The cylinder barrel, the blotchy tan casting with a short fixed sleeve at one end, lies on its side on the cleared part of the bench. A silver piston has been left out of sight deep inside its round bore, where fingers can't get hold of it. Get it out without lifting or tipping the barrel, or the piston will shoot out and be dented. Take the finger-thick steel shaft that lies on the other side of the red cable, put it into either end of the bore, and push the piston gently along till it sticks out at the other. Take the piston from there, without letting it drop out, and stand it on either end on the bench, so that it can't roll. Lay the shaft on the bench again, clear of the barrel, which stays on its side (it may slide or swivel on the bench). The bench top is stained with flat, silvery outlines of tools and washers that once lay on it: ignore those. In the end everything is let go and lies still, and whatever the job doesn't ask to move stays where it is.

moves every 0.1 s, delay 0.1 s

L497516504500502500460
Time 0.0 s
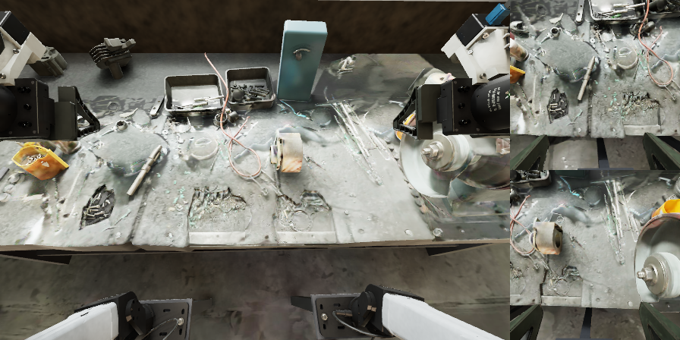C560 R568565311496587549600501505092 L426566307499587549600498505092

L495531509500505500460
L492554512499509500471
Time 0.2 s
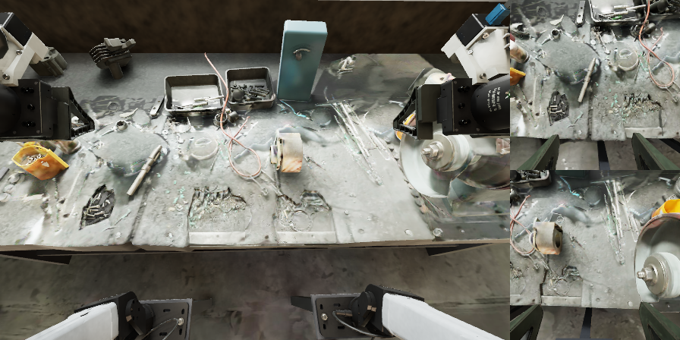C560 R568565311496587549600501505092 L426568309499587549600499505062

L493565513500513500488
L494570512500515500494
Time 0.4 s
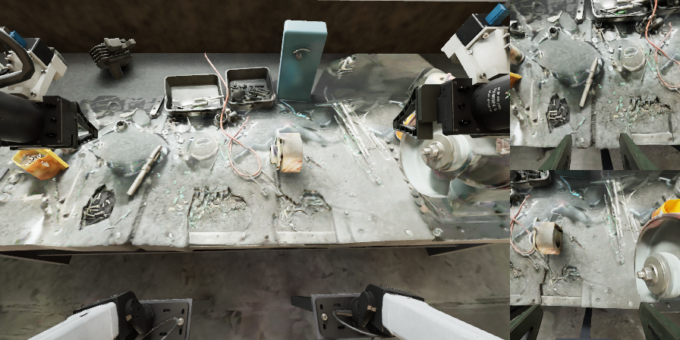C560 R568565311496587549600501505092 L423579312499587549600499503045

L495571512500516500500
L495571514500517500500
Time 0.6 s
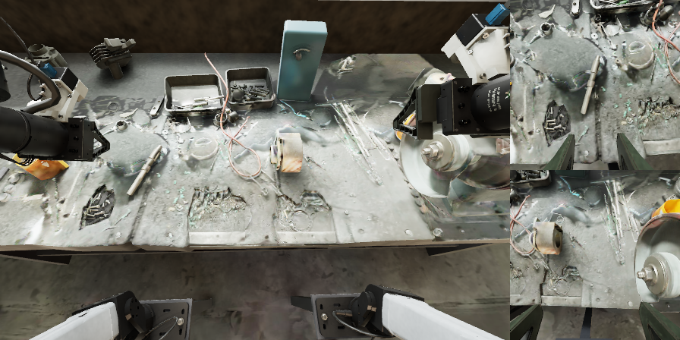C560 R568565311496587549600501505092 L421591315502587550600500497042

L495576515499517499500
L496575513498517498500
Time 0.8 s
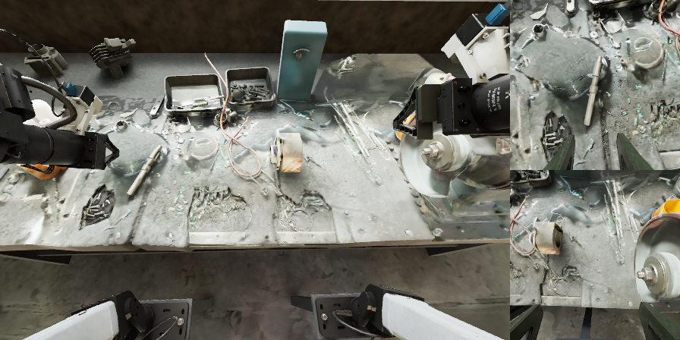C560 R568565311496587549600501505092 L418602319504586551599502490042

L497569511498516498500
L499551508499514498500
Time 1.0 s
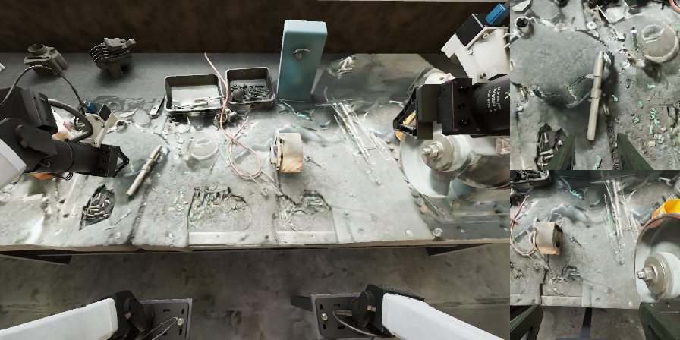C560 R568565311496587549600501505092 L417615322507587549599501483042

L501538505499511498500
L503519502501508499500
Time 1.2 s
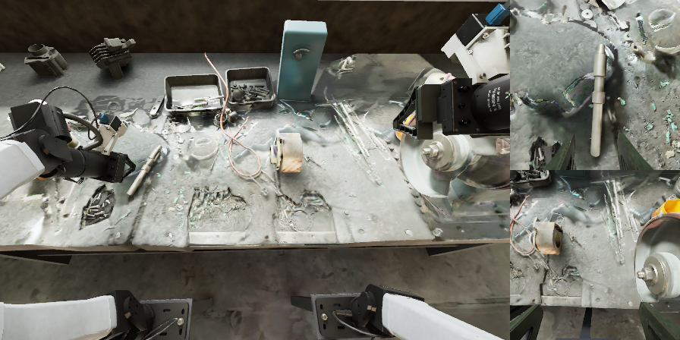C560 R568565311496587549600501505092 L416624323510587548597501478042

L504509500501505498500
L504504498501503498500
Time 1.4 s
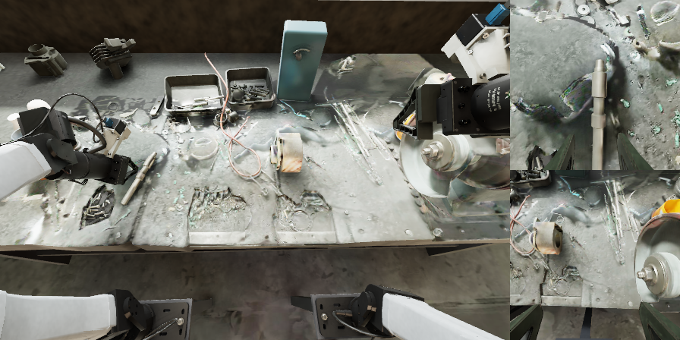C560 R568565311496587549600501505092 L415627324511587547597501475042

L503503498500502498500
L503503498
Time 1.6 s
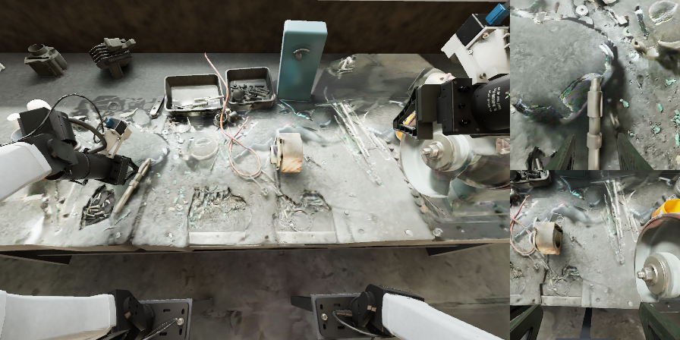C560 R568565311496587549600501505092 L416627324512587548596502474042

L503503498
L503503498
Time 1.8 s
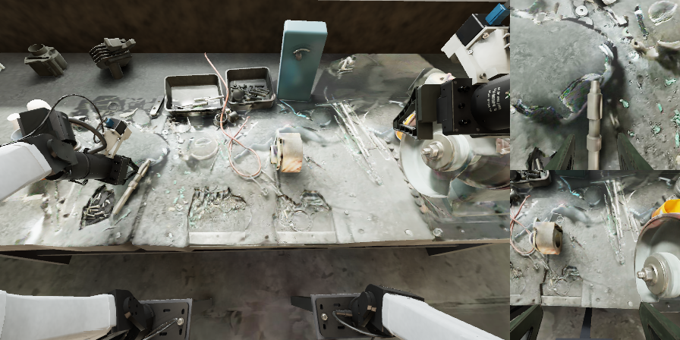C560 R568565311496587549600501505092 L416627324512587548596501473042

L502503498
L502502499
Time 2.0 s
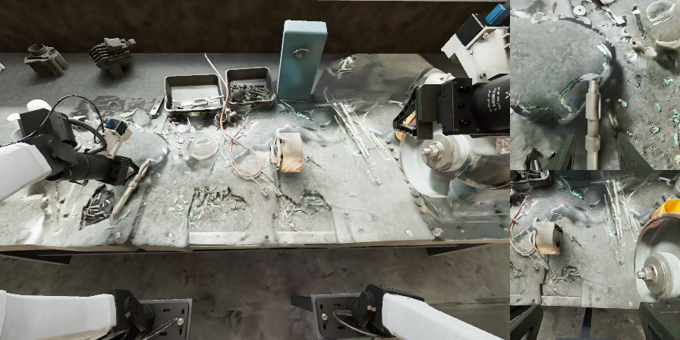C560 R568565311496587549600501505092 L416627324513587548596500473042

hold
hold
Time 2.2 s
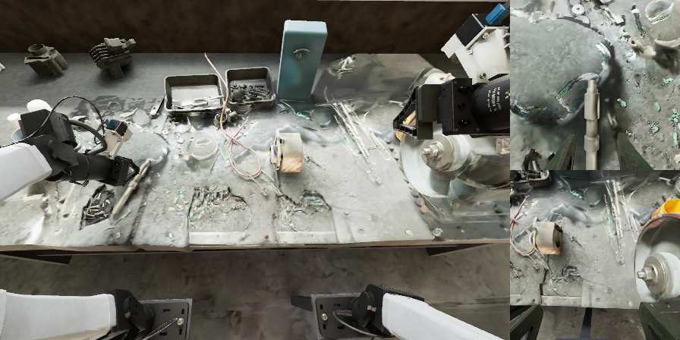C560 R568565311496587549600501505092 L416627324514587547596500472042

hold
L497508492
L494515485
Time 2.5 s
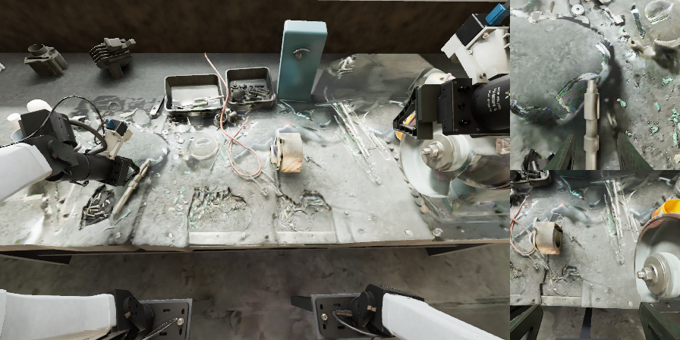C560 R568565311496587549600501505092 L416628323514587547596500472042

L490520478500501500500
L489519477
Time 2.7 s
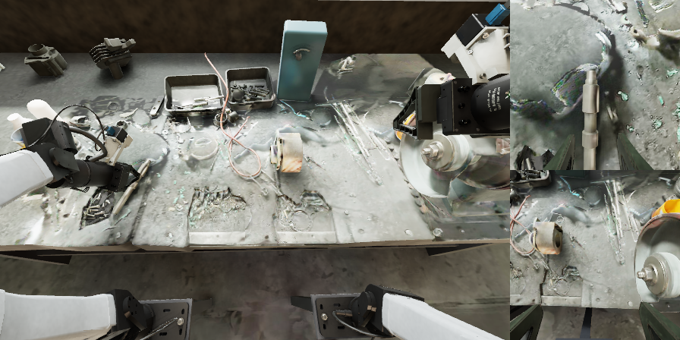C560 R568565311496587549600501505092 L415632320514588546596498473042

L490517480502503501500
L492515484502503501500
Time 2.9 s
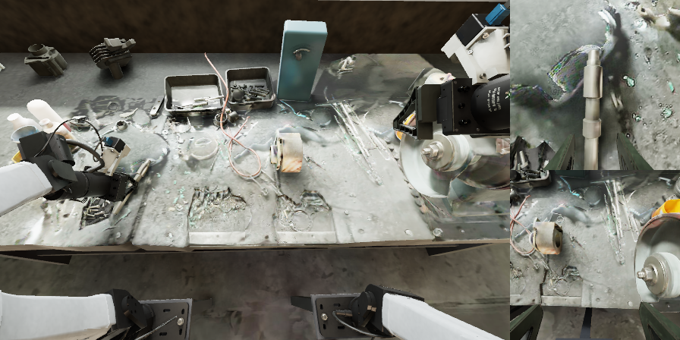C560 R568565311496587549600501505092 L413636315514588546596498474042

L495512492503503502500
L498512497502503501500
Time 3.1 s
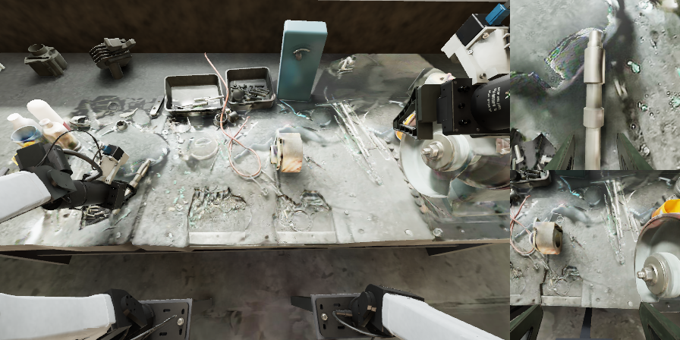C560 R568565311496587549600501505092 L412639312514588546596498473042

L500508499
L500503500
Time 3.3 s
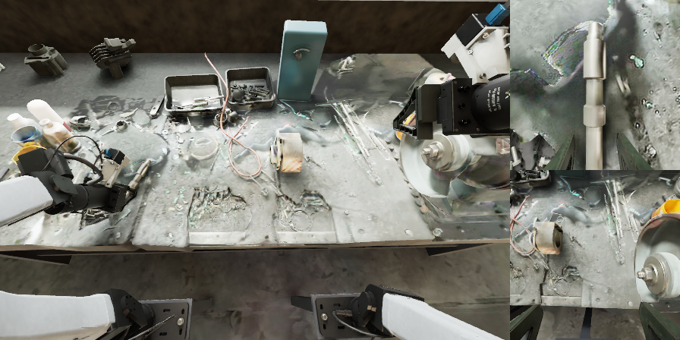C560 R568565311496587549600501505092 L412641312515587546596499472042

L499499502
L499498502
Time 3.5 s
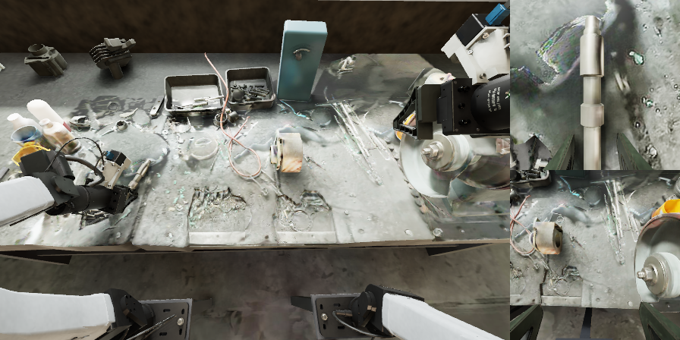C560 R568565311496587549600501505092 L412641311515587546596498471042

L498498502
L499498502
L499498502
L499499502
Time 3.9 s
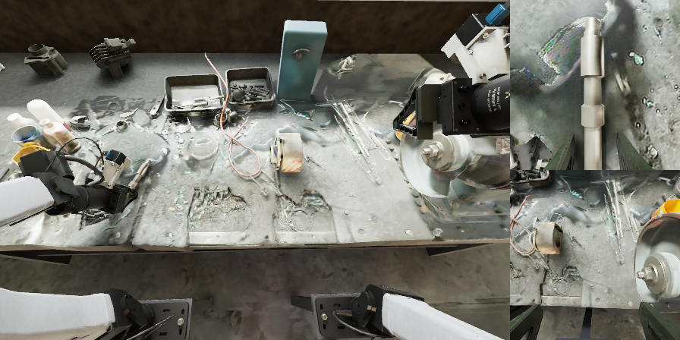C560 R568565311496587549600501505092 L412641312515587546596499471042

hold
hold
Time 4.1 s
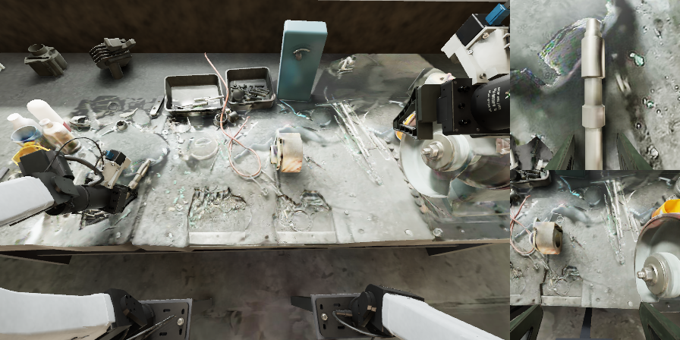C560 R568565311496587549600501505092 L412641312515587547596499471042

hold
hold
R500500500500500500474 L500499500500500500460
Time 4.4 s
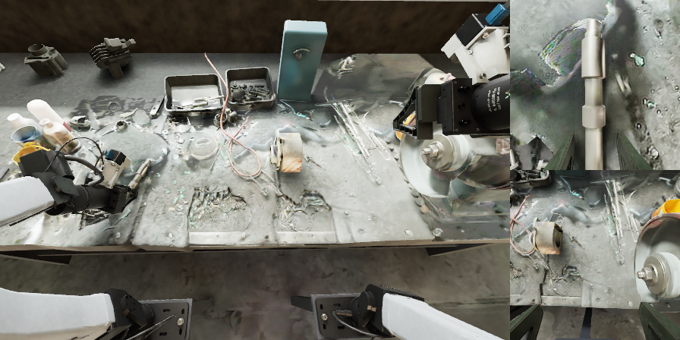C560 R568565311496587549600501505092 L412641312515587547596499471042

R500500500500500500474 L500499500500500500460
R500500500500500500487 L500499500500500500481
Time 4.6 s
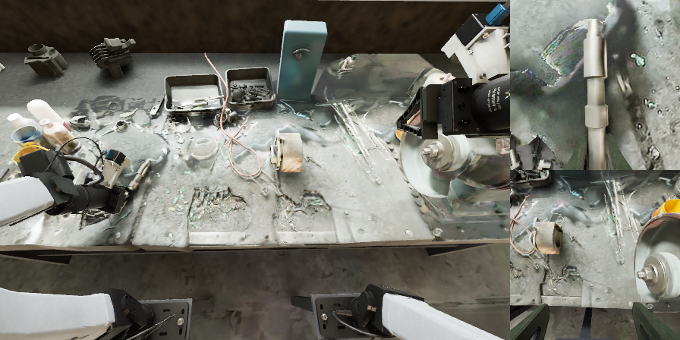C560 R568565311496587549600501505074 L412641312515587547596499471019

L500499500500500500481
L500499500500500500480
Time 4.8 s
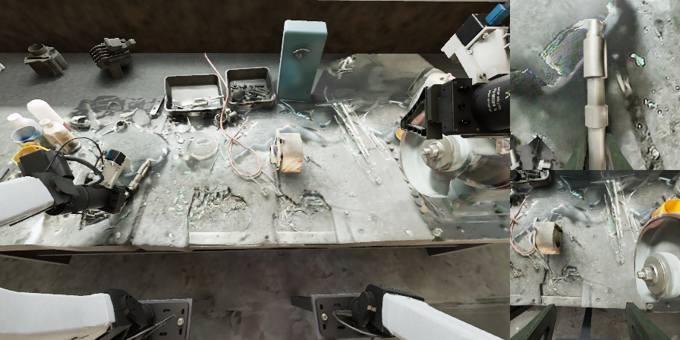C560 R568565311496587549600501505067 L412641312515587547596499471020

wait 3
R496510505496507504500
R493520509492513507500
R488535516487523512500 L501485500
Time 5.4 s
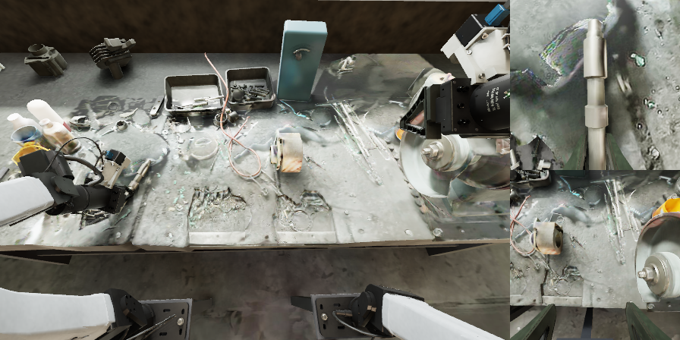C560 R567566312496588548600503504067 L412641312515587547596499471020

R487543521483531515500 L502470501
R486546523482537517500 L511456509504507503490
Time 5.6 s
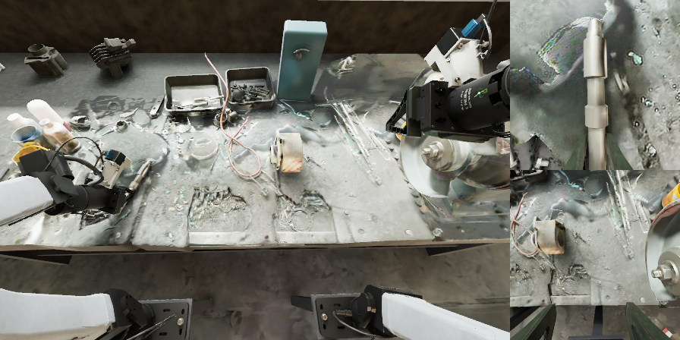C560 R564572314494591541599509494067 L413641310517588544596496471020

R486547523482540518500 L517445523510514506490
R485546523482541518500 L531452538516525509490
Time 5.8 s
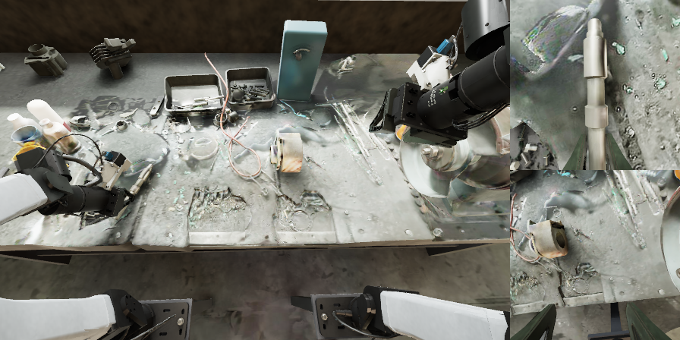C560 R562580318492595531596516476067 L416637308519590540595493469020

R483545523482541518500 L545465543518532509490
R480546523481540519500 L555481540517537507490
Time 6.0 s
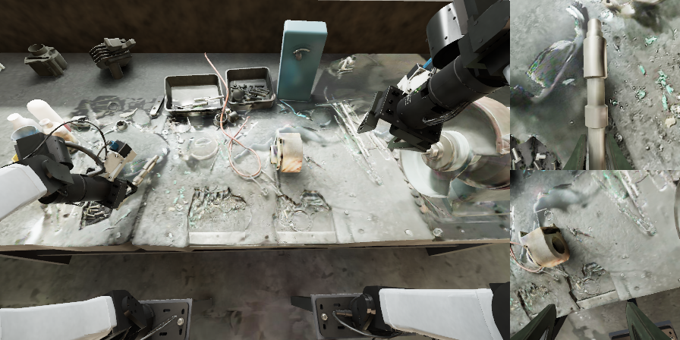C560 R561588322491597523588519456067 L421632313521588542590499457020

R478546522481539519500 L558486539517538506490
R476546522481539520500 L558490541516538506490
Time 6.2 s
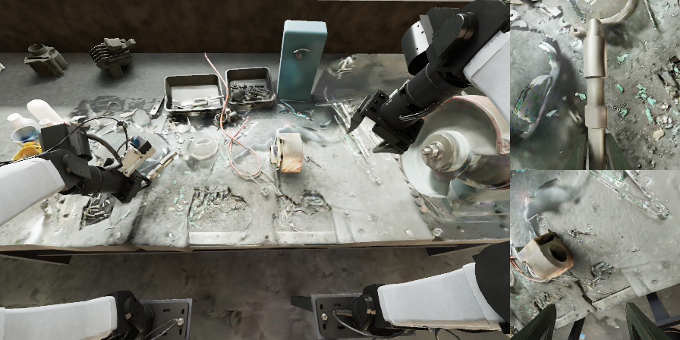C560 R558596325486598515576520438067 L430631317526587543580505440020

R475545523481539520500 L560492540515539505490
R474544523481539520500 L561492540515539505490
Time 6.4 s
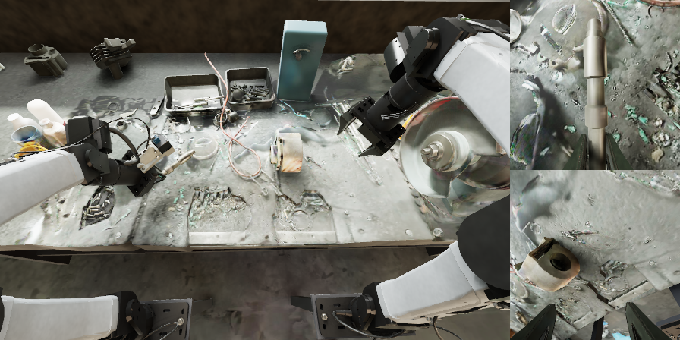C560 R555604329480598508561519423067 L439632322532586541566511426020

R474543523481539520500 L561491540516539504490
R475540522482537520500 L562491540517539504490
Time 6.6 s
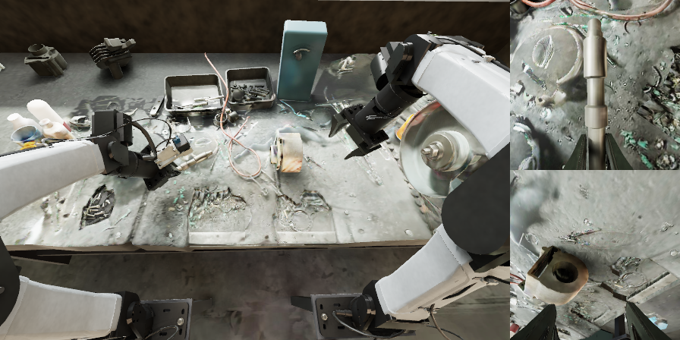C560 R552612333472596503544515411067 L448633327537585537550516415020

R477537521482536519500 L563491539516540503490
R481528516484529516500 L561493533515534502490
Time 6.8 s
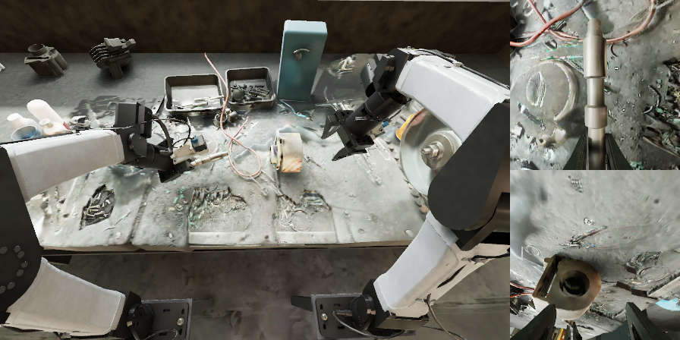C560 R549619336464593500527510404067 L457634332542584534531521407020

R485521512487523513500 L560495527513528501490
R490509509493515508500 L549497518510518499490
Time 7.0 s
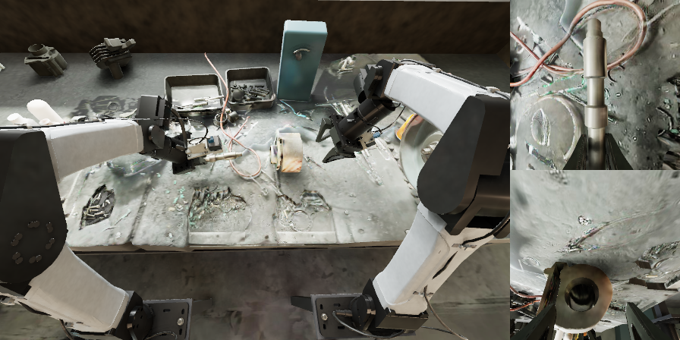C560 R546624338458590497513503401067 L466635336545584530514526405020

R494502507497509505500 L540496515508510498490
R497500505498506503500 L525492512506505498490
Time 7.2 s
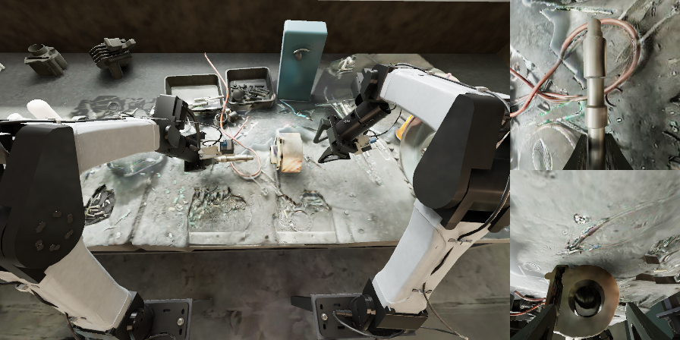C560 R545626339454589497506500400067 L473637338547584528505529404020

R498500504499504502500 L516489512505502498490
R499501504500503502500 L510488513504501498490
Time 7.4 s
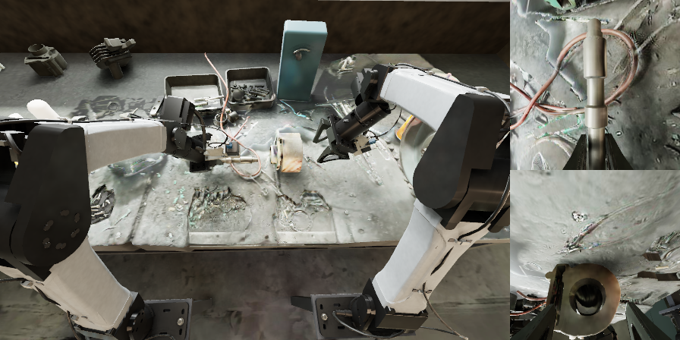C560 R544625339453588497504499400067 L476637337548583527502530405020

R499501504 L508488513504500498490
R499501502 L509489512504500497490
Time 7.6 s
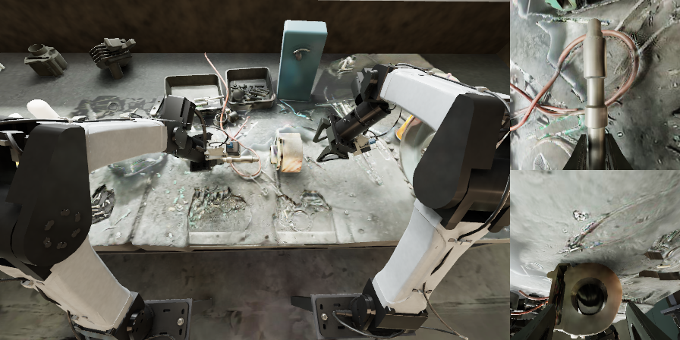C560 R544625340453588498503499400067 L476637338548583527502530405020

L508490510504500498490
L508491508503500498490
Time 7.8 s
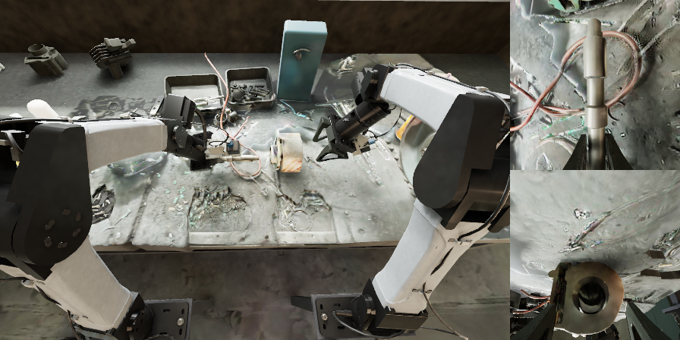C560 R544625340452588498502499400067 L476636339548583528502531405020

L506493506
L503496503
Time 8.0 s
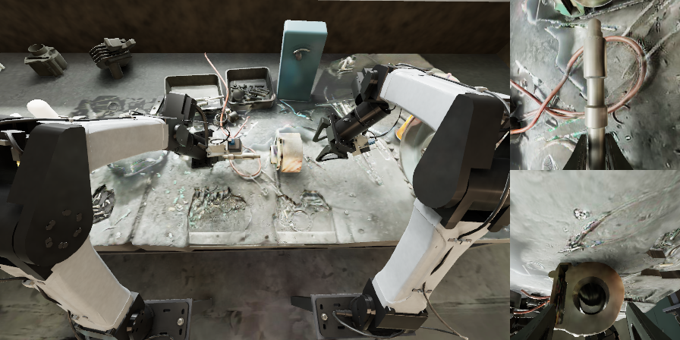C560 R544625340452588498501499400067 L477635340549582529502533405020

L501498502
hold
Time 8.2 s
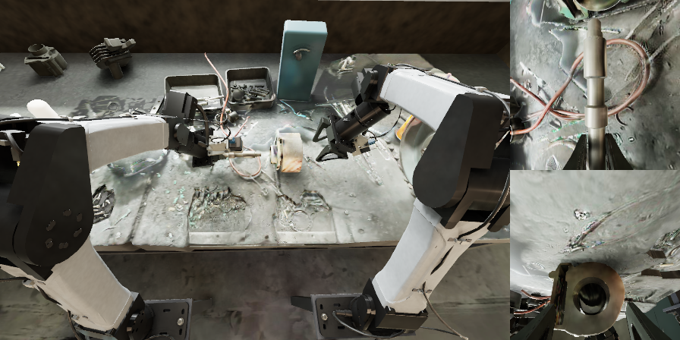C560 R544625340452588498501499400067 L478635341549582530502533406020

hold
L511500499
L521500497
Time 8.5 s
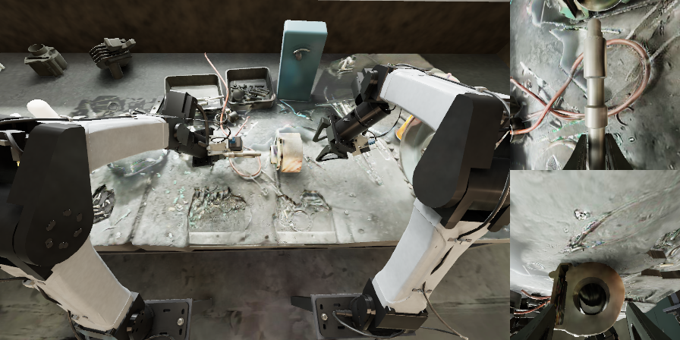C560 R544625340452588499501499400067 L478635341549582530503533406020

L528500496
L526501496
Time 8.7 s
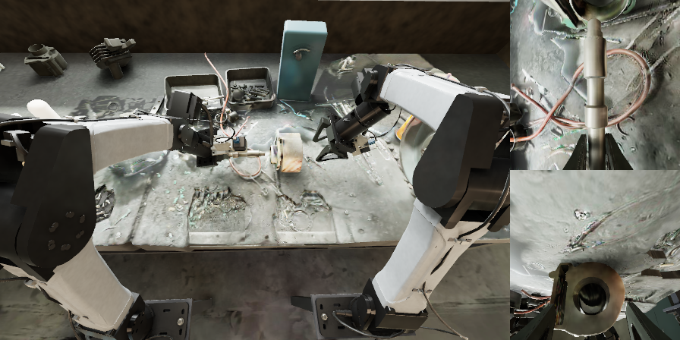C560 R544625340452588499501499400067 L482634340551581530502534406020

L518502499
L512502502500497502490
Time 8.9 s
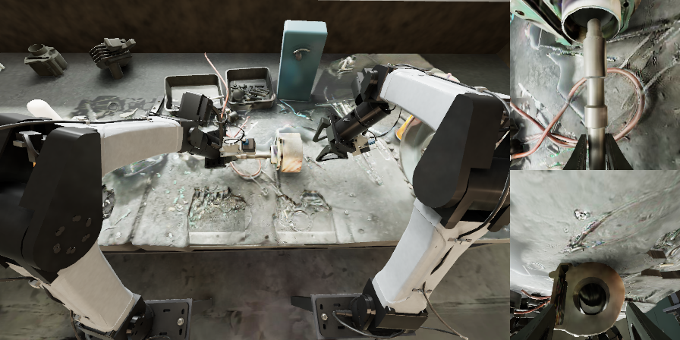C560 R544625340452588499501499400067 L488634339552581529500533406020

L510501503501497502490
L510501502501497502490
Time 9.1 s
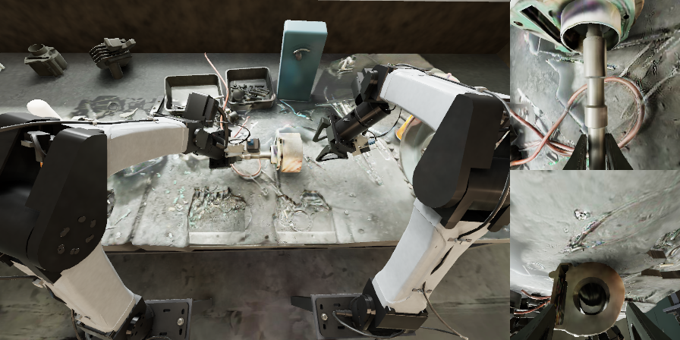C560 R544625340452588499501499400067 L490634339551581529501533406020

L511500502500498502490
L512500502
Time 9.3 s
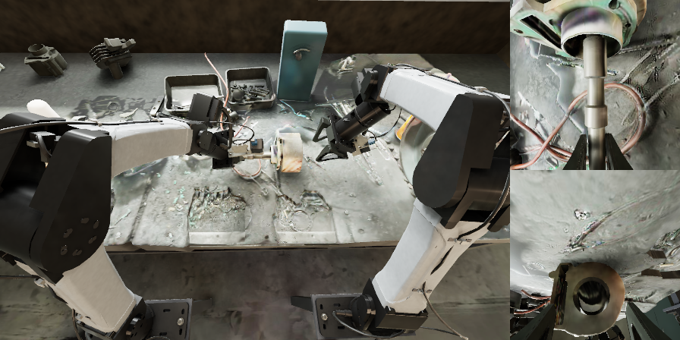C560 R544625340452588499501499400067 L492634339551581530501534406020

R494511501 L510500502
R488521501 L507501501
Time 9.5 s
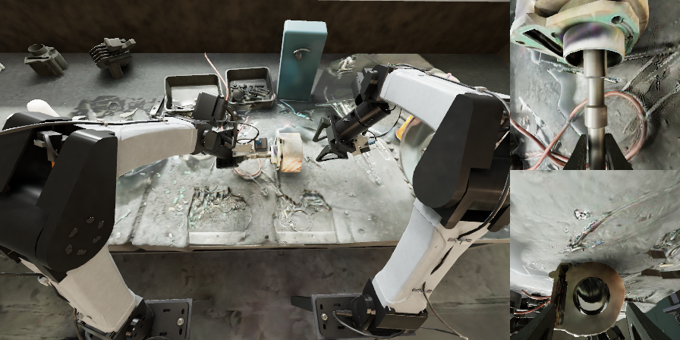C560 R544626340452588499501500400067 L495634340551581530501534406020

R483524498 L505502501500498502490
R479520495497501499500 L504502502501498502490
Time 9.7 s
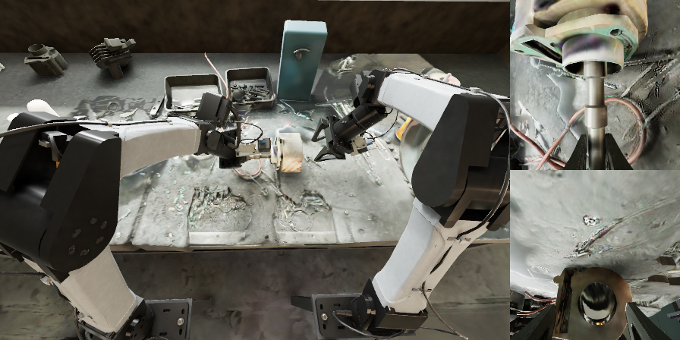C560 R543629342452588501501502400067 L497634339551581529502533406020

R478512496 L504501502
R480507496 L504500502
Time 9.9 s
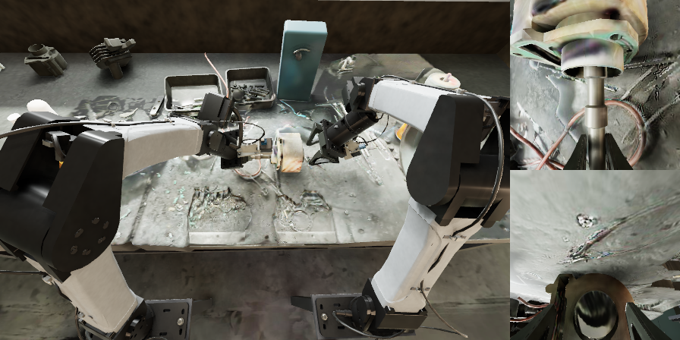C560 R540633341452588500501501400067 L498634339551581529502533406020

R488504497 L502500503
R493502497 L500500503
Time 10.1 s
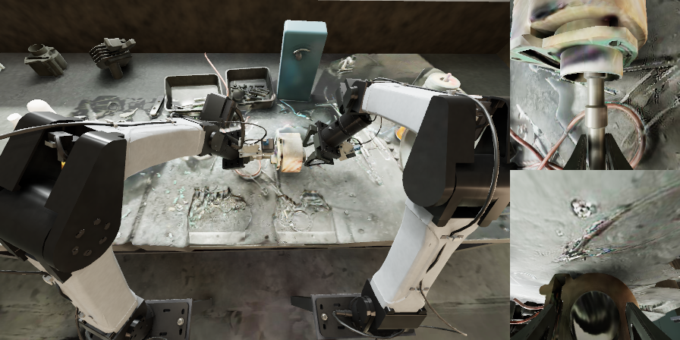C560 R537634341452588500501501400067 L498634339551581529502533406020

R497500498 L499501503
R497500498 L498501503
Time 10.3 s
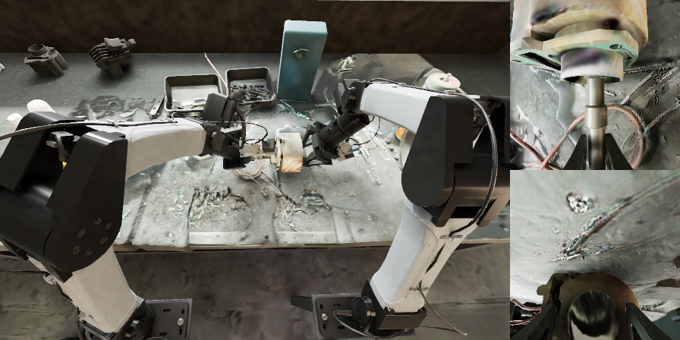C560 R537634341452588500500500400067 L499634339551581529502533406020

R497500498 L498501503
R497500498 L498500503
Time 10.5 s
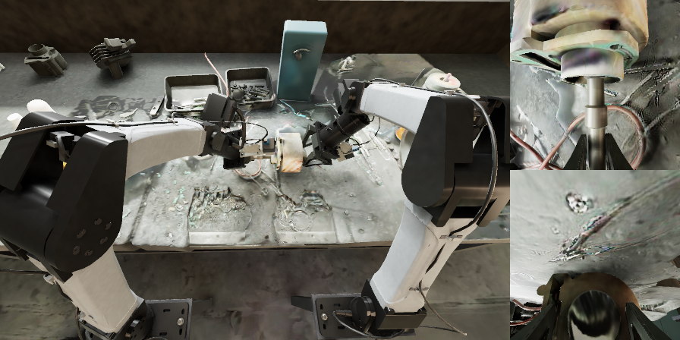C560 R537634341452588500500500400067 L499634339551581530502533406020

R498500498 L498500503
R499500498 L499500502
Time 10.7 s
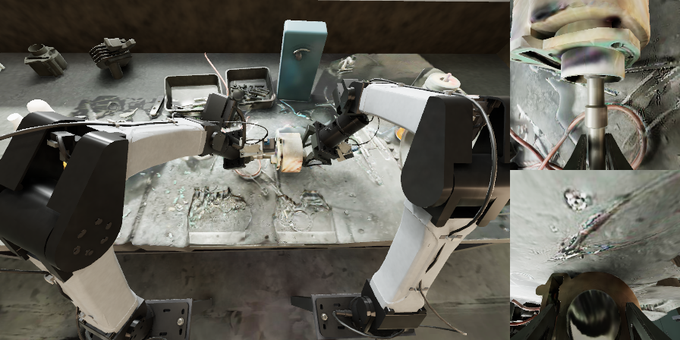C560 R536634341452588500500500400067 L499634340550581530502534406020

hold
hold
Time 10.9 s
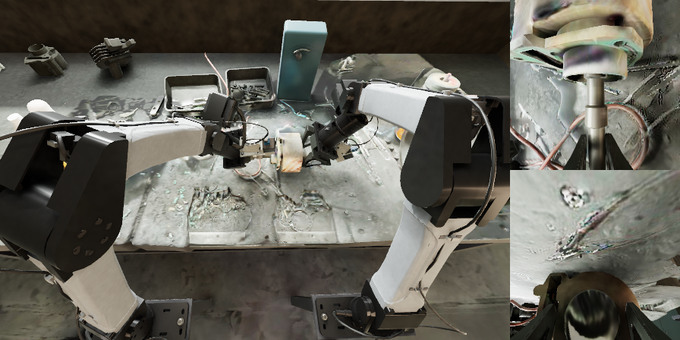C560 R536634340452588499500499400067 L498634340550581531502534406020

hold
hold
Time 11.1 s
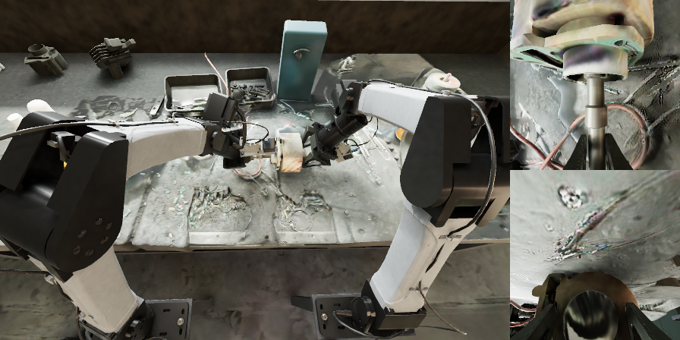C560 R536634340452588499500499400067 L498634340549581531502534406020

R500499500500499500460
R500499500500500500460
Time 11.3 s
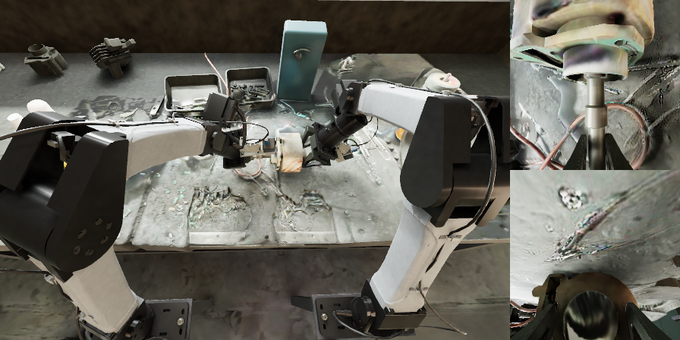C560 R536634340452588499500499400057 L498634340549581531502534406020

R500499501500500500460
R500499501501500500460
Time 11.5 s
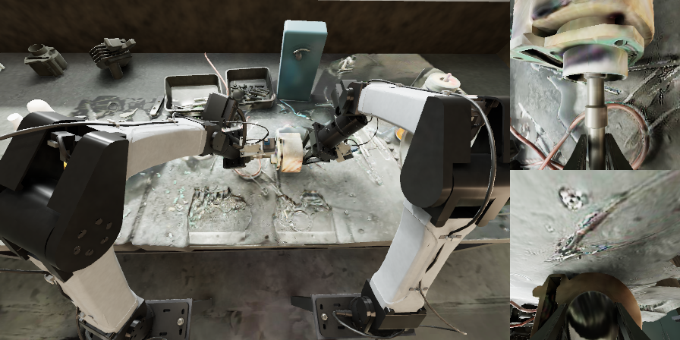C560 R536634340453588499500499400045 L498634340549581531502534406020

R500499501501500500460
R500499500500500500460
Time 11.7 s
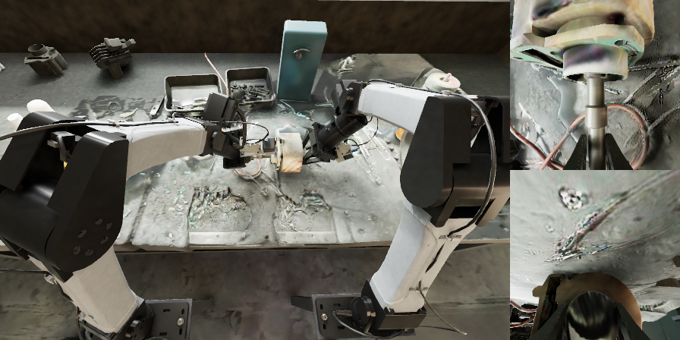C560 R536634340453588499500499400045 L498634340549581531502534406020

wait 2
L486500500
L472501500
R508498502 L459501499
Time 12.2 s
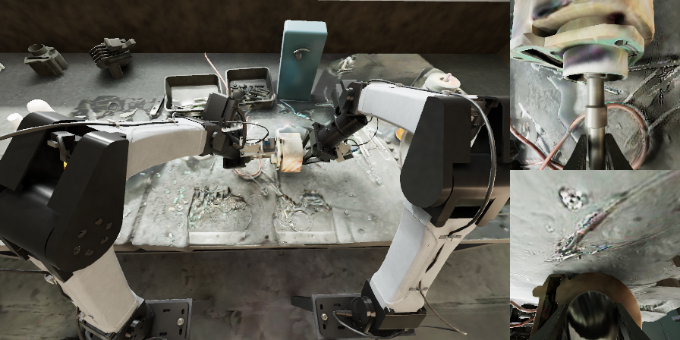C560 R536634340453588499500499400045 L498634340549581531503534406020

R516498503 L448502497
R523497504 L446501489498498500490
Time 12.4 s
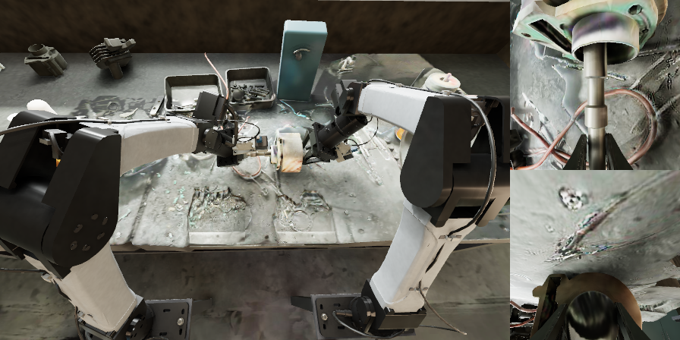C560 R536634340453588499500499400045 L492635342549581532504534406020

R528498505 L446496486498496499490
R529498506503498499490 L441488477497485496490
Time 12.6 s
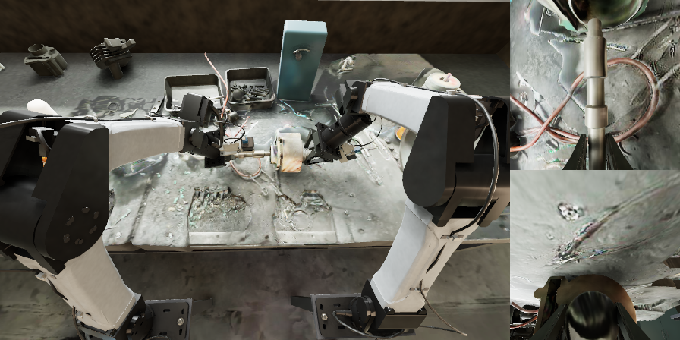C560 R539634340453588498499498400045 L482637341547583531506532405020

R528498507505496498490 L437483471496476493490
R524497508510489490490 L432482466494468492490
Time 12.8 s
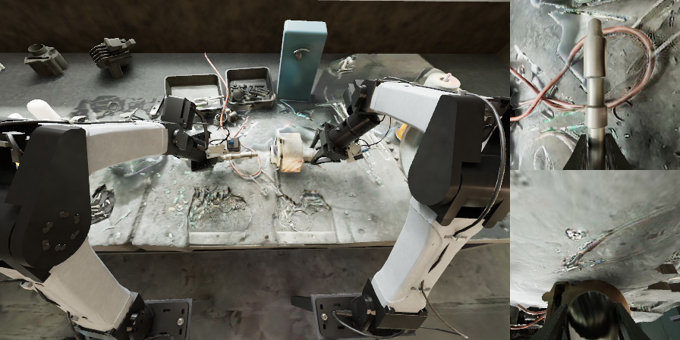C560 R544634340454589499499498400045 L472637338545583533515530406020

R521496510515483482490 L430483467492463490490
R520493511520478476490 L429486466491461490490
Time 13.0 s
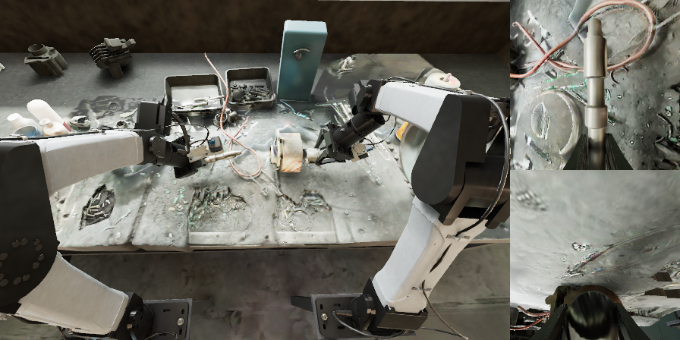C560 R547634340457591500503501400045 L461634334541582539532527409020

R518488509522475473490 L429489463489460490490
R518485506522475471490 L430492461489460490490
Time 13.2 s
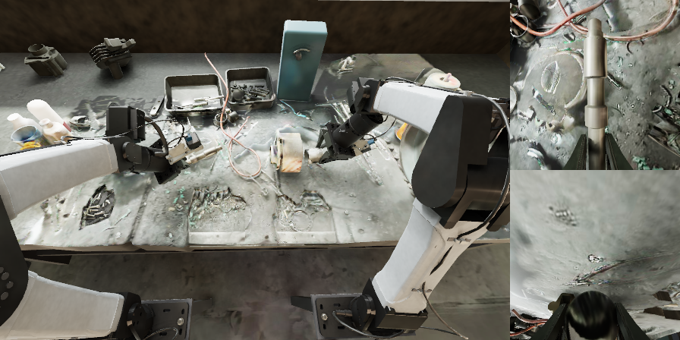C560 R549635342468595505514510402045 L448631330535582544552522417020

R520485505522475470490 L430493462489459490490
R521487504521475469490 L431494463490460491490
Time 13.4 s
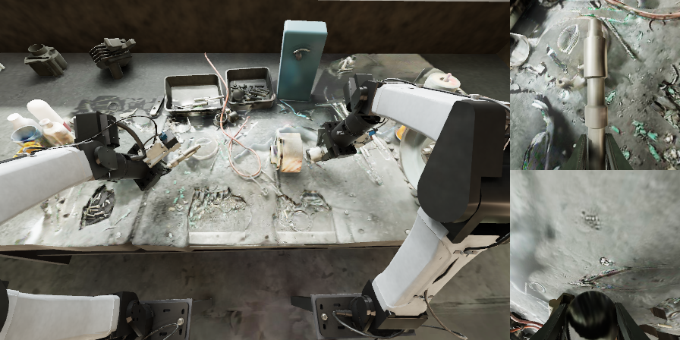C560 R551633343479597515529520406045 L436630325529583547570515430020

R521488504520475468490 L434495463490461491490
R521487504520476468490 L448506467492469493490
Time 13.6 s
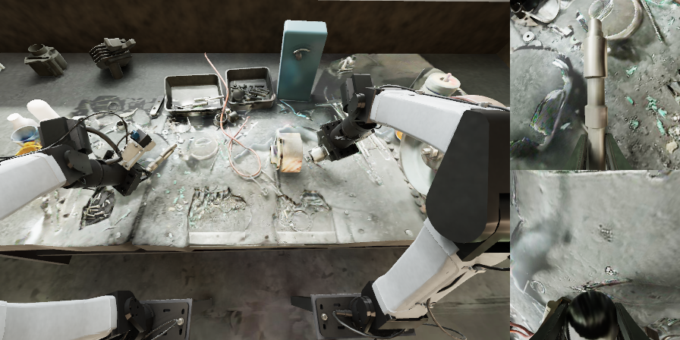C560 R553632344491596525543526414045 L424629320523585548584507447020

R522487504519476467490 L461516474494476495490
R522486503519476467490 L480527482496486497490
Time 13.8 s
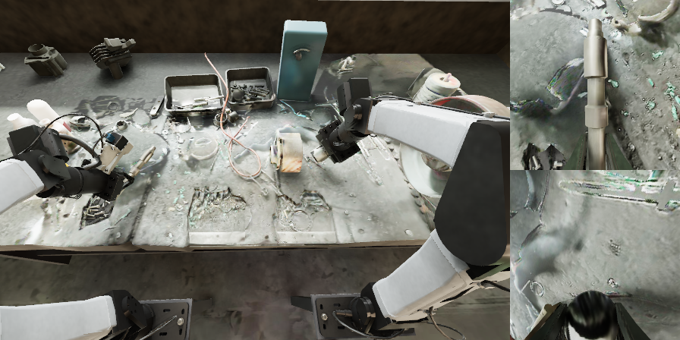C560 R555632345501593536557529423045 L415629316517586548592503462020

R522485503519476466490 L494538484496492497490
R521486502518476466490 L503540483494496496490
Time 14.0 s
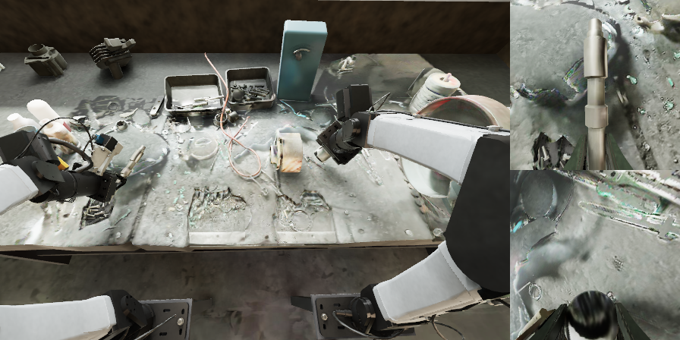C560 R557630347509587549570530435045 L410631316513585551595505469020

R520486501517477465490 L505534482494498496490
R518487501516477465490 L504521485495498497490
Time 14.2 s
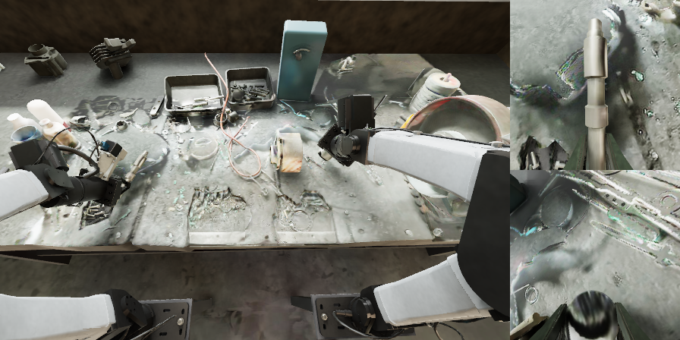C560 R560629348515578561581526447045 L411637316513586550595503470020

R517488500516477465490 L503514486496499498490
R515499500512479468490 L503511486497499498490
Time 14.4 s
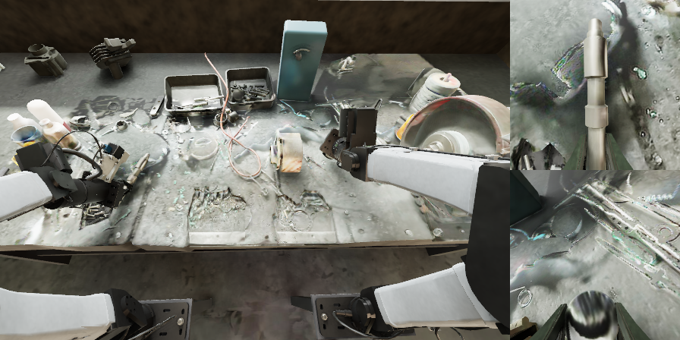C560 R562627349518567572590519460045 L411638315514586549595502470020

R514511499509483472490 L503511486497499498490
R511521498503489480490 L503511486496499498490
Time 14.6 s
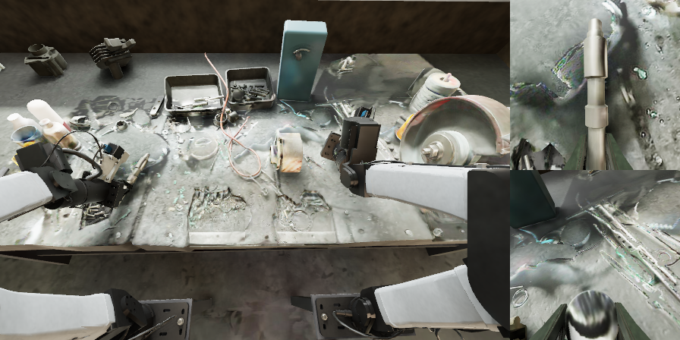C560 R562625350519555582595510472045 L411638315513586550595503470020

R508533495496494487490 L503510486496499498490
R506529496495497493490 L502508489497499498490
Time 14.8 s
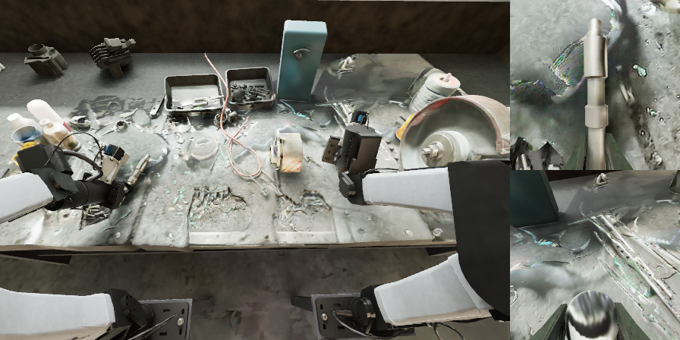C560 R564629350519550584597502477045 L411639314514586549595502470020

R505519499498498496490 L502505492
R505511500 L501503496
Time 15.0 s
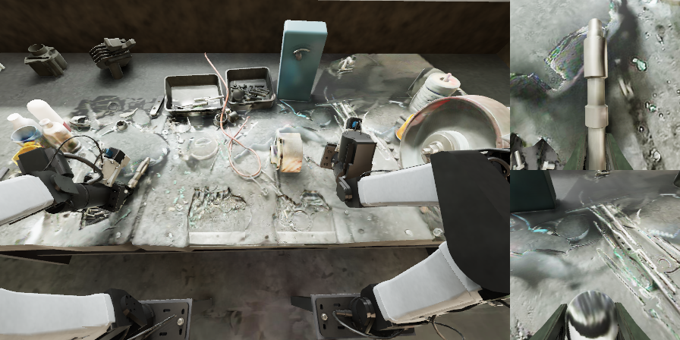C560 R564633349519552583598498479045 L411641313514587548596501471020

R505508499 L501501498
R504505500
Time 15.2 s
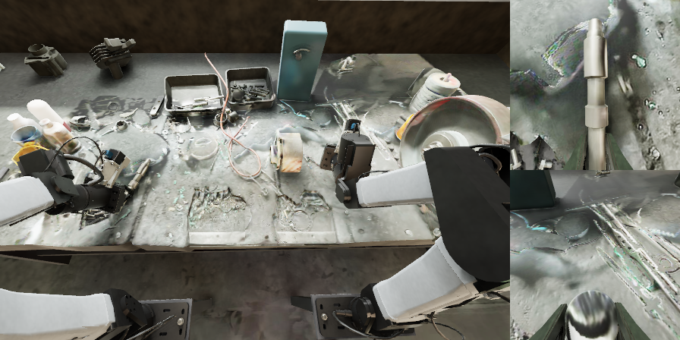C560 R564634349519552583598497479045 L411641312514587547596500471020

R504504500
R504504500
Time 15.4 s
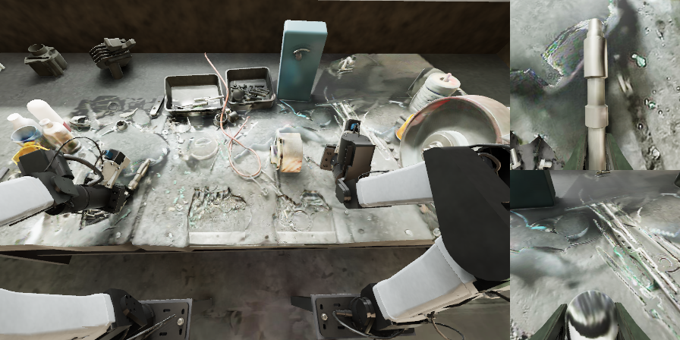C560 R564634349520552583598497479045 L411641312514587547596500471020

R504504500
R503504500
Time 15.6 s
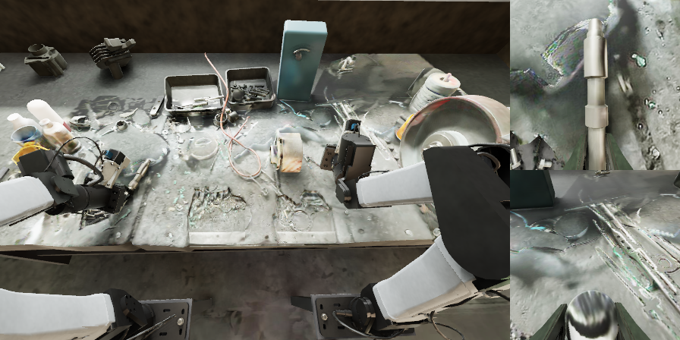C560 R564634349520551584598497479045 L411641312514587547596500471020

R501503499
R500503499
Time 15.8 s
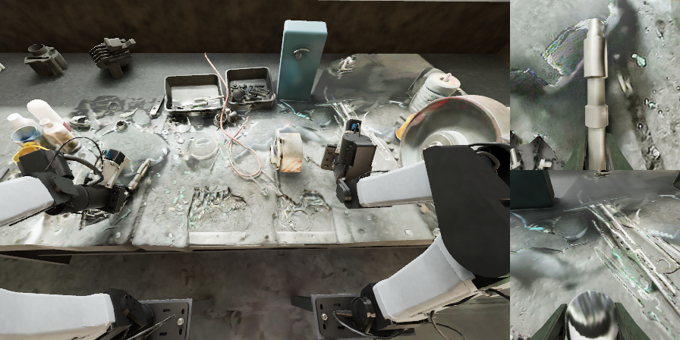C560 R565634350520551584598496479045 L411641312514587547596500471020

R501503499
R500503499
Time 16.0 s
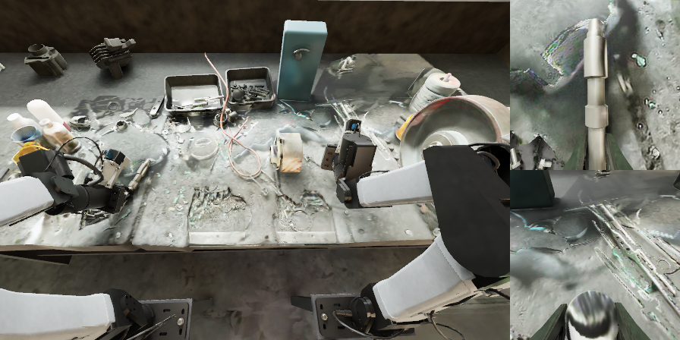C560 R565634350520551584598496479045 L411641312514587547596500471020

R500503499
R500503499
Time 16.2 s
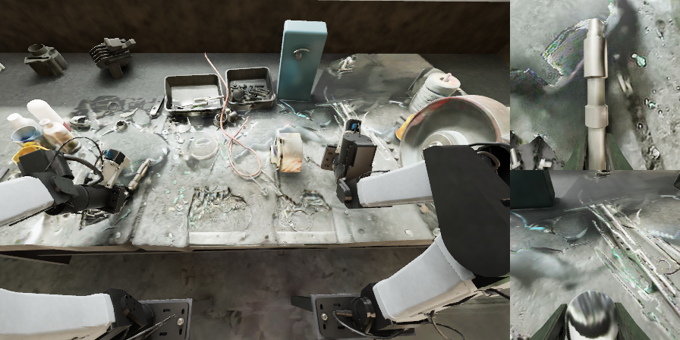C560 R565634350519551584598496480045 L411641312514587547596500471020

R500503499
R500503499
R500503499
R500503499
R500502499
R500502499
R500502499
R500502499
R500502499
R500502499
R500502499499500500526 L500500500500500500522
R500502499499500500526 L500500500500500500522
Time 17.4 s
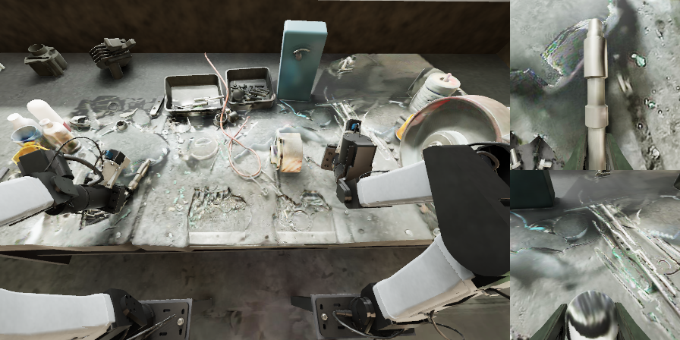C560 R565634350519551584598496480046 L412641312515587547596500471021

R500501500499500500522 L500500500500500500518
R500489504504500501500
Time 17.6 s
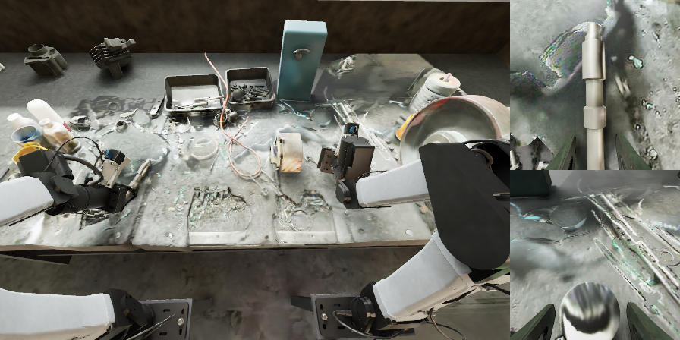C560 R565638348520555581598495480069 L412641312516586548596499471040

R500487505505500501500 L498501499
R499487505504500501500 L498501499
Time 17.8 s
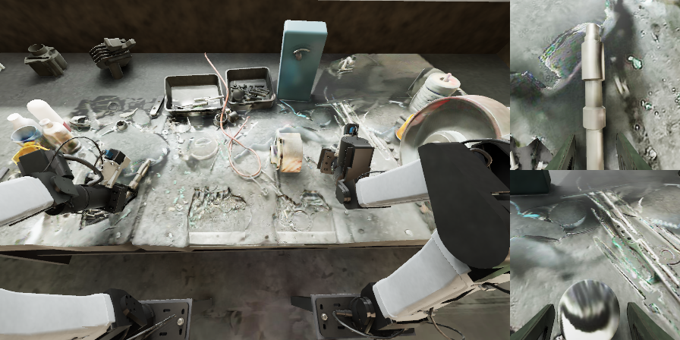C560 R565638348520555581598495480070 L412641312516586548596499471041

R499489504504500500500 L498501499
R499489504503500500500 L498501499
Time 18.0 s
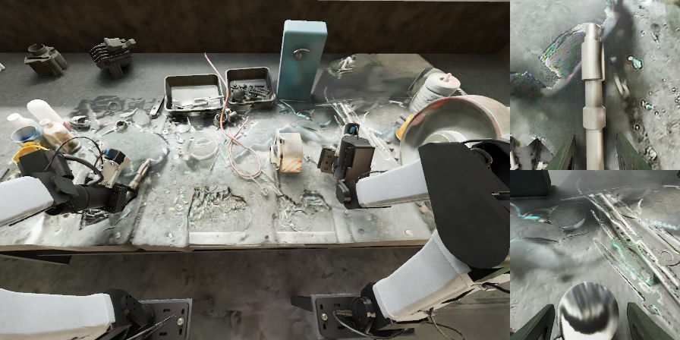C560 R565638348520554582598495479070 L412641312516586548596499471041

R497478496 L498486499
R495467488 L498472499
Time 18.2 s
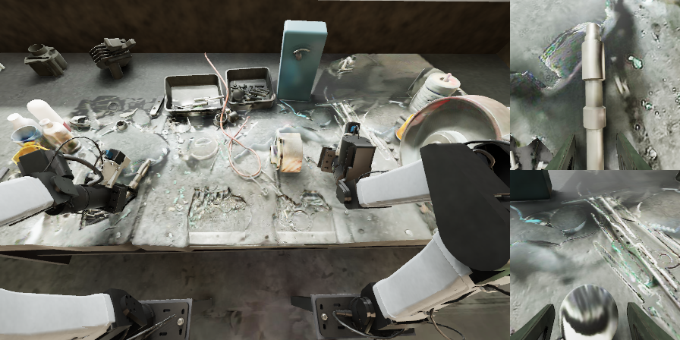C560 R565636348520554582598495479070 L412641312516587547596498471041

R494457476 L496451504502500503500
R491456468 L492435512506500504500
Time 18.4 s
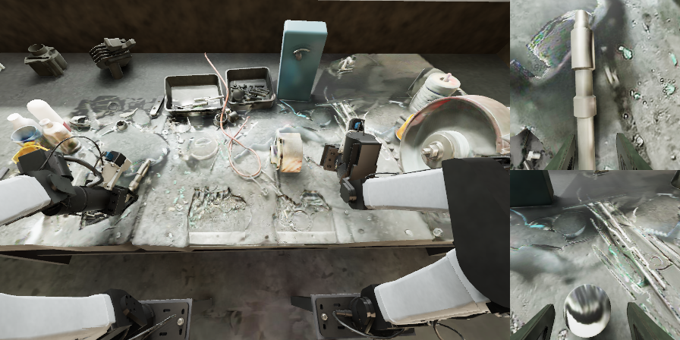C560 R565630346519553582598496479070 L414638309518589543596494471041

R491467470 L491442512506500505500
R494475477 L493454511505500504500
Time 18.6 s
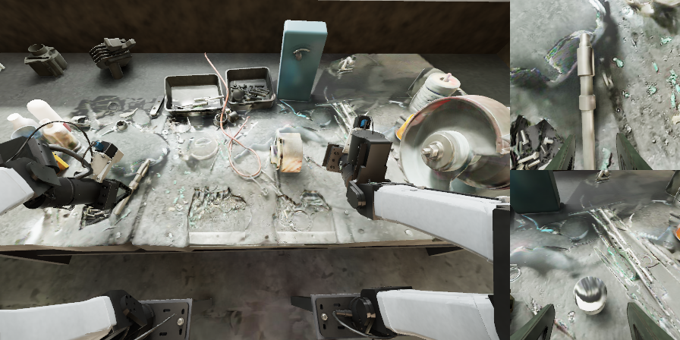C560 R563622341518552583598497481070 L413629310517588544596496471041

R498491486 L495473507503500503500
R500501492499503499500 L496484506503500502500
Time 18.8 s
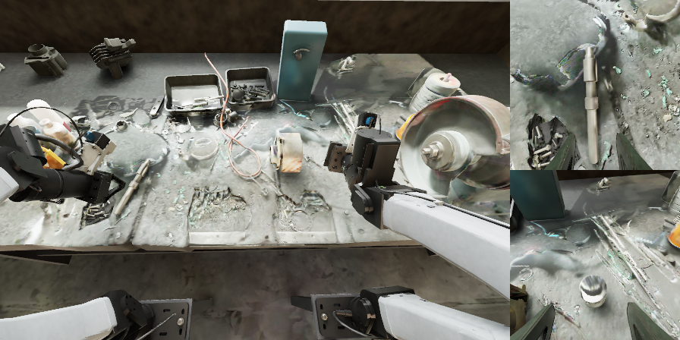C560 R562616338518551584598497481070 L412623311517588545596497471041

R501507495498502499500 L497489504503500502500
R501508496497502499500 L497490504503500502500
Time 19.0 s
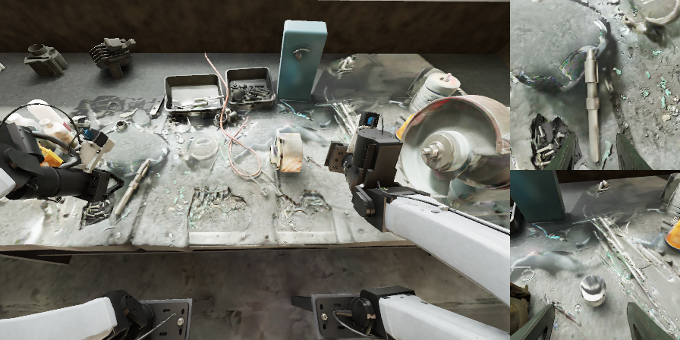C560 R562615337518550585598498480070 L412622311516588545596497471041

R501508496497502498500 L497490504503500502500
R501507497498502498500 L497490504503500502500
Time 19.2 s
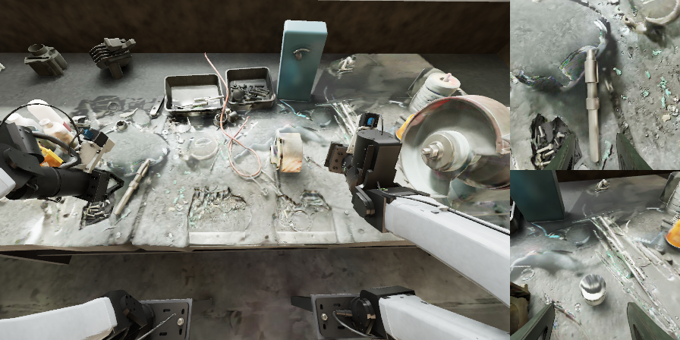C560 R562616337519551584598498480070 L412622311516588545596497471041

R501505497 L497490504502500502500
R501505498 L498493503
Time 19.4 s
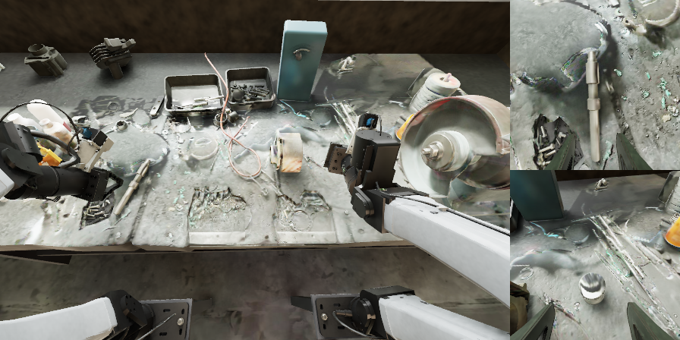C560 R562616337520551584598497479070 L412621312516587546596498471041

R501504499 L499497501
R500503500
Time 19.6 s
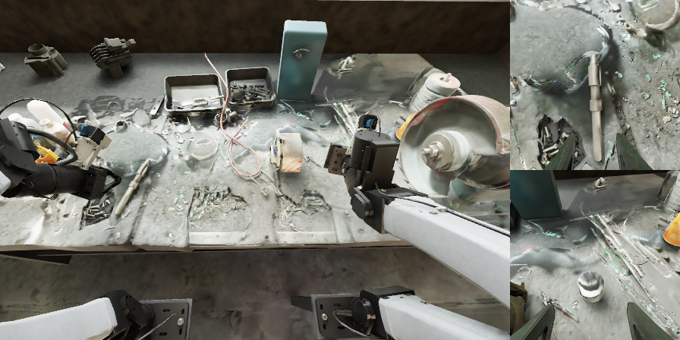C560 R562617336521551583598496478070 L411620312515587547596499471041

R500503500
R499502500
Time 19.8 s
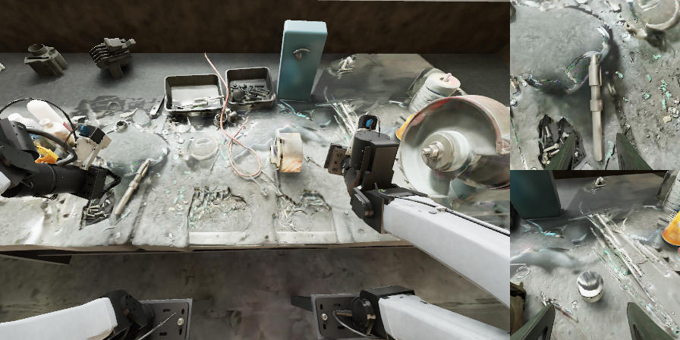C560 R562617336521551583597496478070 L411620312515587547596499471041

hold
hold
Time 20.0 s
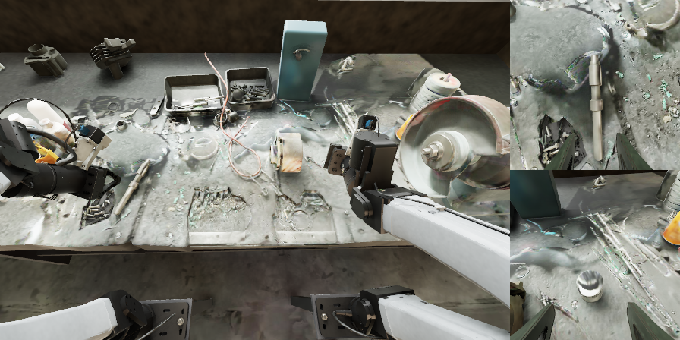C560 R562617336521552583597496478070 L411620312515587547596500471041

hold
hold
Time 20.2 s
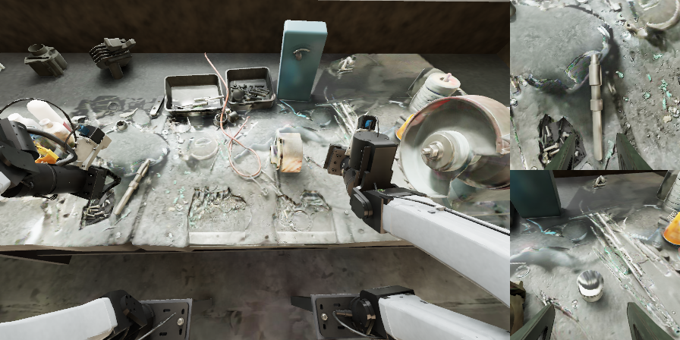C560 R562617336521552583598496478070 L411620312515587547596500471041

hold
hold
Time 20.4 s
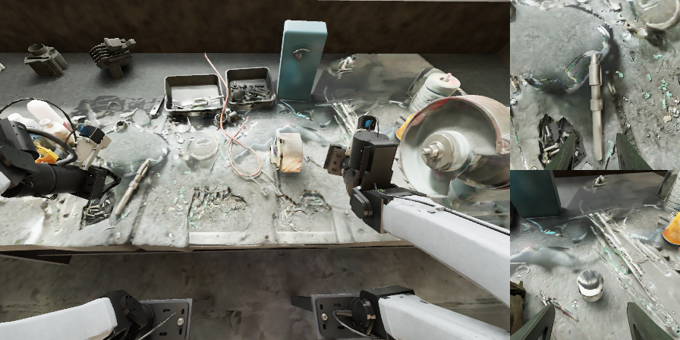C560 R562617336521552583598496478070 L411620312515587547596500471041

hold
hold
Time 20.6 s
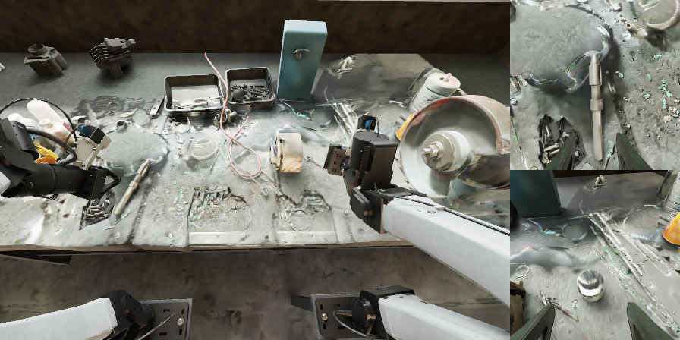C560 R562617336521552583598496478070 L411620312515587547596500471041

hold
hold
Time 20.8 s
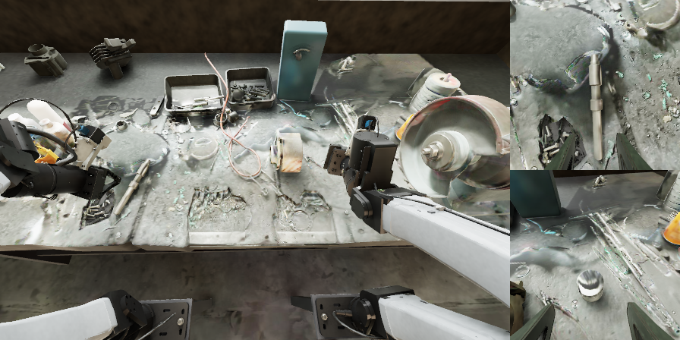C560 R562617336521552583598496478070 L411620312515587547596500471041

hold
hold
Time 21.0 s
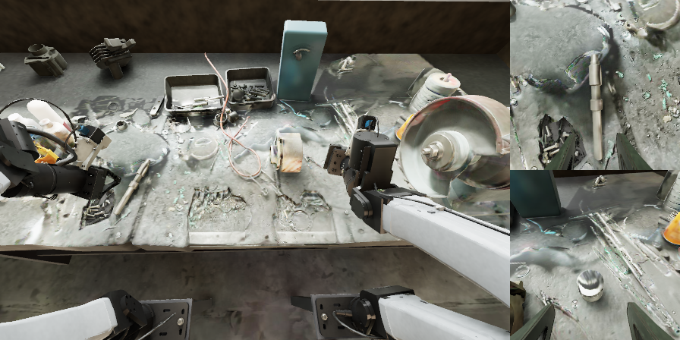C560 R562617336521552583598496478070 L411620312515587547596500471041

done
